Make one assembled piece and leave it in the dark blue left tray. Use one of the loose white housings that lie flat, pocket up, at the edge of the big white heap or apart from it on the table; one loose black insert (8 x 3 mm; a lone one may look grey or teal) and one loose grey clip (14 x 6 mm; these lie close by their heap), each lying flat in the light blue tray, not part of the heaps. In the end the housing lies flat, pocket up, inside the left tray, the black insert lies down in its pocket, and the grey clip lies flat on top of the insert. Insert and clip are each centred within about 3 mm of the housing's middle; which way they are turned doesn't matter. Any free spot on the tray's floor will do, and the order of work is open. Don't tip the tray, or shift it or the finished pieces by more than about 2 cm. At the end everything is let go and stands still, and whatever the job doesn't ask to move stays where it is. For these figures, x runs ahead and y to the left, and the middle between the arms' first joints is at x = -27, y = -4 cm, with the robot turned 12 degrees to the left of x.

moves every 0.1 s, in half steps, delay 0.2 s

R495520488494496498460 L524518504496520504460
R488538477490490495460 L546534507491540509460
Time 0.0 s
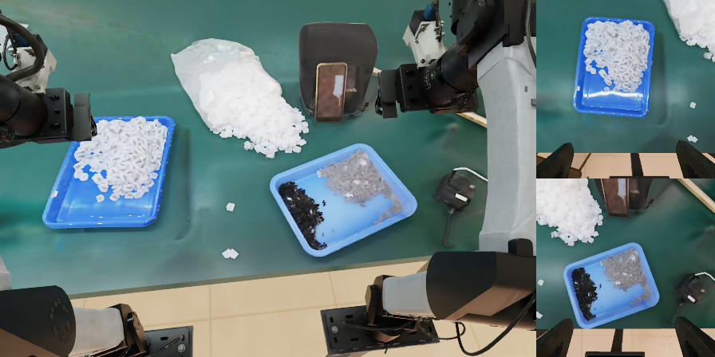C556 R559601354494588548599501511092 L423602342494588547599500512092

R484550469486486495460 L562546509489554513463
R483546465490484493460 L563544511491562517481
R482544467493484491472 L562546509493564518492
R482544469493482491491 L559546510493564518500
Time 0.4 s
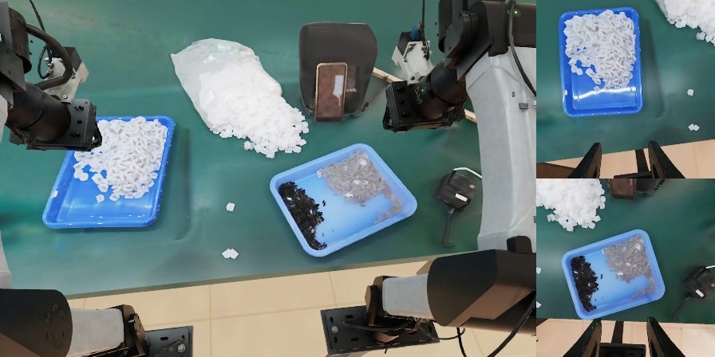C556 R557610350492592538599502517023 L432610343502592540599503490035

R486544473493484491500 L560548508493564519500
R488546475493484489500 L559550510493566519500
R486548475493484489500 L557554512491566519500
R486548475493484491500 L555556512489566519500
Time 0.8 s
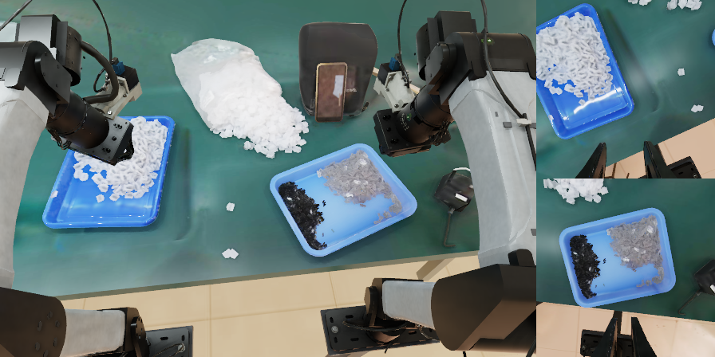C556 R553620344491595529597501525014 L443618344508594534590508457035

R488550477493484491500 L555556512489566519500
R488550479493484491500 L553558512491566517500
R488552479491484491500 L553558512491566517500
R490552479491484491500 L551560512491566517500
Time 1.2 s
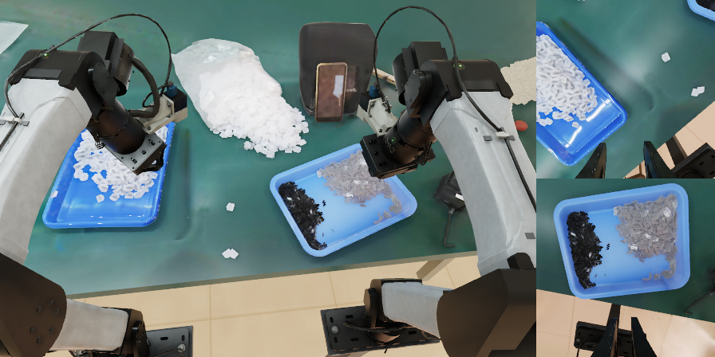C556 R551630339492598520594501534014 L453628346510597524570510429035

R489552481493484491500 L551562512491568517500
R489554483493484491500 L549564512491568517500
R489554485491484491500 L549564512491568517500
R489556487491484491500 L547566512491568517500
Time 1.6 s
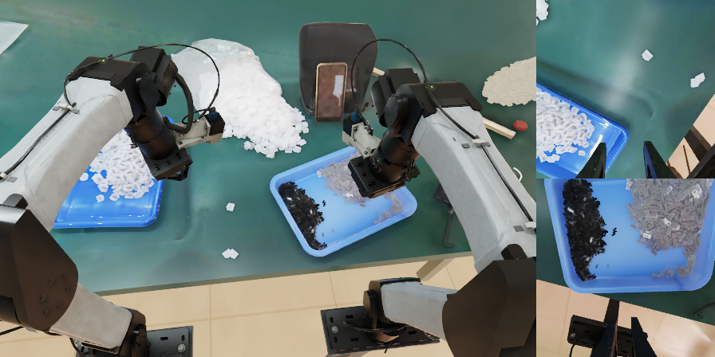C556 R548640335494599511591501542014 L462638347510599514541508409035

R491558491489484491500 L543568509489568515500
R491564491487484491500 L539570511489568515500
R490572495490486493500 L537574513491558513500
R490578497492488493500 L535576515495550510500
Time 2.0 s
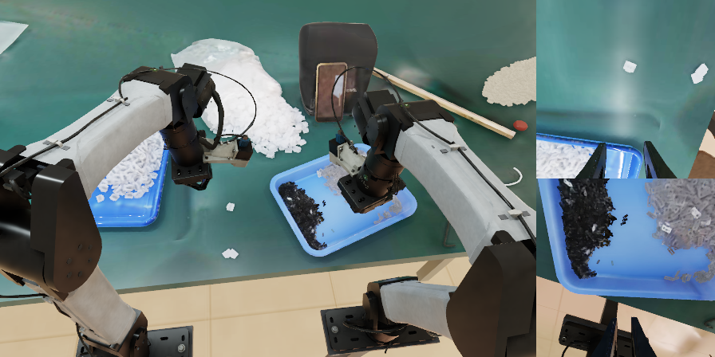C556 R546650332496600503587501549014 L470649349505600503509503400035

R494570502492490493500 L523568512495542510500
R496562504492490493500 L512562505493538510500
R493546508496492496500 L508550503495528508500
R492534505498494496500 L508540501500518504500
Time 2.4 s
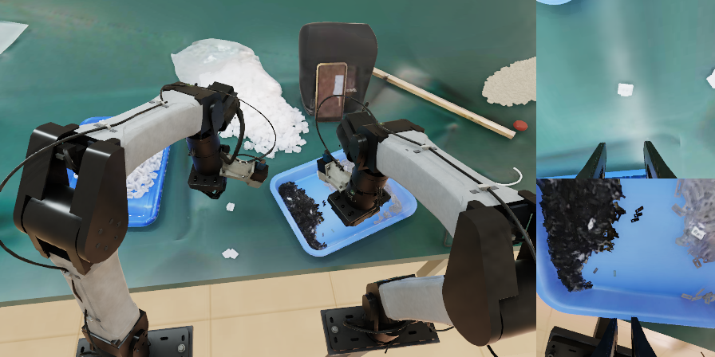C556 R544663333498600498584502554014 L475661351501600499486499401035

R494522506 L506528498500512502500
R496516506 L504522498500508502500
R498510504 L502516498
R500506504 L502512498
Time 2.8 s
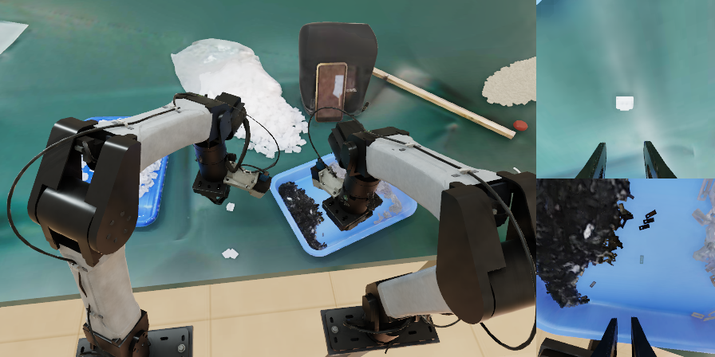C556 R543667333499600497583502556014 L476665351500600499480499402035

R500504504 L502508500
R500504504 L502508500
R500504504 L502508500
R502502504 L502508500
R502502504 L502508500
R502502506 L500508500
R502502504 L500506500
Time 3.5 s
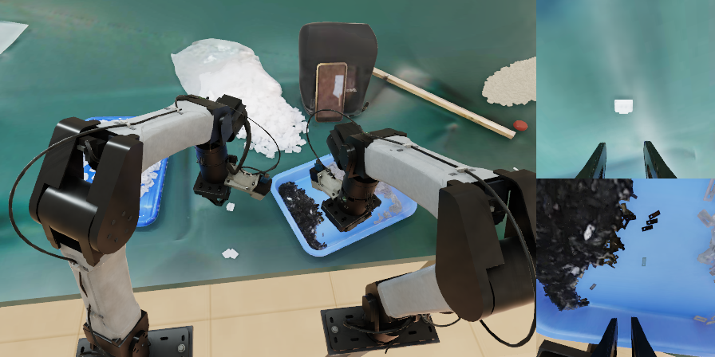C556 R543668333499600497582502557014 L477666351500600499479499402035

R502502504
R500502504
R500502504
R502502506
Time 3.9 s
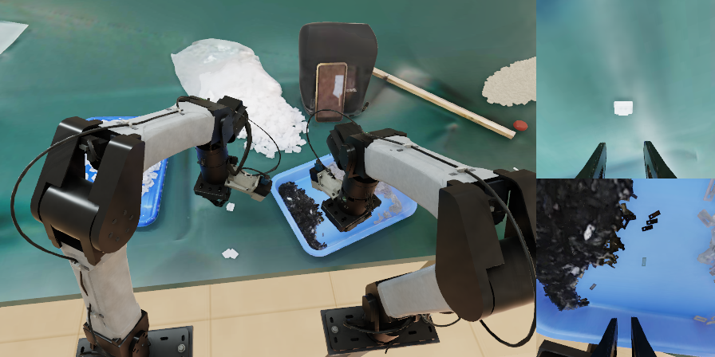C556 R543668333499600497582502557014 L476667351499600499478498402035

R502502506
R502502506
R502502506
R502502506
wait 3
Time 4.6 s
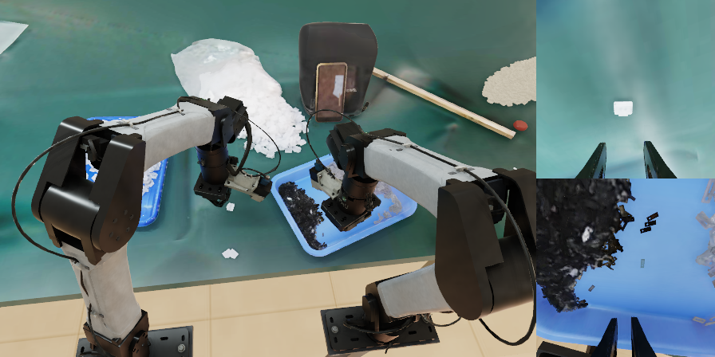C556 R543668333500600497582501557014 L476667351499600499478498402035

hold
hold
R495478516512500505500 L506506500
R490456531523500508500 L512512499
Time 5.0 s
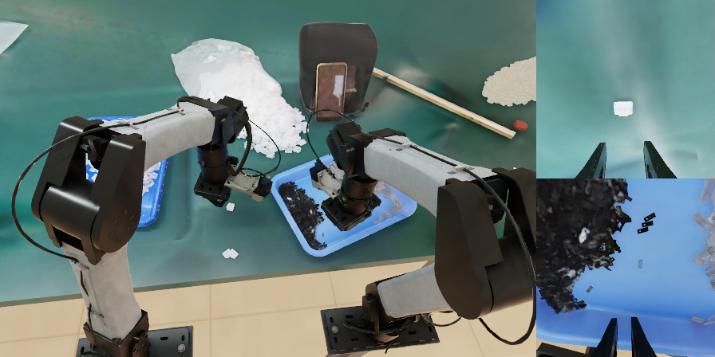C556 R543668333500600498583501556014 L476667351499600499478498402035

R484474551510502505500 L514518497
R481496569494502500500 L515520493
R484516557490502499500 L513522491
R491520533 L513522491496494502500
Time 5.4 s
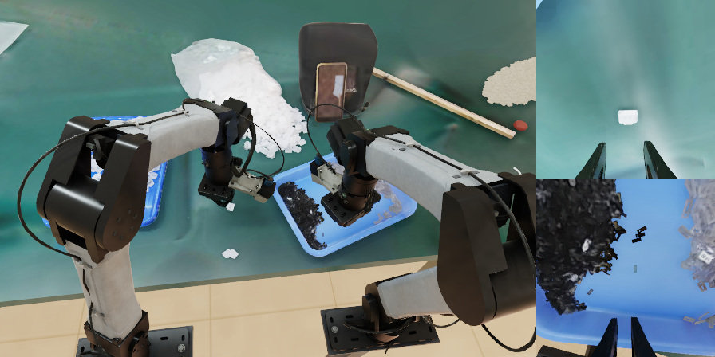C556 R542667339500600499583500556014 L479669351499600500475500403035

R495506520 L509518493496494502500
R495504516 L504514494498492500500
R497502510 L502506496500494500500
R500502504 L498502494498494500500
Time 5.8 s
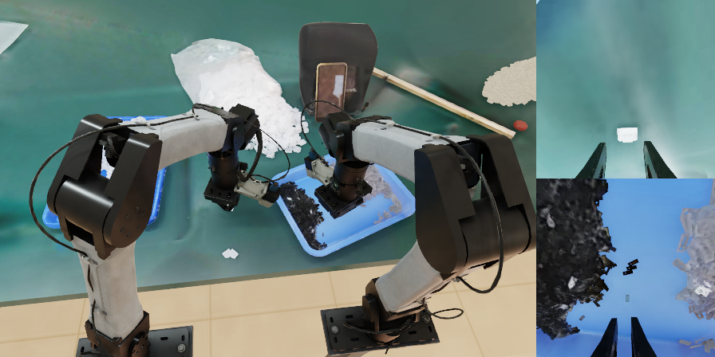C556 R541670342501600497583501556014 L481672351499600499475499403035

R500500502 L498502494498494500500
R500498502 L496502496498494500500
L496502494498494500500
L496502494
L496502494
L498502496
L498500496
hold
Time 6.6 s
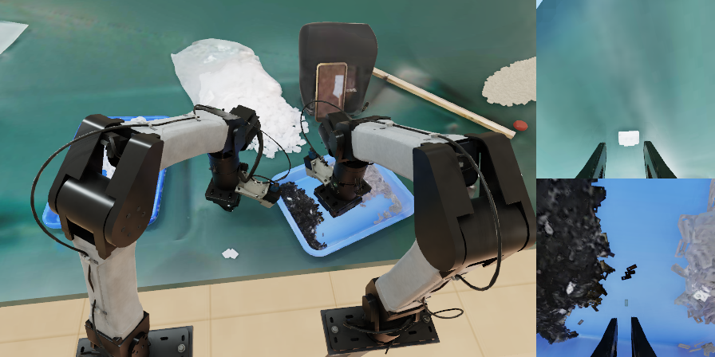C556 R541671343500600497583501556014 L481672351499600499476499403035

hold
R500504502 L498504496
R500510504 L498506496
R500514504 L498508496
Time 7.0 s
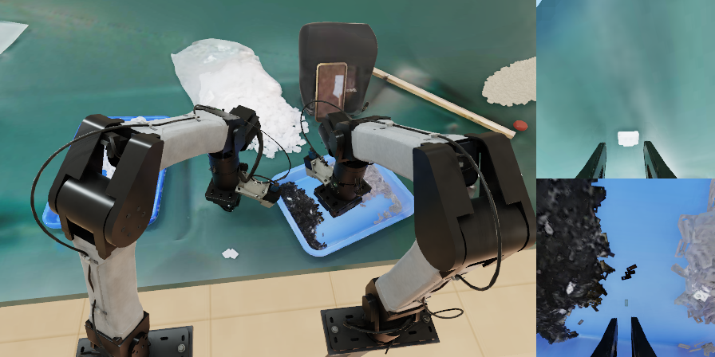C556 R541671343500600497583501556014 L481672350499600499477499403035

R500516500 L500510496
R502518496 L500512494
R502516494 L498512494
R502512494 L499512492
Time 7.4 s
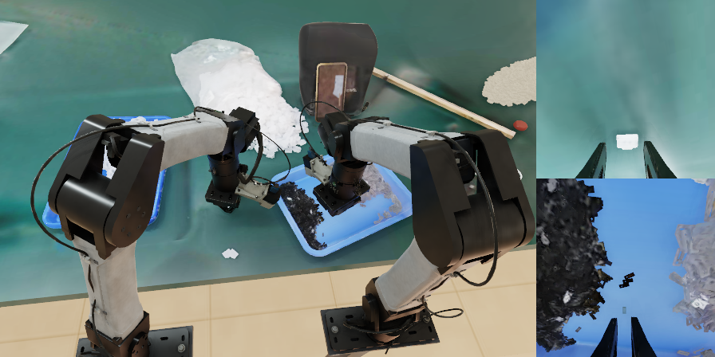C556 R540672344500600499583501556014 L481674350499600499477499403035

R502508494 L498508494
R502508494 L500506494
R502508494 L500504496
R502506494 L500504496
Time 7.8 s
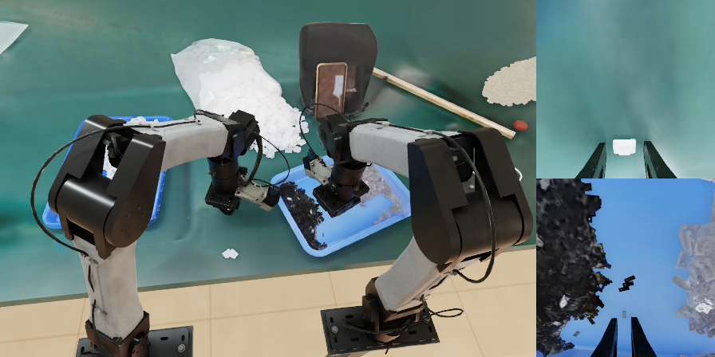C556 R540673344500600498583501556014 L481675350499600499477499403035

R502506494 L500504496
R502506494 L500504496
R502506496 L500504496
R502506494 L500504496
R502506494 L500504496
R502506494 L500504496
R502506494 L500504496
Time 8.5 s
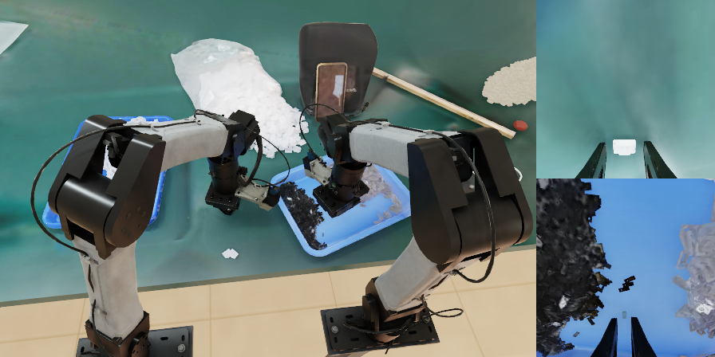C556 R540673344500600498583501556014 L481675350499600499478499402035

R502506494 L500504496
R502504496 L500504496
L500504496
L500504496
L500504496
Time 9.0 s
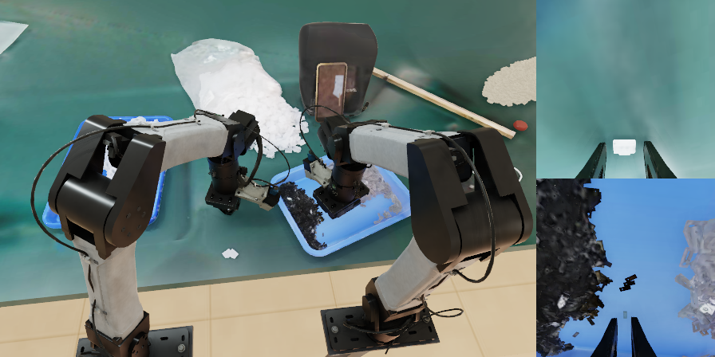C556 R541674343500600498583501555014 L481675350499600499478499402035

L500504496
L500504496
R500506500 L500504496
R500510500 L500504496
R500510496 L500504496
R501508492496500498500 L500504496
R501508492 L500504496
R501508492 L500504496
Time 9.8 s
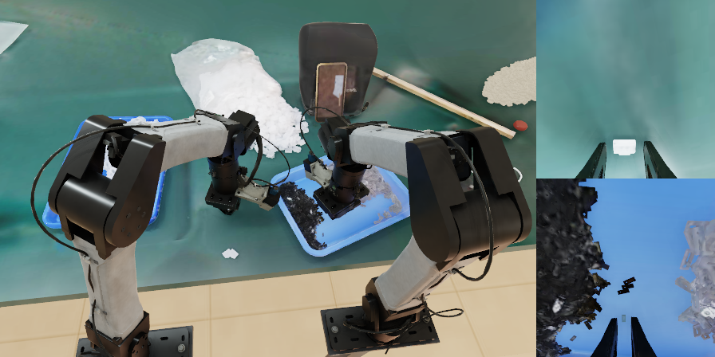C556 R541674344500600498583501555014 L481675350499600499478499402035

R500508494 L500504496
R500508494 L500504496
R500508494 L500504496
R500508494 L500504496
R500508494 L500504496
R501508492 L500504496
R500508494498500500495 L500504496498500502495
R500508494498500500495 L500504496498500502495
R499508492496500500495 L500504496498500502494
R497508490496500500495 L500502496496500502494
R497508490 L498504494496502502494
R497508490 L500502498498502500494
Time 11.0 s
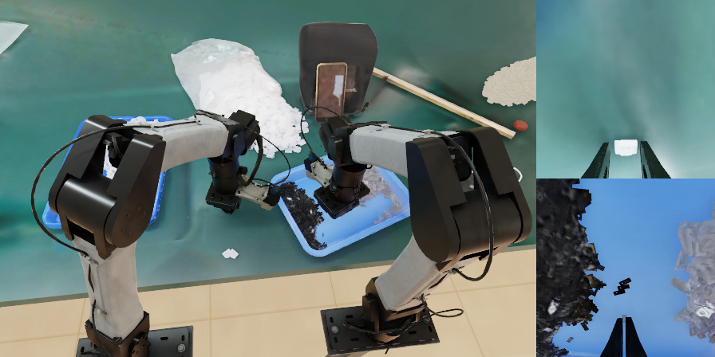C556 R541674344501600499583500555002 L481675350499600500478500402026

R497508488 L500502498498502500494
R497508488 L498502496496502500494
R497508490 L498502494496502500494
R497508490 L498502496498500500494
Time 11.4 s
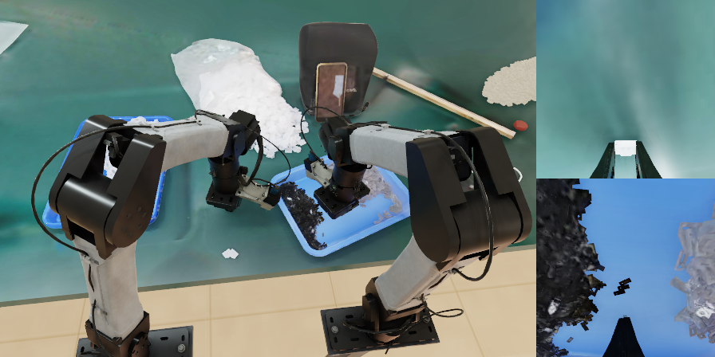C556 R541674344501600499583500555002 L481675350499600500478500402019

R497508490 L500502496498500500495
R497508490 L498502494496502502495
R497508488 L507470511506502494507
R497508490 L516438529519502489500
R497508490 L516432527517480489500
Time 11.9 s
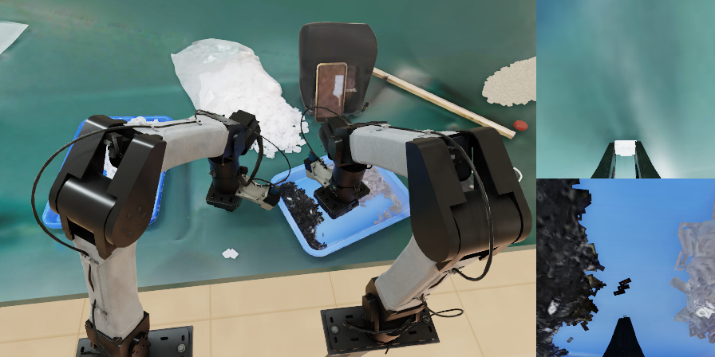C556 R541674344501600499583500555002 L481675350499600500478500402018

R497508488 L514426523515458491500
R497508490 L515428519513440493500
R497508490 L515434515511430493500
R497508490 L513442509511426493500
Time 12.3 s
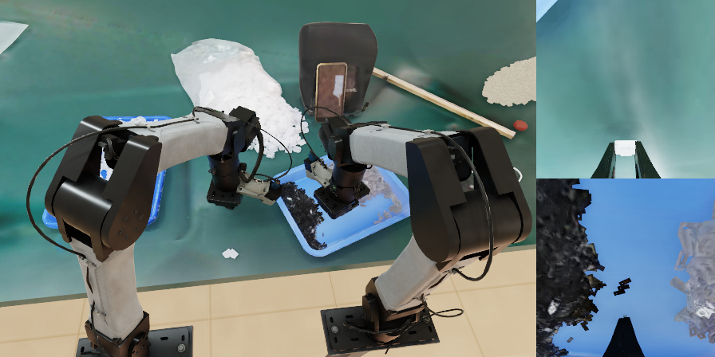C556 R541674344501600499583500555002 L482671350499600500493500400018

R497508488 L512444507512424495500
R497508488 L510450503512422495500
R497508490 L510454501512422495500
R497508490 L506462498510420495500
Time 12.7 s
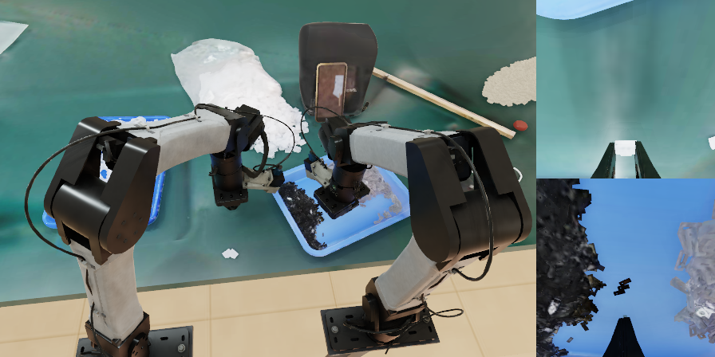C556 R541674344501600499583500555002 L483669347498600498528498404018

R497508490 L502470494506420496500
R497508490 L499480490504420498500
R497508488 L499486488504422498500
R497508490 L501500488504432498500
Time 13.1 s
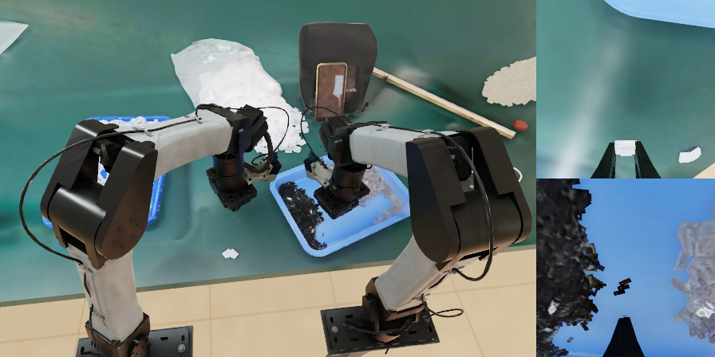C556 R541674344501600499583500555002 L484668346498600498562500421018

R499508490 L503512490506444496500
R497508488 L506512496506452496500
R497508490 L506510498504456496500
R497508488 L508504505504470496500
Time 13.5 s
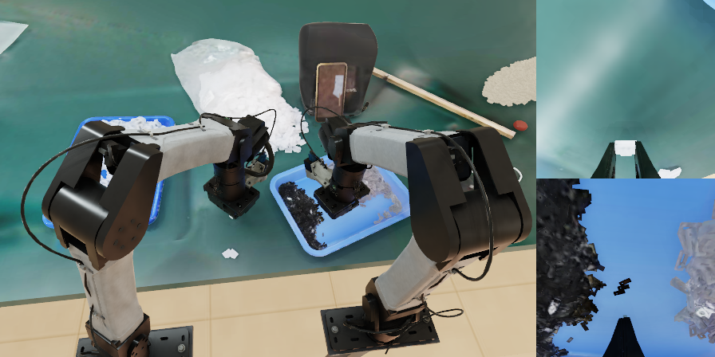C556 R541674344501600499583500555002 L483673342497600496582500443018

R497508488 L508504503502482496500
R497508490 L508504501502490496500
R497508490 L506506500502494498500
R497508490 L502504498
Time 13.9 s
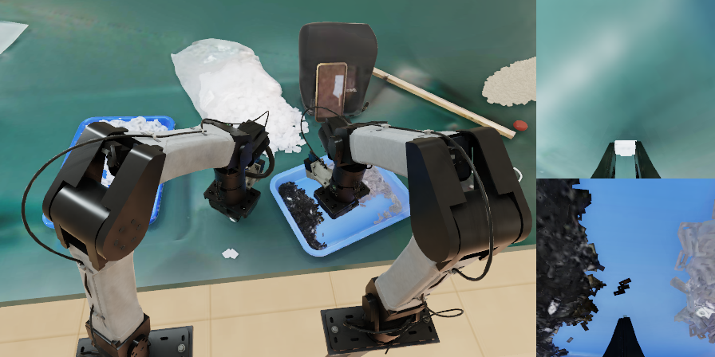C556 R541674344501600499583500555002 L484674343498600498588501453018

R497508488 L500506498498498500500
R497508488 L500504498
R497508490 L502504498
R499508490 L502504498
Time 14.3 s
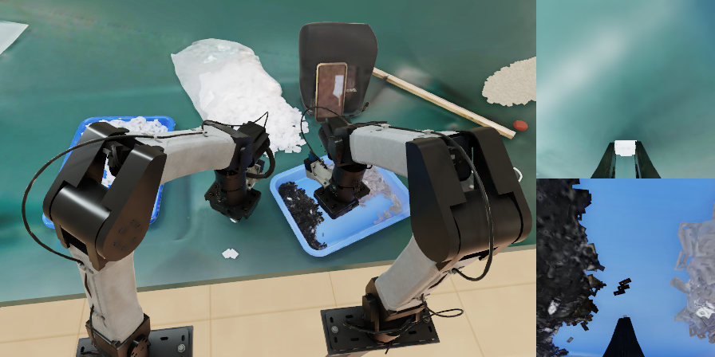C556 R541674344501600499583500555002 L484675343498600498589501455018

R497508490 L500504498
R497508488 L500504498
R497508488 L502504498
R497508490 L502504498
R497508490 L500504498
R497508488 L500504498498500500514
R497508488 L502504498498500500509
R497508490 L502504498
R499508488 L502504498
R497508488 L500504498
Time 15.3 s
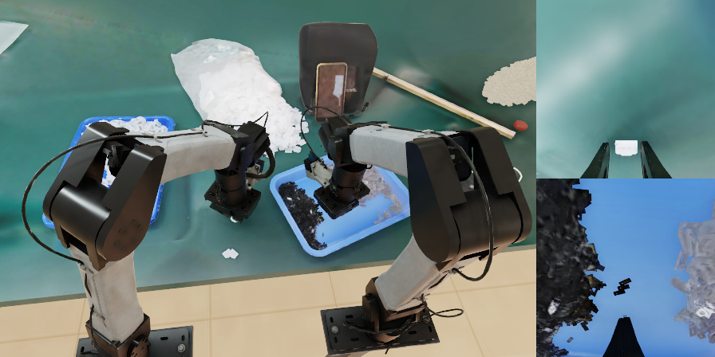C556 R541674344501600499583500555002 L485675343498600498589501455028

R497508490 L500504498
R497508488 L500504498
R493484508506498504500 L500504498
R488458527518498507500 L500504498
R462432523516490505500 L511474515509500493500
R436406519514480505500 L520442532519500487500
R406406517512472505500 L488414525519500487500
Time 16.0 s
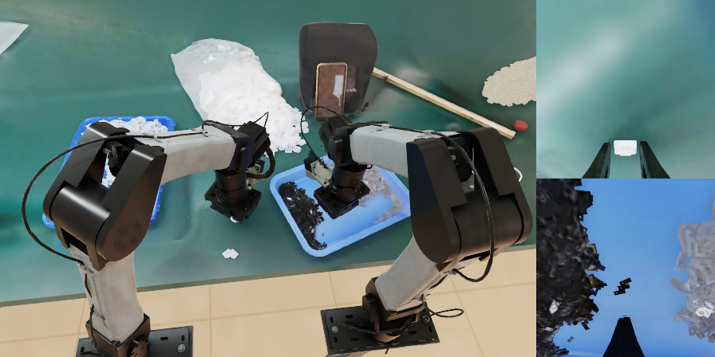C556 R541673345501600500583499556002 L485675343498600498589501455028

R389420516510472505500 L454386519519500487500
R381440507506474502500 L419376514519502487500
R379456503502476500500 L393390512519504489500
R380470499500476500500 L382412499515506493500
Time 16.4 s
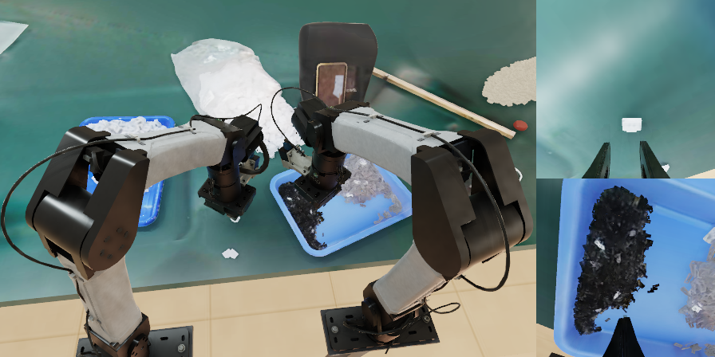C556 R525661346499600503570499571002 L478665342501600500590499457028

R380474499500476500500 L377428487510510497500
R380480499500476500500 L379430487510512497500
R378488497500476500500 L379426487512514497500
R392502496500482500500 L400424491512514497500
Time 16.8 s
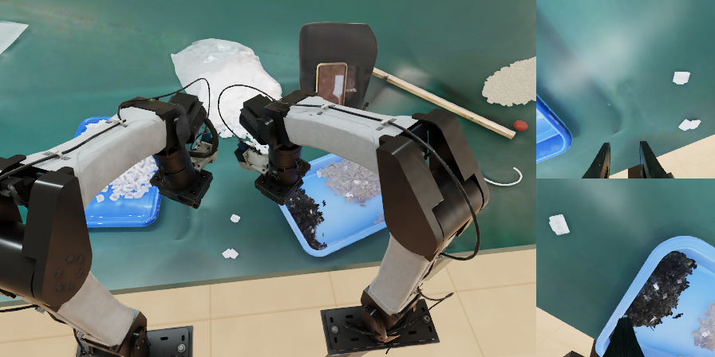C556 R505659345501600500557500582002 L458655341503600501592497460028

R404512497500486500500 L422418496514516499500
R436524497500488500500 L459430509518516499500
R458532499500488502500 L481442519520514499500
R474528500500492502500 L493456514518510499500
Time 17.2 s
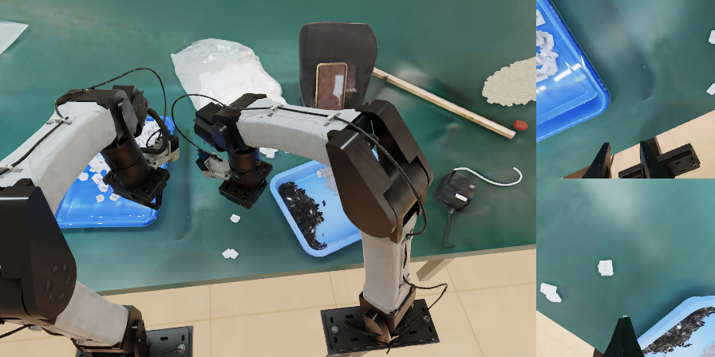C556 R491663343503600498547500588002 L443648337504600498591496458028

R482526497 L493460514516506499500
R489522489 L493460512516504499500
R491518487 L493460512516502499500
R491510487 L493460512516502499500
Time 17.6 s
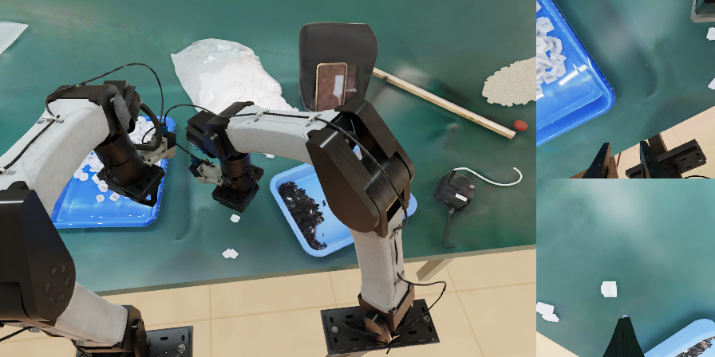C556 R489668345502600499546500589002 L443648338505600499589496455028

R491506489 L493460514516502499500
R493504489 L493462512516502499500
R493504491 L495460512516502499500
R493504489 L495462512516502499500
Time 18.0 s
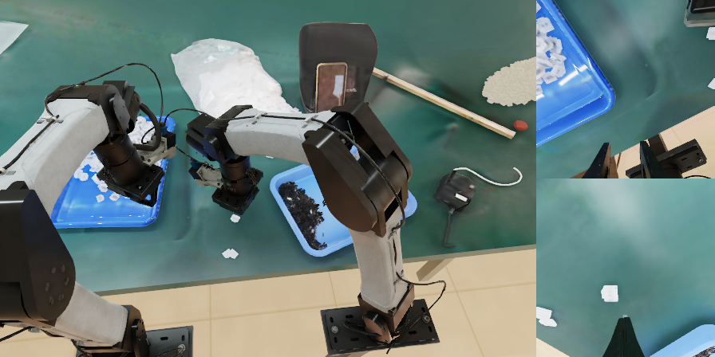C556 R489669344502600499546500589002 L443648338505600499589495455028

R493504491 L493462514516502499500
R493504489 L493462512516502499500
R493502489 L493462512516502499500
R493502489 L495462512516502501500
R493502491 L495460512516502501500
R493502491 L493460512516502501500
R493502491 L493462514516502501500
R493502491 L493462512516502501500
R493502491 L495460512516502501500
R493502491 L495462512516502501500
R494500494 L493462512516502501500
R496500498 L493462512516502501500
L493462512516502501500
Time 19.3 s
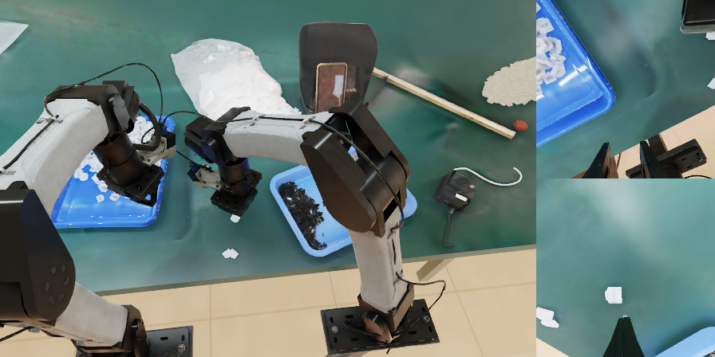C556 R488669343503600498545501590002 L443648338505600499589495455028

L493462512516502501500
L493462512516502501500
L495466512514502501500
L495478508508500501500
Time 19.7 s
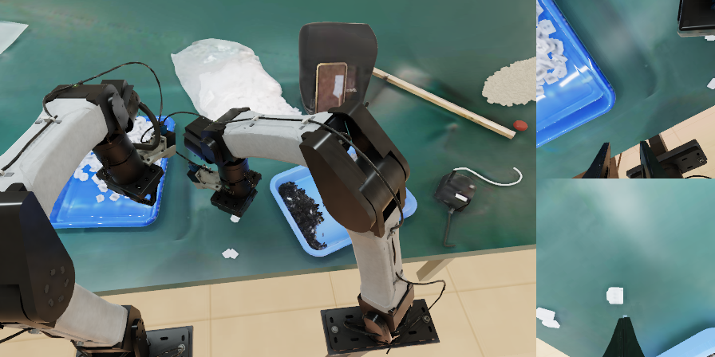C556 R488670343503600498545501590002 L443645338505600502589497454028

L498492502
hold
hold
hold
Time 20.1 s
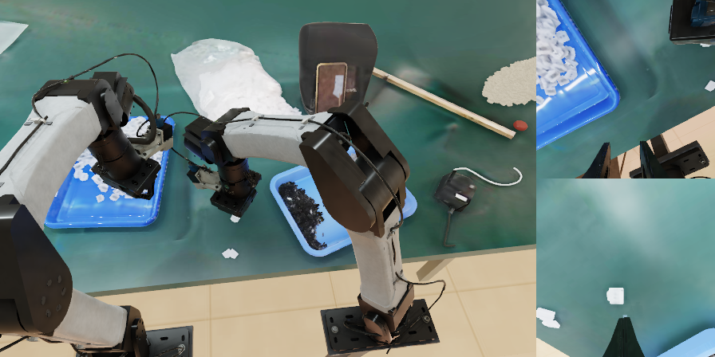C556 R488670343503600498544501590002 L443643339505600506589498454028

R496504500
R492508497
R490512495
R494510496
R496512496
R496514496
R498516494
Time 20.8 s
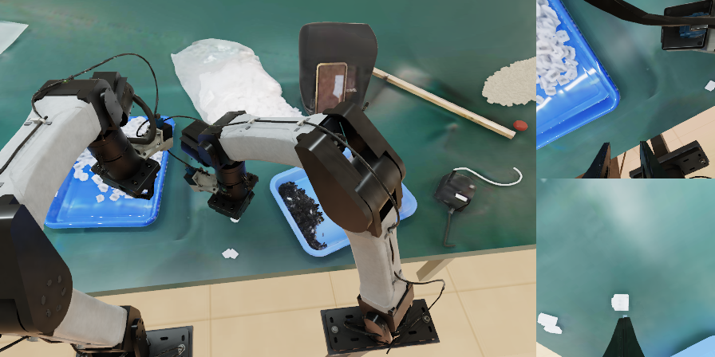C556 R486671343502600498543501590002 L443643339505600506589498454028

R502514494
R504510494
R506508494
R506508494
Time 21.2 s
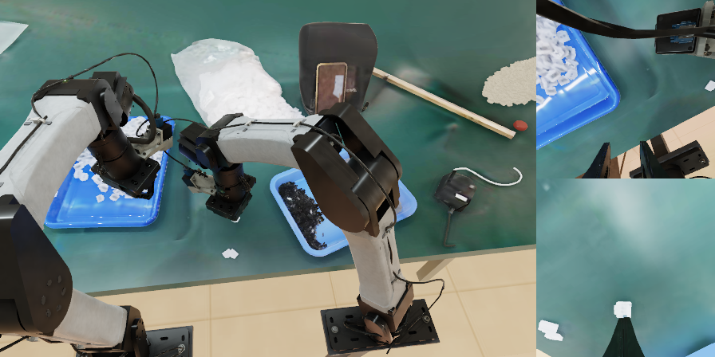C556 R485672342502600499543501590002 L443643339505600506589498454028

R506508494
R506508496
R506508496
R504506496
R504504498
R504504498
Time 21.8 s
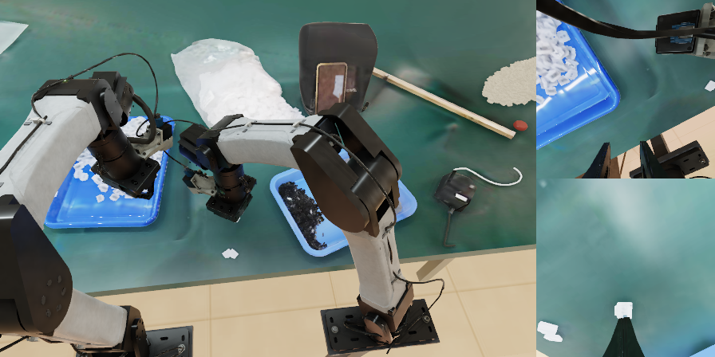C556 R485673342502600498544501590002 L443643339505600506589498454028

R504504498
R504504498
R504504498
R504504498
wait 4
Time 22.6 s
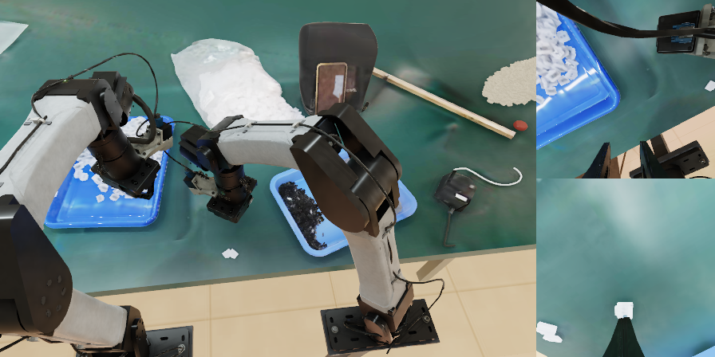C556 R486673342502600498544501590002 L443643339505600506589498454028

R500504500
R498506500
R498506498
R500504498
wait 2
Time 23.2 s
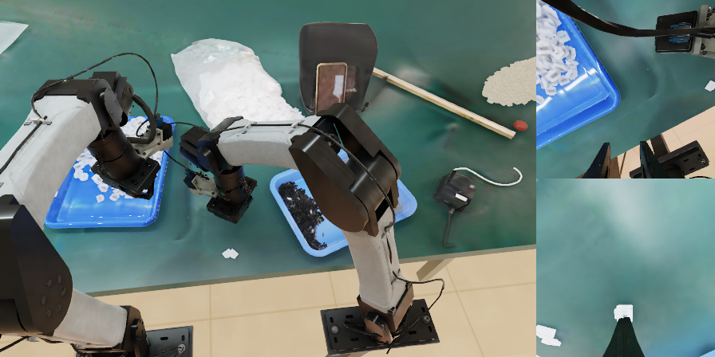C556 R486674342502600498545501590002 L443643339505600506589498454028

hold
R498500498
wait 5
R498500500500500500508
R500500500500500500508
R500500500500500500506
hold
hold
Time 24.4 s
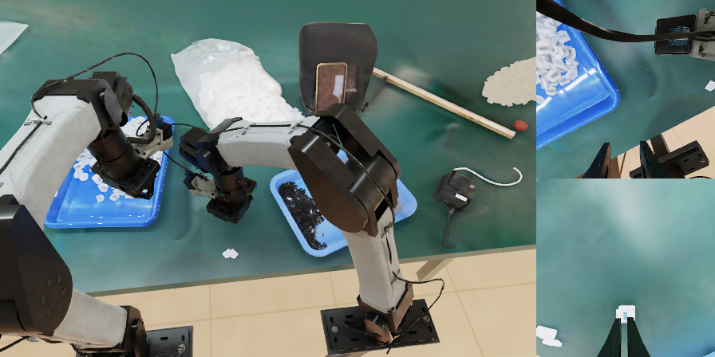C556 R485674341503600498544501590008 L443643339505600506589498454028

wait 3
R485466511509500511500
R472432522517500519500
R513410519515498517500
R555392516511496515500
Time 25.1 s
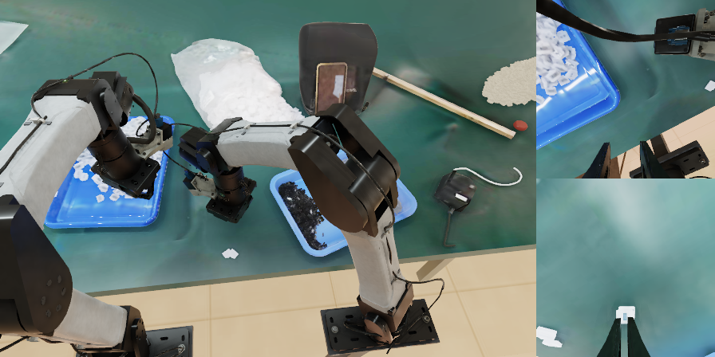C556 R485674342502600499544501590008 L443643339505600506589498454028

R597404511507492509531
R628434510504492504531
R638460504502488500514
R639468498500484498500
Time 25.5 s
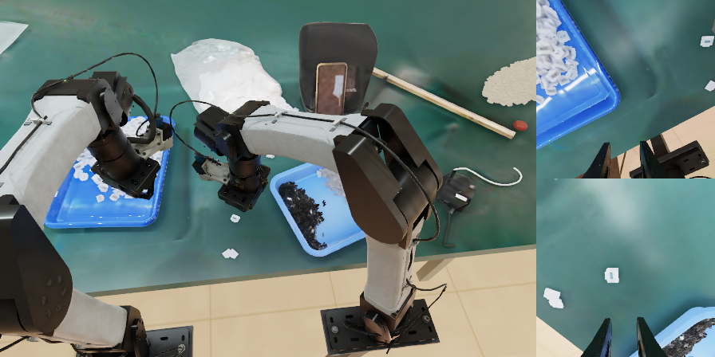C556 R496661344496600503545499589038 L443643339505600506589498454028

R637470498500482498500
R635474498502480500500
R637482498502480500500
R637486496500478500500
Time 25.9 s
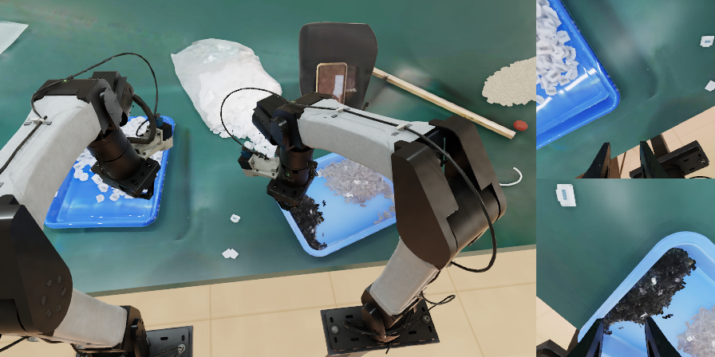C556 R520659344498600500544500590038 L443643339505600506589498454028

R635494496500478498500
R633500496500476498500
R615510495500476498500
R594518497502476498500
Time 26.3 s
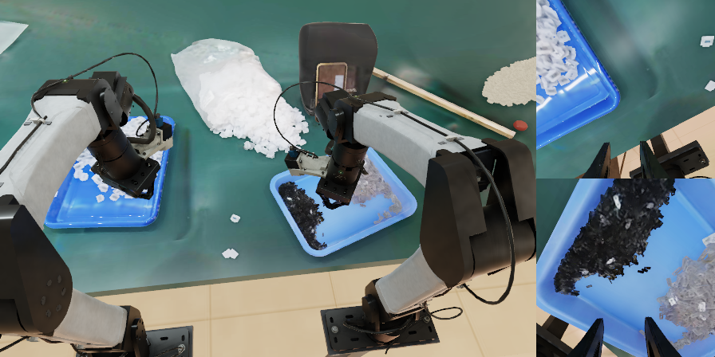C556 R543659344499600498542502591038 L443643339505600506589498454028

R560528500504478498500
R536536507504480496500
R520534503500486496500
R516532499498490496500
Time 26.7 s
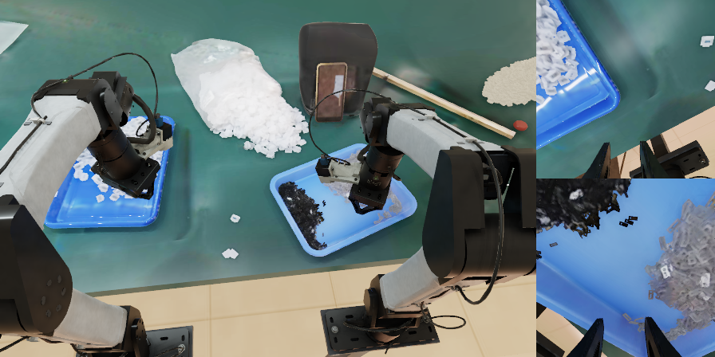C556 R554665344499600499535501594038 L443643339505600506589498454028

R516522499498494496500
R516514499
R514508499
R514502499
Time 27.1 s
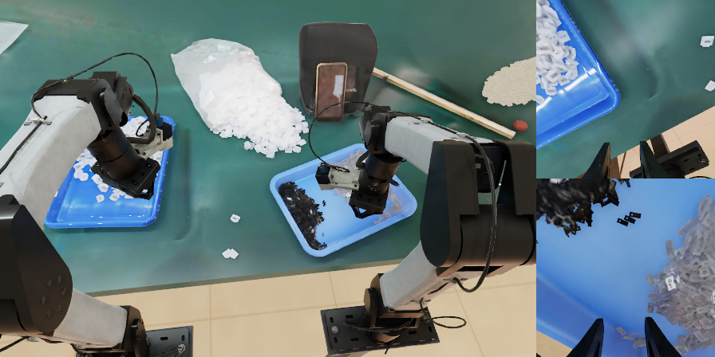C556 R555669344499600498532502595038 L443643339505600506589498454028

R512500499
R512498501
R512498501
R512498501
R512498501
R512498501
R510498501
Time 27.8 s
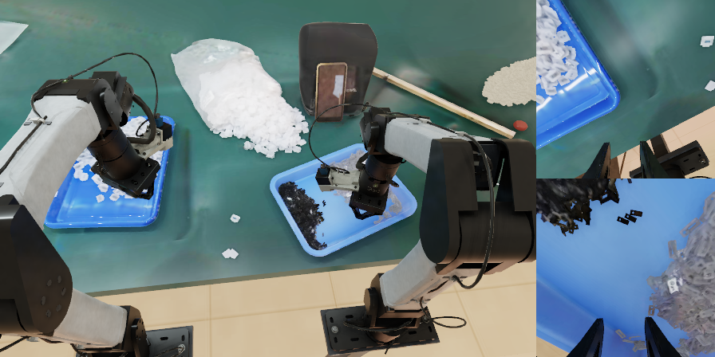C556 R555670344499600497532503595038 L443643339505600506589498454028

R508498501
R504498500
hold
hold
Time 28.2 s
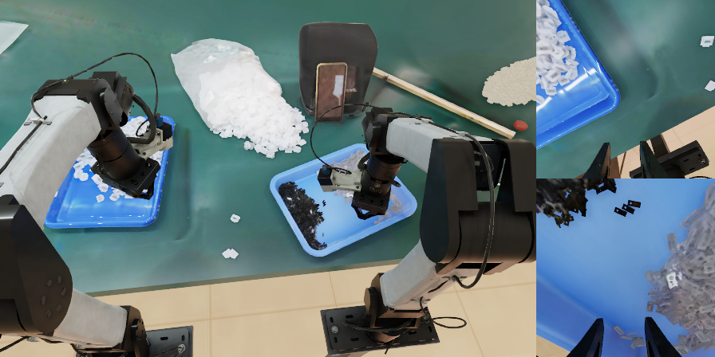C556 R557670344501600497531502595038 L443643339505600506589498454028

hold
R502504500
R506508500
R508512501
R508514499
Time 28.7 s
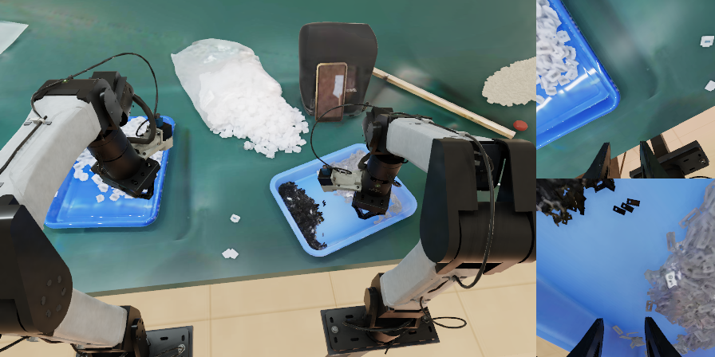C556 R557670345501600498531501595038 L443643339505600506589498454028

R506516496
R504512496
R502510496
R502506498
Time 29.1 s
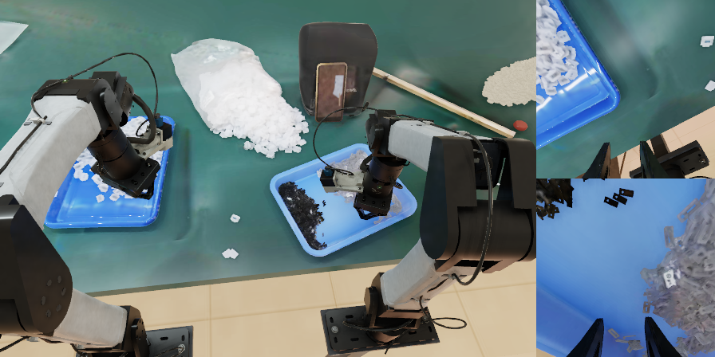C556 R558672345501600498531501595038 L443643339505600506589498454028

R500506496
R500504496
R500504496
R500504498
R500504498
R500504498
R500504498
R500504498
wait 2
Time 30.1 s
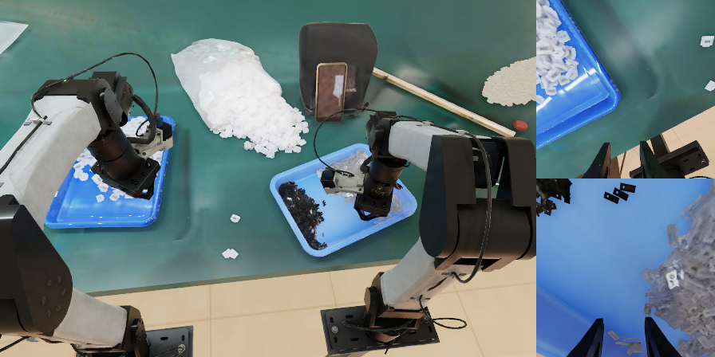C556 R559672345501600498531502595038 L443643339505600506589498454028

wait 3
R500504498
R500510498
R500510496
R500506494
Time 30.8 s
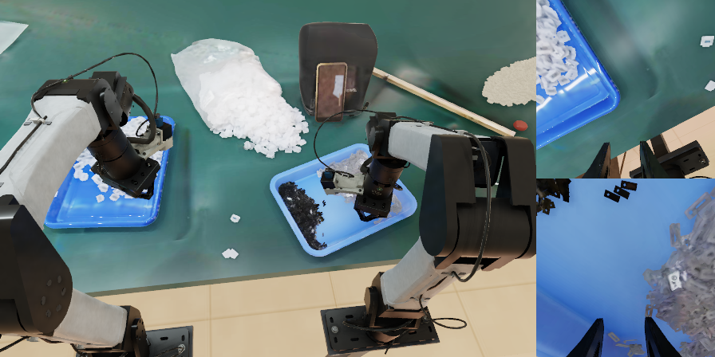C556 R559673345501600498531502595038 L443643339505600506589498454028

R498504496
R500504496
R500504494
R498504494
R498504494
R500504496
R500504496
R498504494
R498504494498500502469
R498504494498500502469
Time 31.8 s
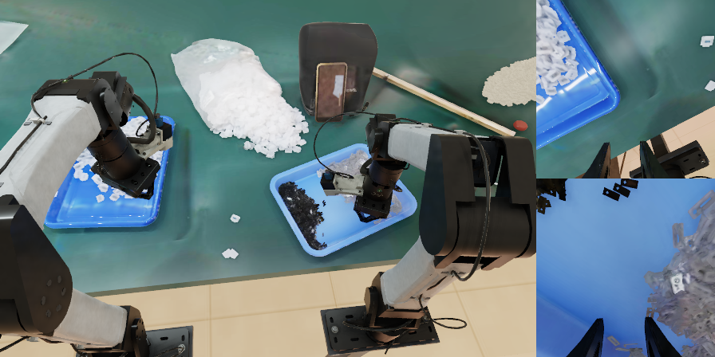C556 R559674345501600498531501595038 L443643339505600506589498454028

R499504490496500502487
R497504490
R497502490
R497504490
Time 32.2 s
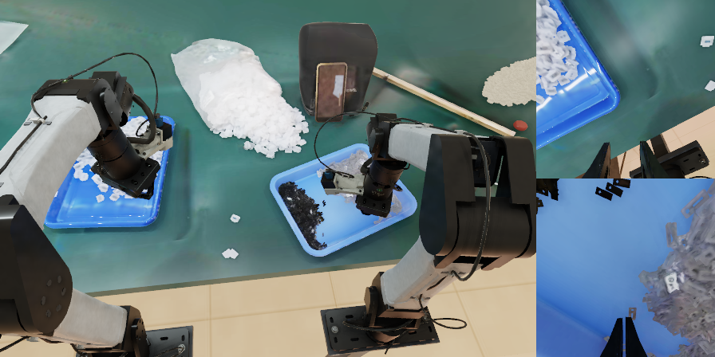C556 R559674345501600500531500595005 L443643339505600506589498454028

R497478510508500501500
R498454528520500501500
R497450518508502501510
R496450506494504502510
R495472510494504502505
R497494520
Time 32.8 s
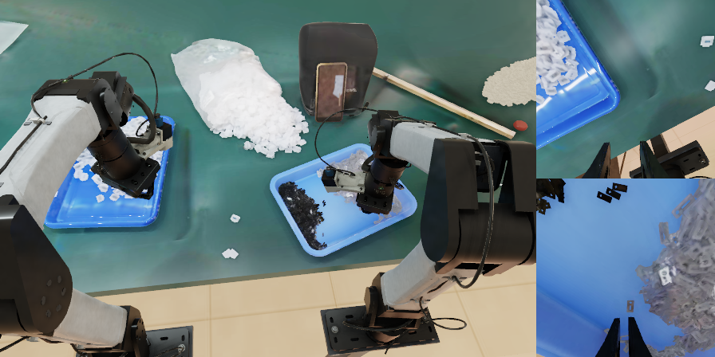C556 R559670345501600498531501595014 L443643339505600506589498454028

R495506516
R495504514
R495500512
R495498508
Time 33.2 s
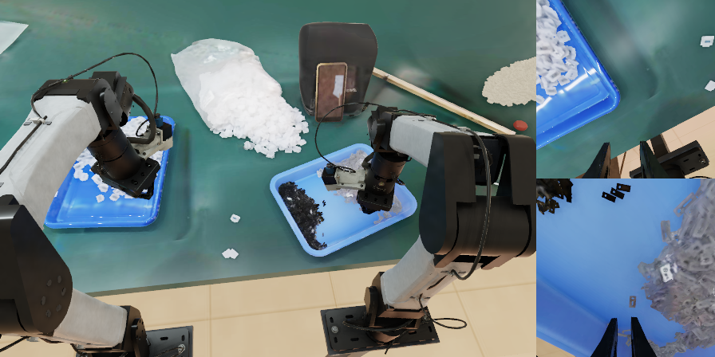C556 R559671346501600497532503595014 L443643339505600506589498454028

R496496506
R496496506
R496496506
R496496506
R496496506
R496496506
R496496506
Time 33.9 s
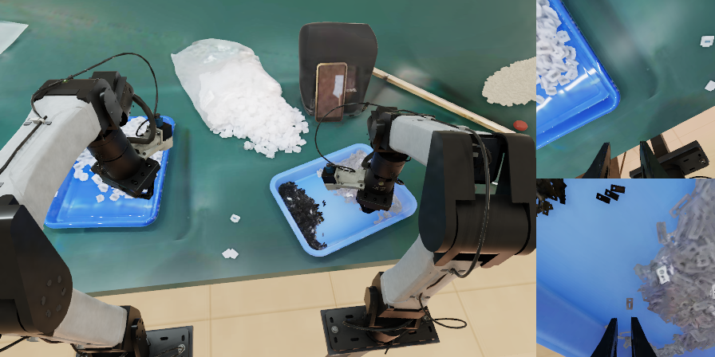C556 R559671346501600497533503595014 L443643339505600506589498454028

R498496506
R498496506
R498496506
R498496506
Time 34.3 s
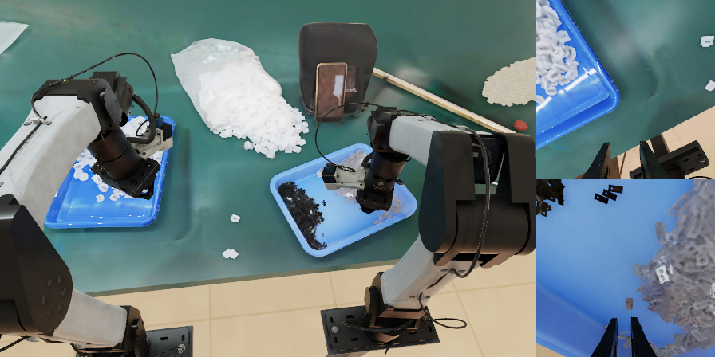C556 R559671346501600497534503594014 L443643339505600506589498454028

R498496506
R498496506
R498496506
R498496506
R498496506
R498496506
R498498504
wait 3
R498506502
R498510504
R496514502
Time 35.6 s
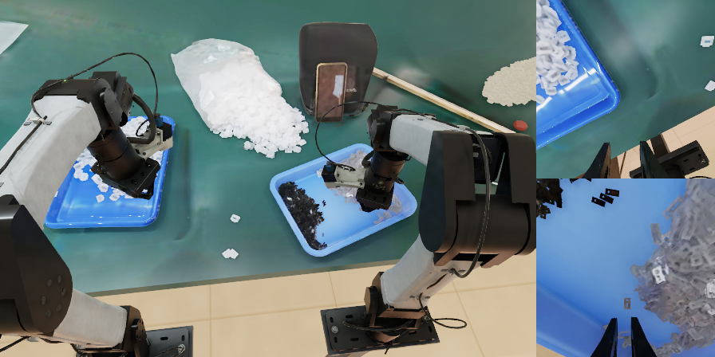C556 R559671347501600498534502594014 L443643339505600506589498454028

R496514498
R496514496
R498514494
R499512490
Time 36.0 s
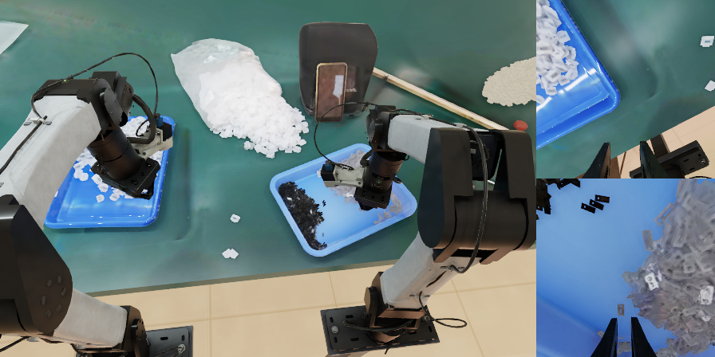C556 R558672348501600499533500594014 L443643339505600506589498454028

R499510490
R499510488
R499510488
R499510488
R499510488
R499510488
R499508486
R499508488
R499508488
R499508488
R499508488
R499508488
R499508488
R499506490
R499504492
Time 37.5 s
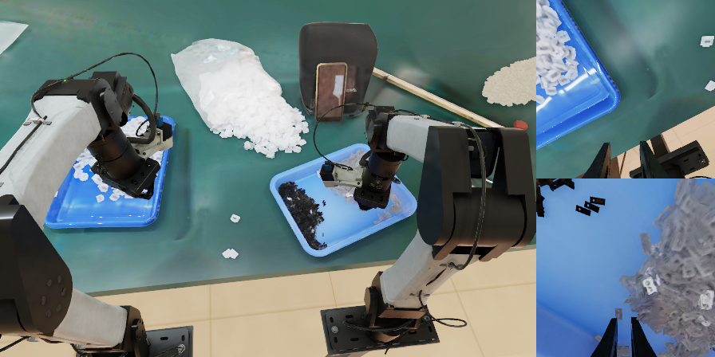C556 R558673348501600499533501594014 L443643339505600506589498454028

R500502496
hold
hold
hold
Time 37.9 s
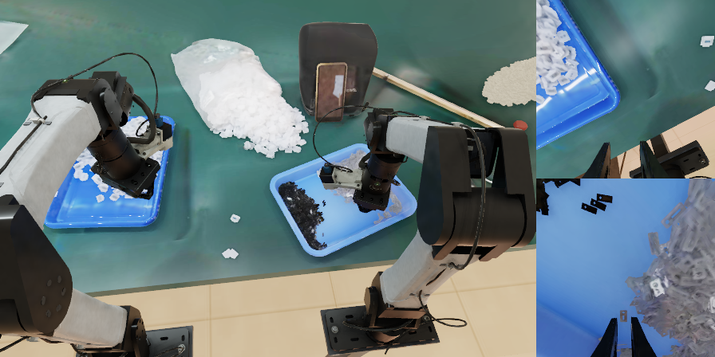C556 R558673348500600498533502594014 L443643339505600506589498454028

R500506498
R500510496
R500510494
R501510492
R500506494
R500506494
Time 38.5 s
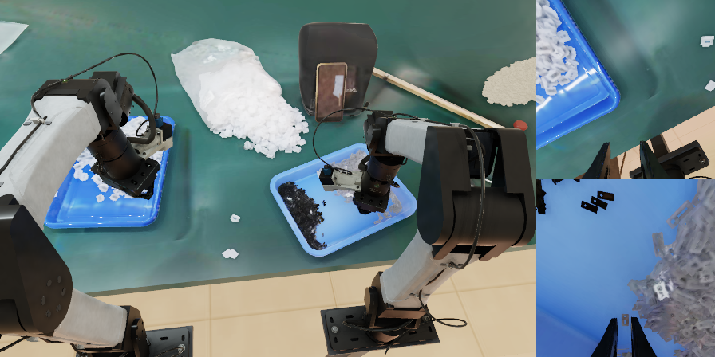C556 R558674347500600498533502594014 L443643339505600506589498454027

R500506494
R500506494
R500506494
R500506494
R500506494
R500506494
R500506494498500500495
R500506494498500500495
R501506492496500500495
R501506490496500502495
R501506490496500502495
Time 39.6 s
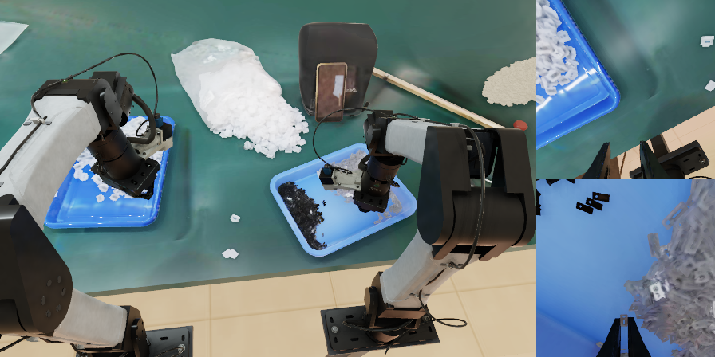C556 R558674348501600499533501594005 L443643339505600506589498454027

R501506490
R499506490
R499506490
R499480510508500501507
R502454528520500499500
R466432524518502499500
R431412517514504499500
R397416512510508499500
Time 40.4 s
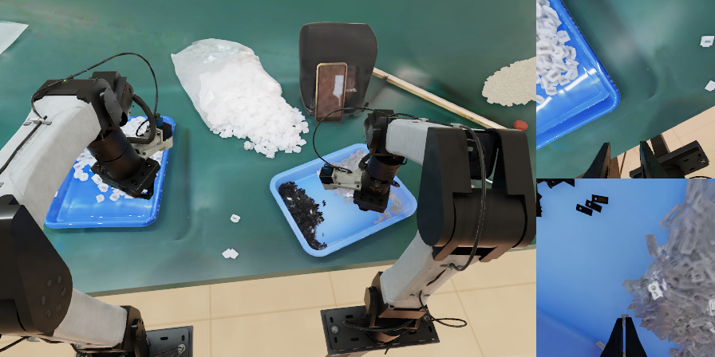C556 R557672348500600501533499594005 L443643339505600506589498454027

R385428513512514499500
R381442509510518499500
R381448507508522499500
R379458507506524498500
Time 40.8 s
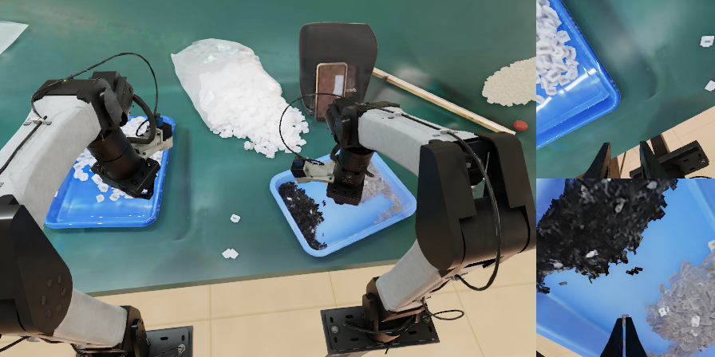C556 R537663346500600500530499595005 L443643339505600506589498454027

R377468503504524498500
R378474501504524498500
R375476503504524498500
R371482502504522500500
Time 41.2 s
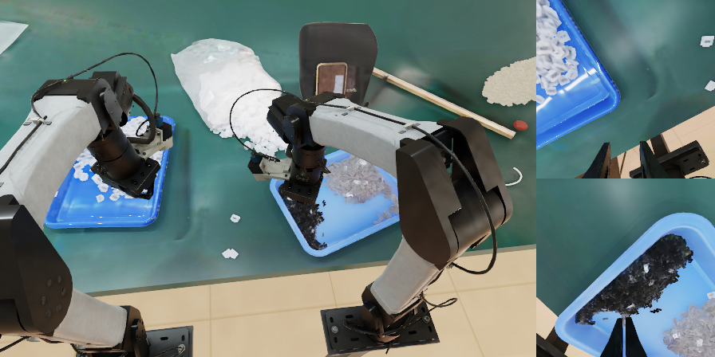C556 R516660344501600499534501594005 L443643339505600506589498454027

R369486502504522500500
R388498502504520502500
R403506505504518502500
R439520506504516502500
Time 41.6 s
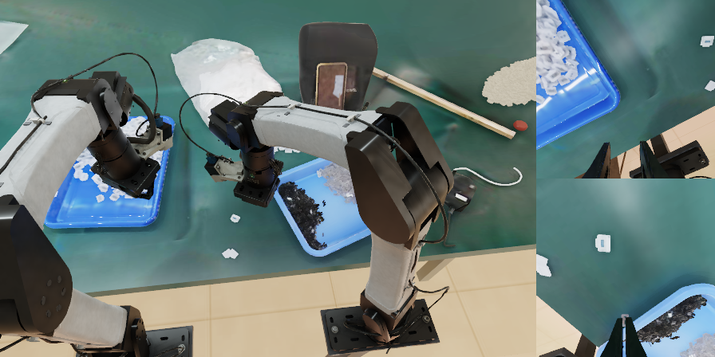C556 R494661342503600498539501592005 L443643339505600506589498454027

R461528509504512502500
R477526510504508504500
R487524507502506502500
R494520500
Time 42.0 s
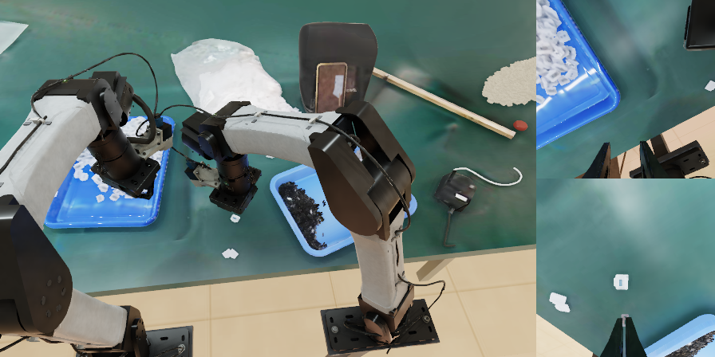C556 R487666342502600498544501590005 L443643339505600506589498454027

R496518500
R496510500
R498504502
hold
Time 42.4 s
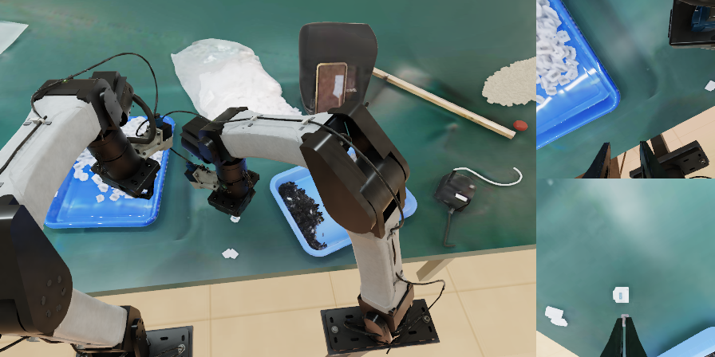C556 R487669342502600497545502589005 L443643339505600506589498454027

hold
hold
R498500502
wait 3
R496506502
R496512502
R496516500
R498518500
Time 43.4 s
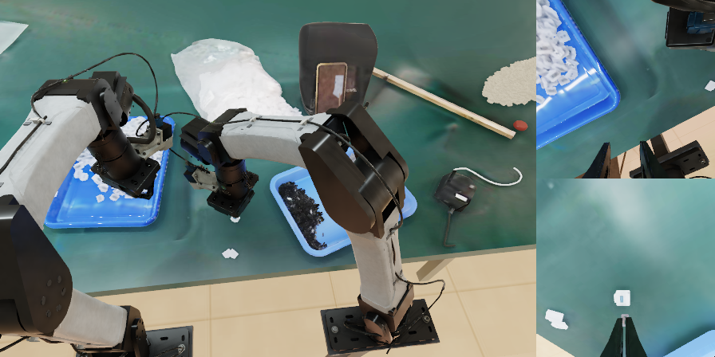C556 R486670342501600498546501589005 L443643339505600506589498454027

R498516500
R500512500
R500510500
R500506500
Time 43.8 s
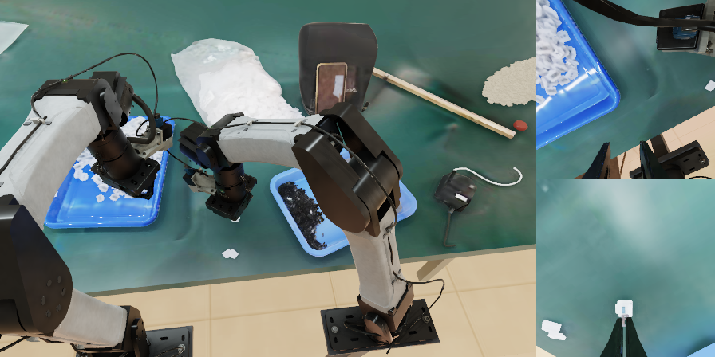C556 R485672342501600498546502589005 L443643339505600506589498454027

hold
hold
hold
hold
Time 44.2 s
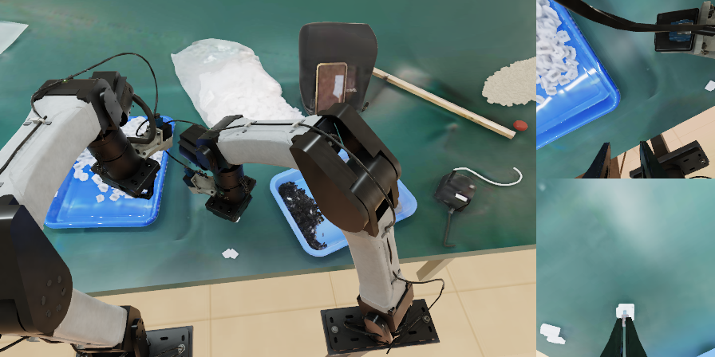C556 R485673342501600498546502589005 L443643339505600506589498454027

R502504500
R502506500
R502504500
hold
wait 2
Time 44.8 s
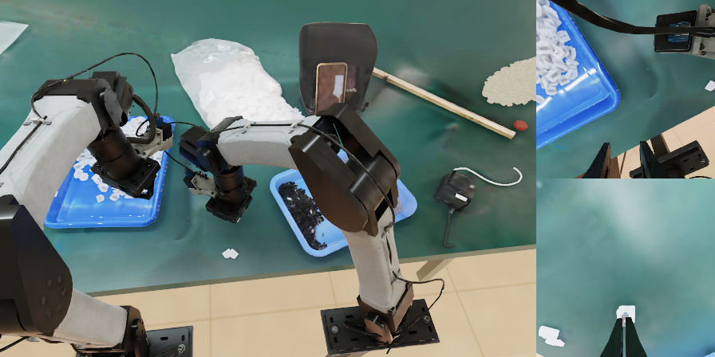C556 R485674342502600497546502589005 L443643339505600506589498454027

R500500502502500500514
R500500500502500500506
hold
hold
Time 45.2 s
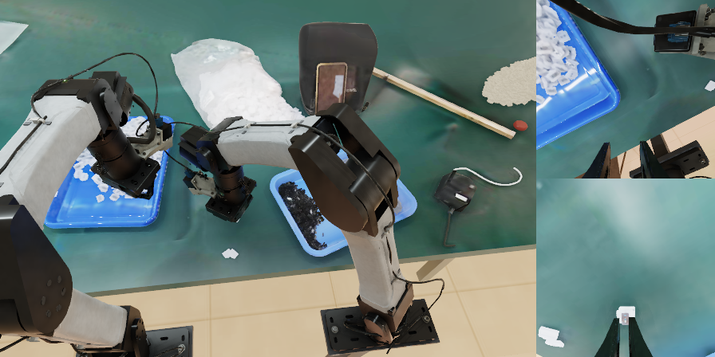C556 R485674341501600498546501589014 L443643339505600506589498454027

hold
R500496502
R500496502
R500498502
R500496502
R487464513507500509500 L520504501500500500507
R474430524515500519500 L540508503498500502507
R501404516515500517500 L556514504
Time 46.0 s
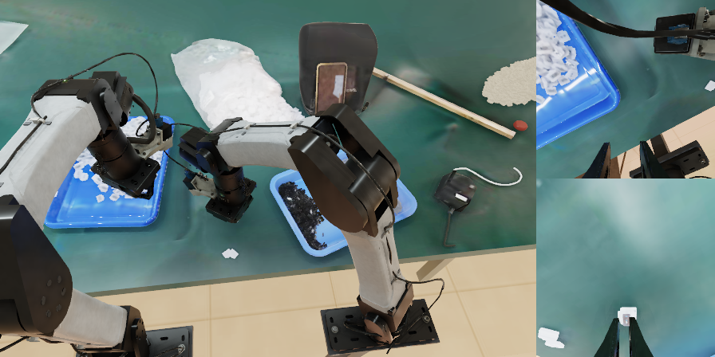C556 R485674341501600498546502589011 L443643339505600506589498454031

R529382508515500517500 L562518507
R564384497513498515500 L562524507494494502500
R593410489509498511500 L560530504490492503500
R612436480 L560534506490492503500
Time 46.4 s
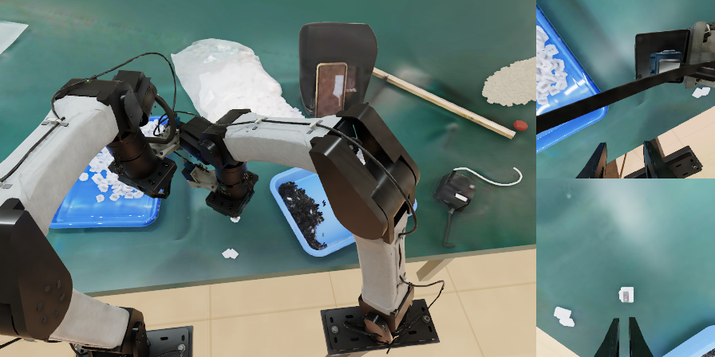C556 R487662341494600503546500589011 L452643340505600507588499452034

R614448474 L559530510494492504500
R612448474502494502500 L559528512496492504500
R610448474504494504500 L559528512496492504500
R606448474504494504500 L559530512496492504500
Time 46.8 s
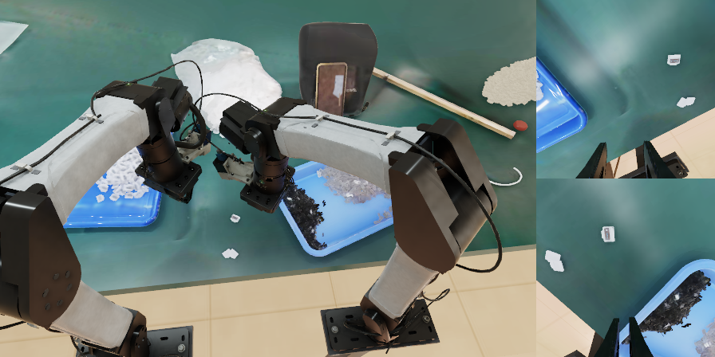C556 R507654337495600504548499588011 L462648340503600502588498453034

R607448470504492504500 L559532512496494504500
R588444472502490504500 L559536512496494504500
R572440477502490506500 L557538512496494504500
R539458487504490506500 L557550512496494504500
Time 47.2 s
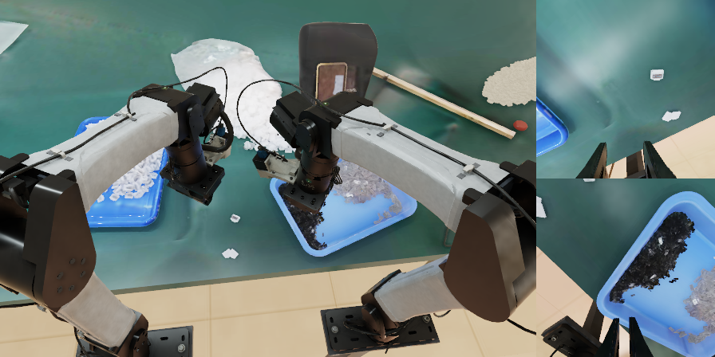C556 R525646333496600504549498587011 L471652341502600500589498454034

R512468499505490508500 L561560513498494504500
R498474502505492508500 L547566510496494504500
R496476504505496508500 L532566504496494506500
R496476504505496508500 L516558497494496506500
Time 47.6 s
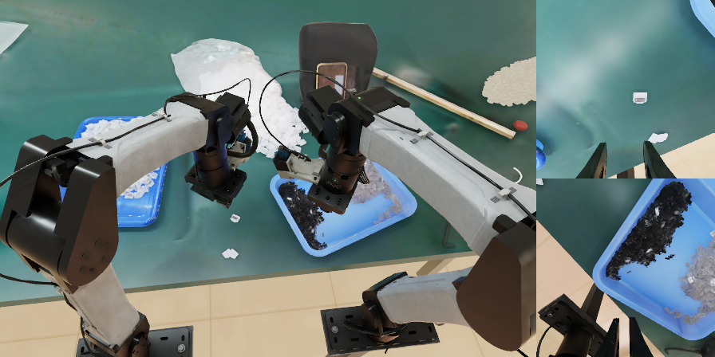C556 R531644331496600503546499589011 L481659343502600500589499454034

R496476502506498506500 L509554489494498506500
R498476504506498506500 L505548482492498505500
R498476504506498506500 L503544480492500505500
R498476504506498506500 L499536482492500505500
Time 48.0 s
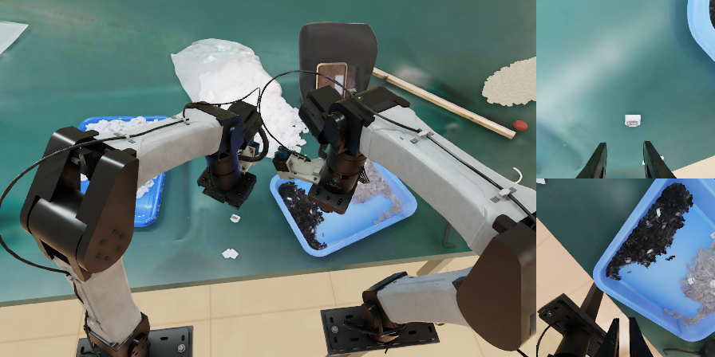C556 R530644331496600503546499589011 L483664345502600501590499456034

R496476504506498506500 L499532482492500505500
R496476504506500506500 L499530484492500505500
R496476504506500506500 L499528484492500505500
R498476504506498506500 L499528484492500505500
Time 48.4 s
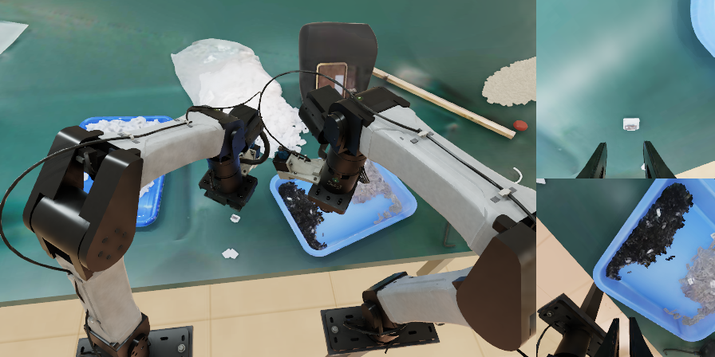C556 R530644331496600503545499589011 L484666345502600501590499457034

R498476504506498506500 L499526484494500506500
R496476504506498506500 L499526484494500506500
R496476504506500506500 L499528484494502506500
R496476504506500506500 L497526484494502506500
R498476504506498506500 L497526484492502505500
R498476504506498506500 L497526484494502506500
R496476504506498506500 L497526486494502506500
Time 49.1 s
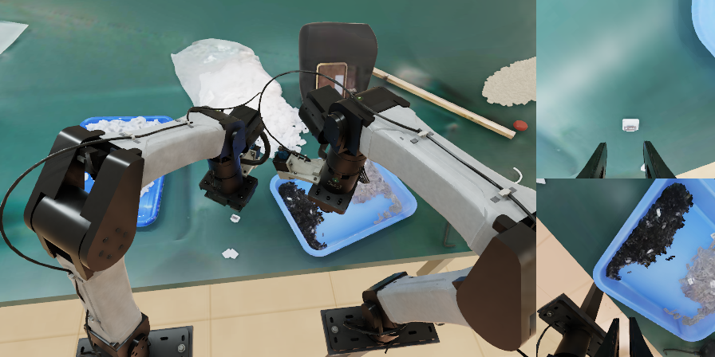C556 R530644331496600503545499589011 L484666345502600501590499457034

R496476504506500506500 L497526484494502506500
R498476504506500506500 L497526484494502506500
R498476504506498506500 L497526486494502506500
R496476504506498506500 L499524486494502506500
R496476504506498506500 L499524486494502506500
R498476504506500506500 L499524486494502506500
R496476504506500506500 L499524486494502506500
R498476504506500506500 L499524486494502506500
R498476504506498506500 L497522488494500506500
R496476504506498506500 L497514492
R496476504506498506500 L498506496
R496476504506500506500 L498504498
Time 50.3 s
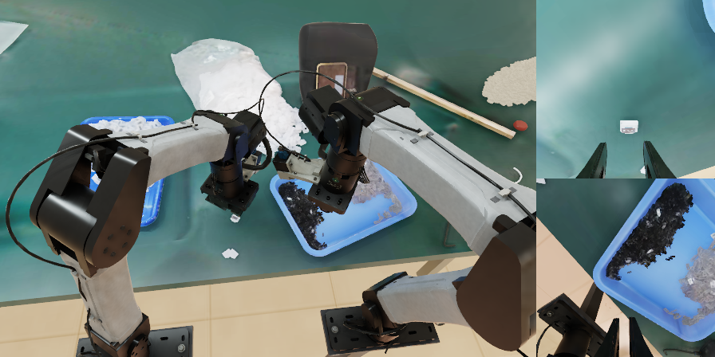C556 R530644331496600503545499589011 L484668343500600498590499456034

R498476504506500506500 L498504498
R498476504506498506500 L500510496
R496476504506498506500 L502516496
R496476504506498506500 L502520494
R498476504506500506500 L500516494
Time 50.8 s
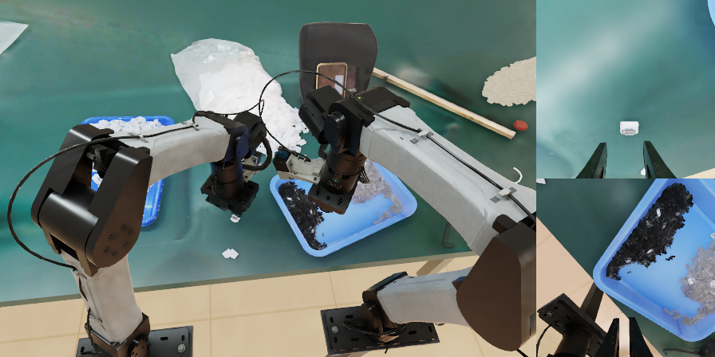C556 R530644331496600503545499589011 L484669343500600499590500456034

R496476504506500506500 L500514494
R496476504506498506500 L500514496
R498476504506498506500 L500514496
R498476504506498506500 L500512496
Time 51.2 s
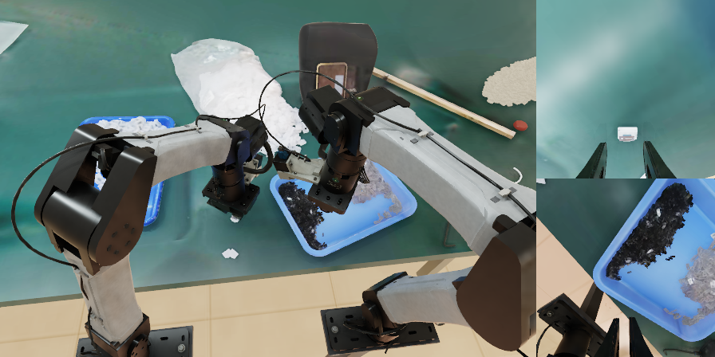C556 R530644331496600503545499589011 L484671343500600499590500456034

R496476504506500506500 L500508496
R496476504506500506500 L500506498
R498476504506498506500 L500506498
R496476504506498506500 L498506498
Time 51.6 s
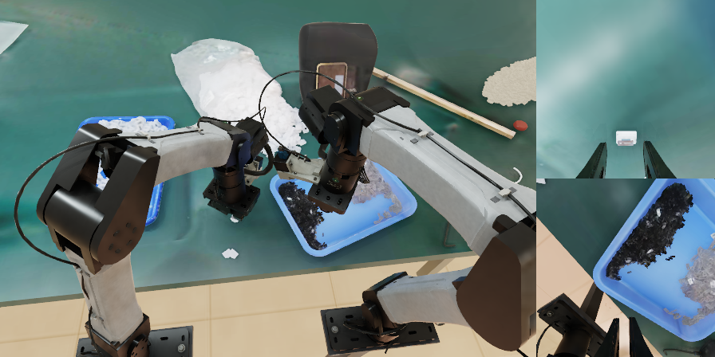C556 R530644331496600503545499589011 L484672342499600498590500456034

R496476504506498506500 L498504498
R498476504506500506500 L498504496
R498476504506500506500 L498504498
R496476504506498506500 L498504498
R496476504506498506500
R498476504506498506500
R498476504506500506500
R496476504506500506500
R496476504506500506500
R498476504506498506500
R496476504506498506500
R496476504506498506500
R498476504506500506500
R498476504506500506500
R496476504506498506500
R496476504506498506500
R496476504506498506500
R498476504506500506500
R498476504506500506500
R496480504506500506500
R498482504506500506500
R498482504504500506500
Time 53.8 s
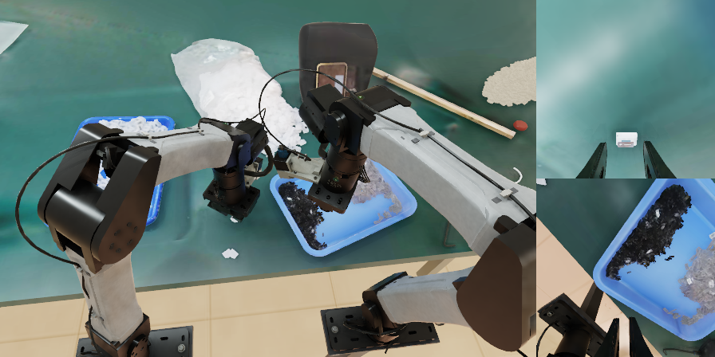C556 R530643331496600503546499589011 L484673342499600498590500457034

R498482502504500506500 L502504500
R498482502504498506500 L502508500
R498482504506498506500 L502510500
R498482504506500506500 L502510500
R498482502504500506500 L500508498
R498482502504500504500 L500506496
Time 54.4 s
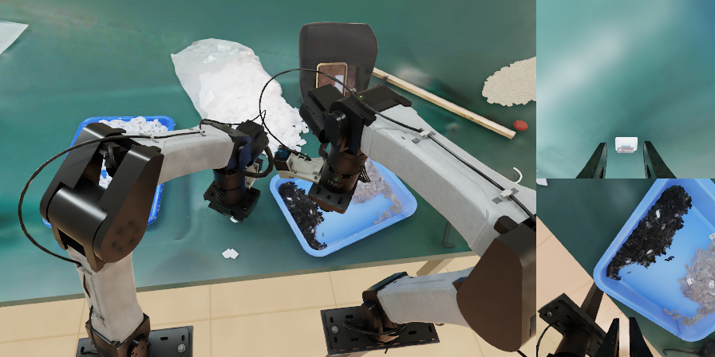C556 R530643331495600503545499589011 L484674343499600498590500457034

R498482504504500504500 L498504496
R498482504504500504500 L498504496
R498482504504500504500 L498504496
R498484502504500504500 L498504496
R498484504504500504500 L498504496
R498488502504500504500 L498504496
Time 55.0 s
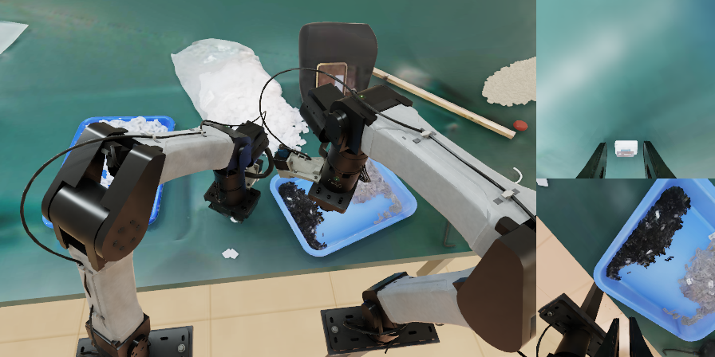C556 R530642331495600503545499589011 L484675343499600498590500457034

R498488502504500504500 L498504496
R498488502 L498504496
R498488502 L498504496
R498488502 L498504496
R498488502 L498504496
R498488502 L498504496
R500490502 L498504496
R500494500 L498504496
L498504496
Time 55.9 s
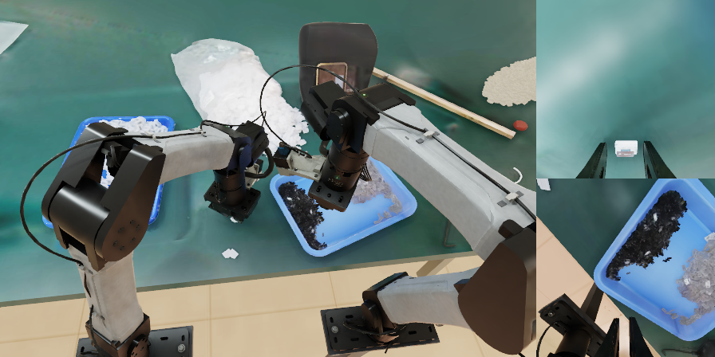C556 R530641331493600505545498589011 L484675343499600498590500457034

L498504496
L498504496
L498504496498500500495
L498504496498500500495
L498504496498500502494
L498504496498500502494
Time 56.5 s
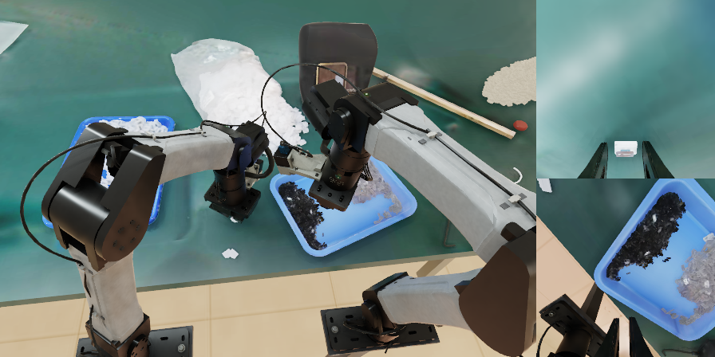C556 R530641331493600505545499589011 L485675343499600498590500457030

L498504496498500500494
L498504496498500500494
L498504496498500502494
L498504496498500502494
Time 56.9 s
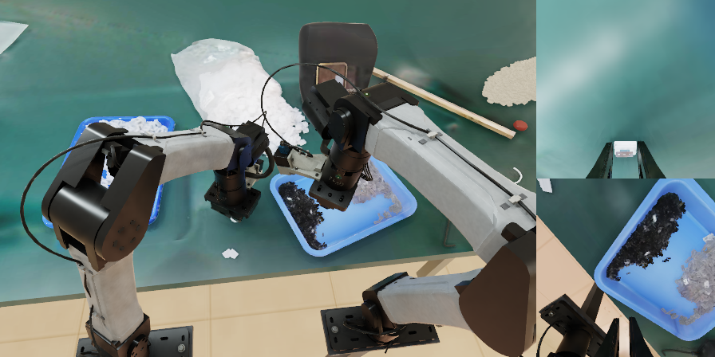C556 R530641331493600505545499589011 L485675343500600498590500457021

L498504496498500502494
L496504496498500502494
L498504496498500502495
L498504496498500500507
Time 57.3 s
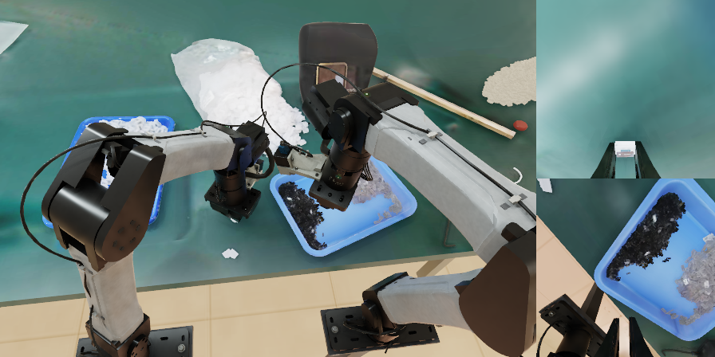C556 R530641331493600505545499589011 L485675343500600498590500457018

L507472513508500495500
L516442529519500489500
L486418529517500489500
L454392529515500489500
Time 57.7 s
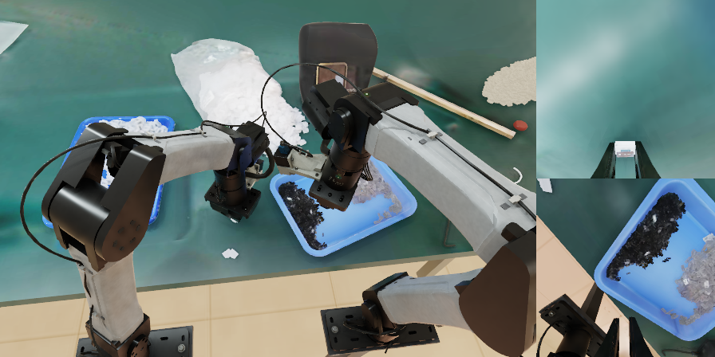C556 R530641331493600505545499589011 L485675343500600498590500457018

L421394532515502491500
L403412539515504491500
L391434530511508493500
L386448522508510495500
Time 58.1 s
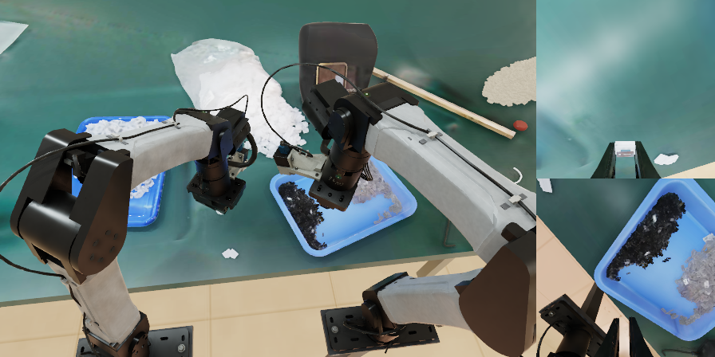C556 R530641331493600505545499589011 L473664344500600500592500460018

L384456517508512495500
L383464511508514495500
L381472507506516496500
L383476503504516496500
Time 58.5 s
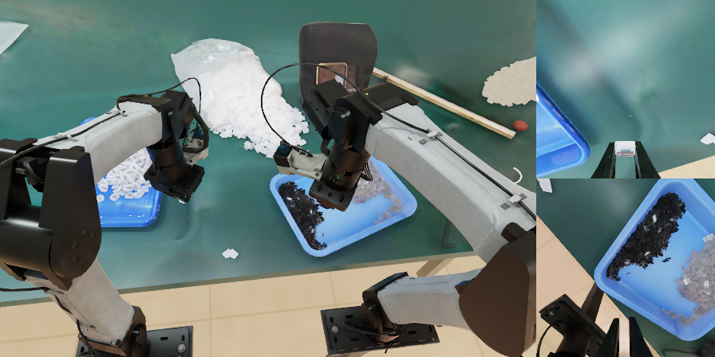C556 R530641331493600505545499589011 L452660348500600500593500463018

L383480503504516496500
L383482509504516496500
L383488515504516496500
L382494521504516498500
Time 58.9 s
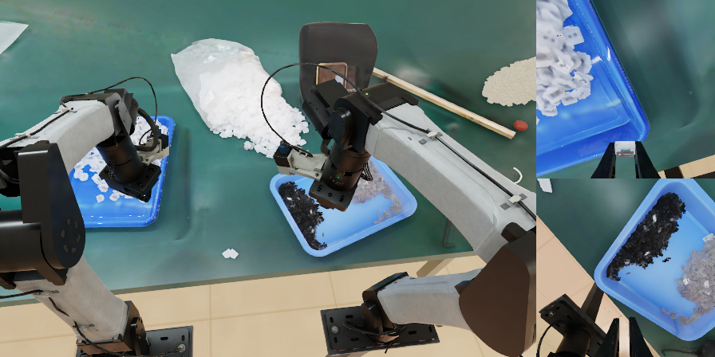C556 R530641331493600505545499589010 L431660346500600498593499462018

L382502519504516498500
L380506519506514498500
L392512518506514500500
L404518521508514501500
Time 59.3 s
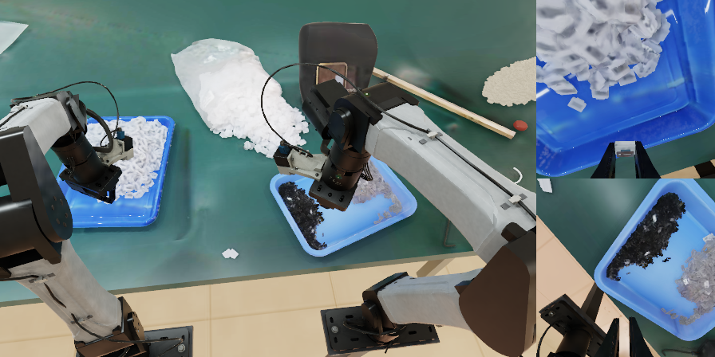C556 R530641331493600505545499589010 L411663347502600496592497462019

L432522519508514503500
L449524518506510502500
L469520514506508502500
L475516510504506502500
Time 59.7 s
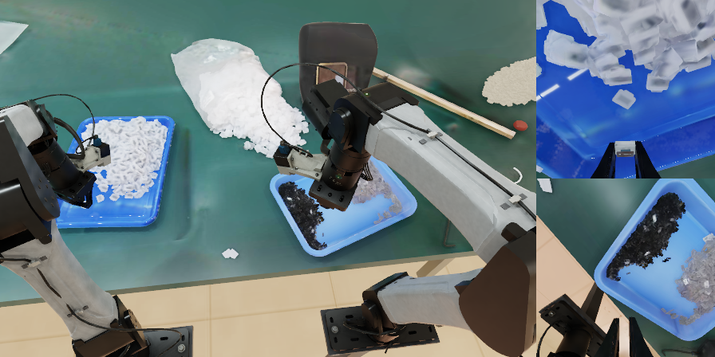C556 R530641331493600505545499589010 L400670348502600496591497459019

L482510505504506500500
L486510501
L488508499
L490508497
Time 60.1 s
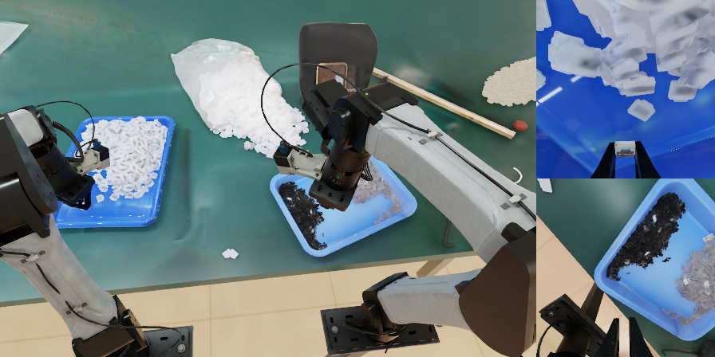C556 R530641331493600505545499589010 L397673350500600497590498457019

L492506495
L494506494
L496504494
L496502494
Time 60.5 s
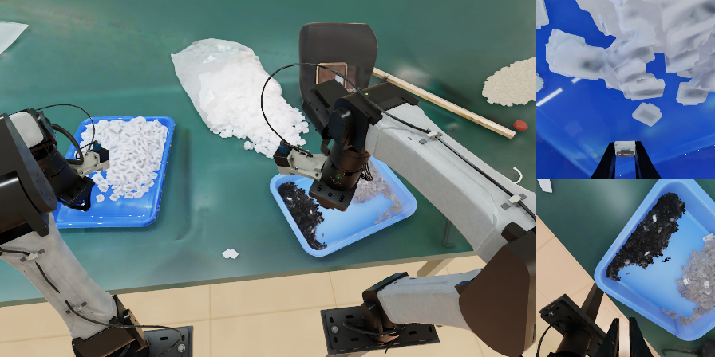C556 R530641331493600505545499589010 L397674350500600497590498457019

L496502494
L496502494
L496502494
L496502494
L496502494
L496504494
L496504494500502498514
L496502494500502498509
L496502494
L496504496
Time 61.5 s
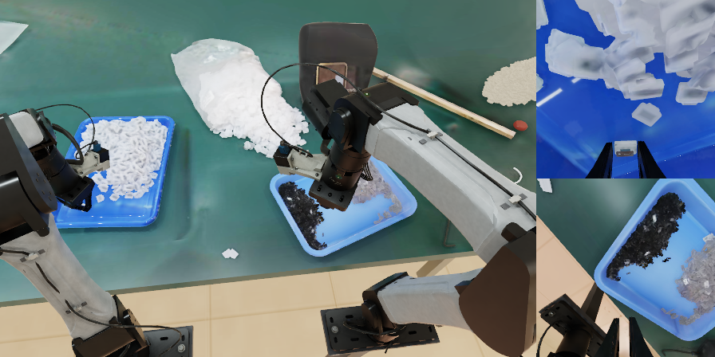C556 R530641331493600505545499589010 L397674350501600497590498457029

L496502494
L496502494
L496502494
L496502494
L496502494
L487470509510500505500
L478436526521500510500
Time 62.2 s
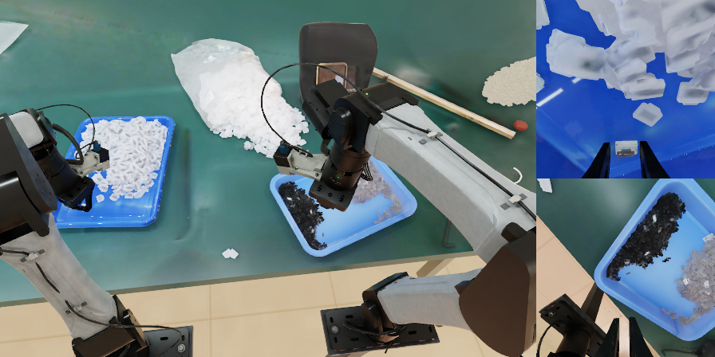C556 R530641331493600505545499589010 L397674350500600498590499456028

L487410511516500507500
L498386498510500503500
L511380483506500502500
L516388477506500502500
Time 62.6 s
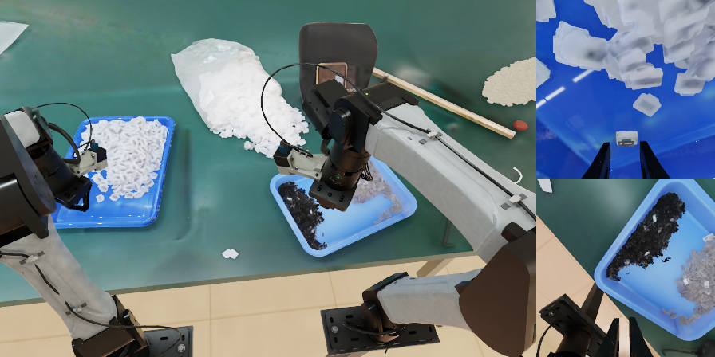C556 R530641331493600505545499589010 L397669347502600495590496456028

L514406479508500503500
L507420490514500505500
L500438504516500507500
L495450510516500507500
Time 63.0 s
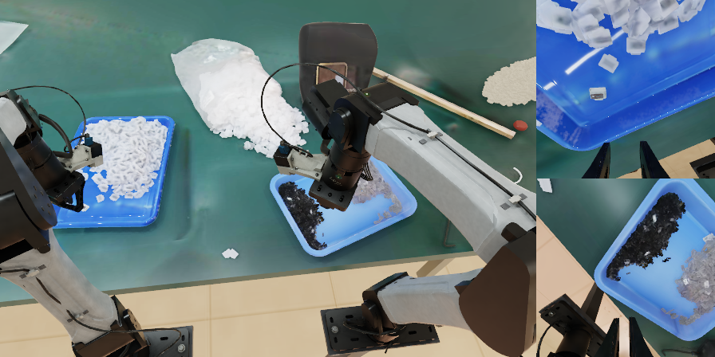C556 R530641331493600505545499589010 L401658341504600492590493457028

L495460512514500505500
L495464510512500505500
L495464510512500505500
L495464510512500505500
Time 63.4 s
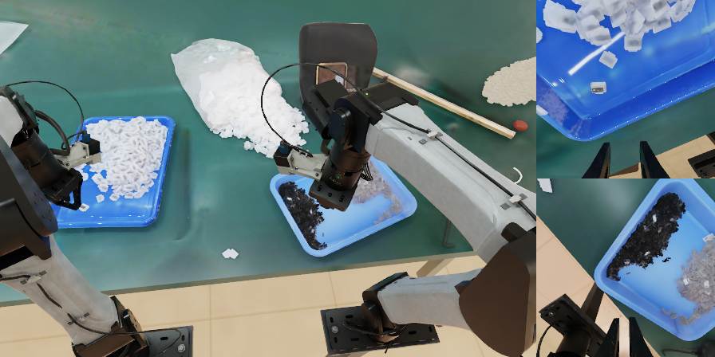C556 R530641331493600505545499589010 L401657341503600493590494456028

L495464510512500505500
L495464510512500505500
L495468510510500505500
L495478510508500503500
L497488508
L500494504
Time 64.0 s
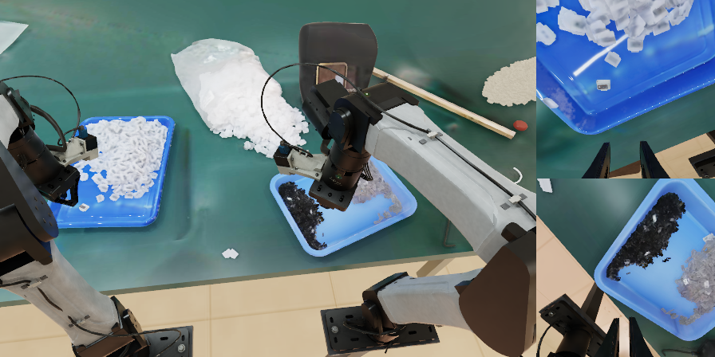C556 R530641331493600505545499589010 L400653342501600497590498456028

L500496504
L500496504
L500496504
L500496504
L502496504
L500496504
L500496504
L500496504
L500496504
L500496504
L502496504
L502496504
L502498502
hold
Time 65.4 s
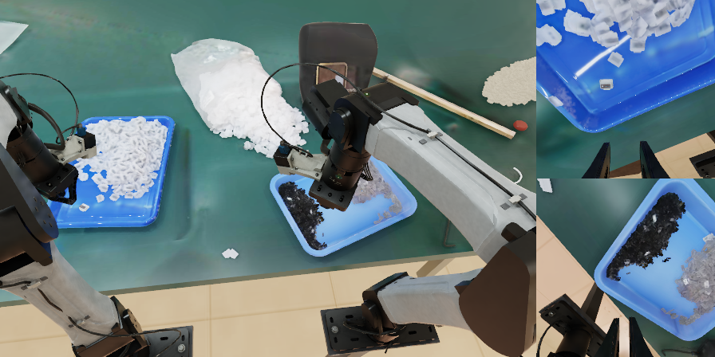C556 R530641331493600505545499589010 L400652342501600498590498456028

hold
hold
hold
hold
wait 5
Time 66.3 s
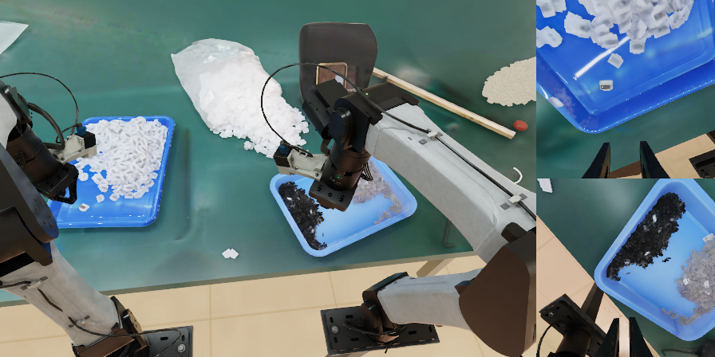C556 R530641331493600505545499589010 L400652342501600498590498456028

hold
hold
hold
hold
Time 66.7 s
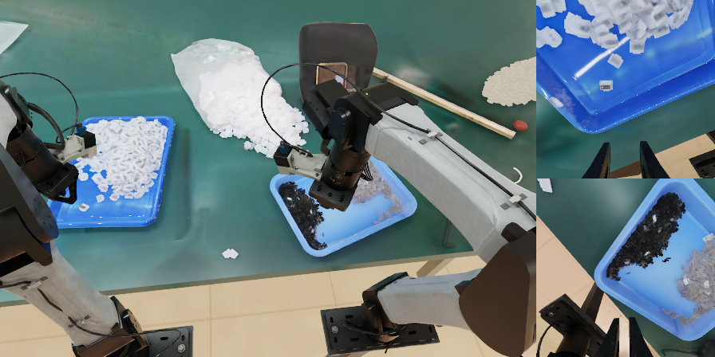C556 R530641331493600505545499589010 L400652342501600498590498456028

done
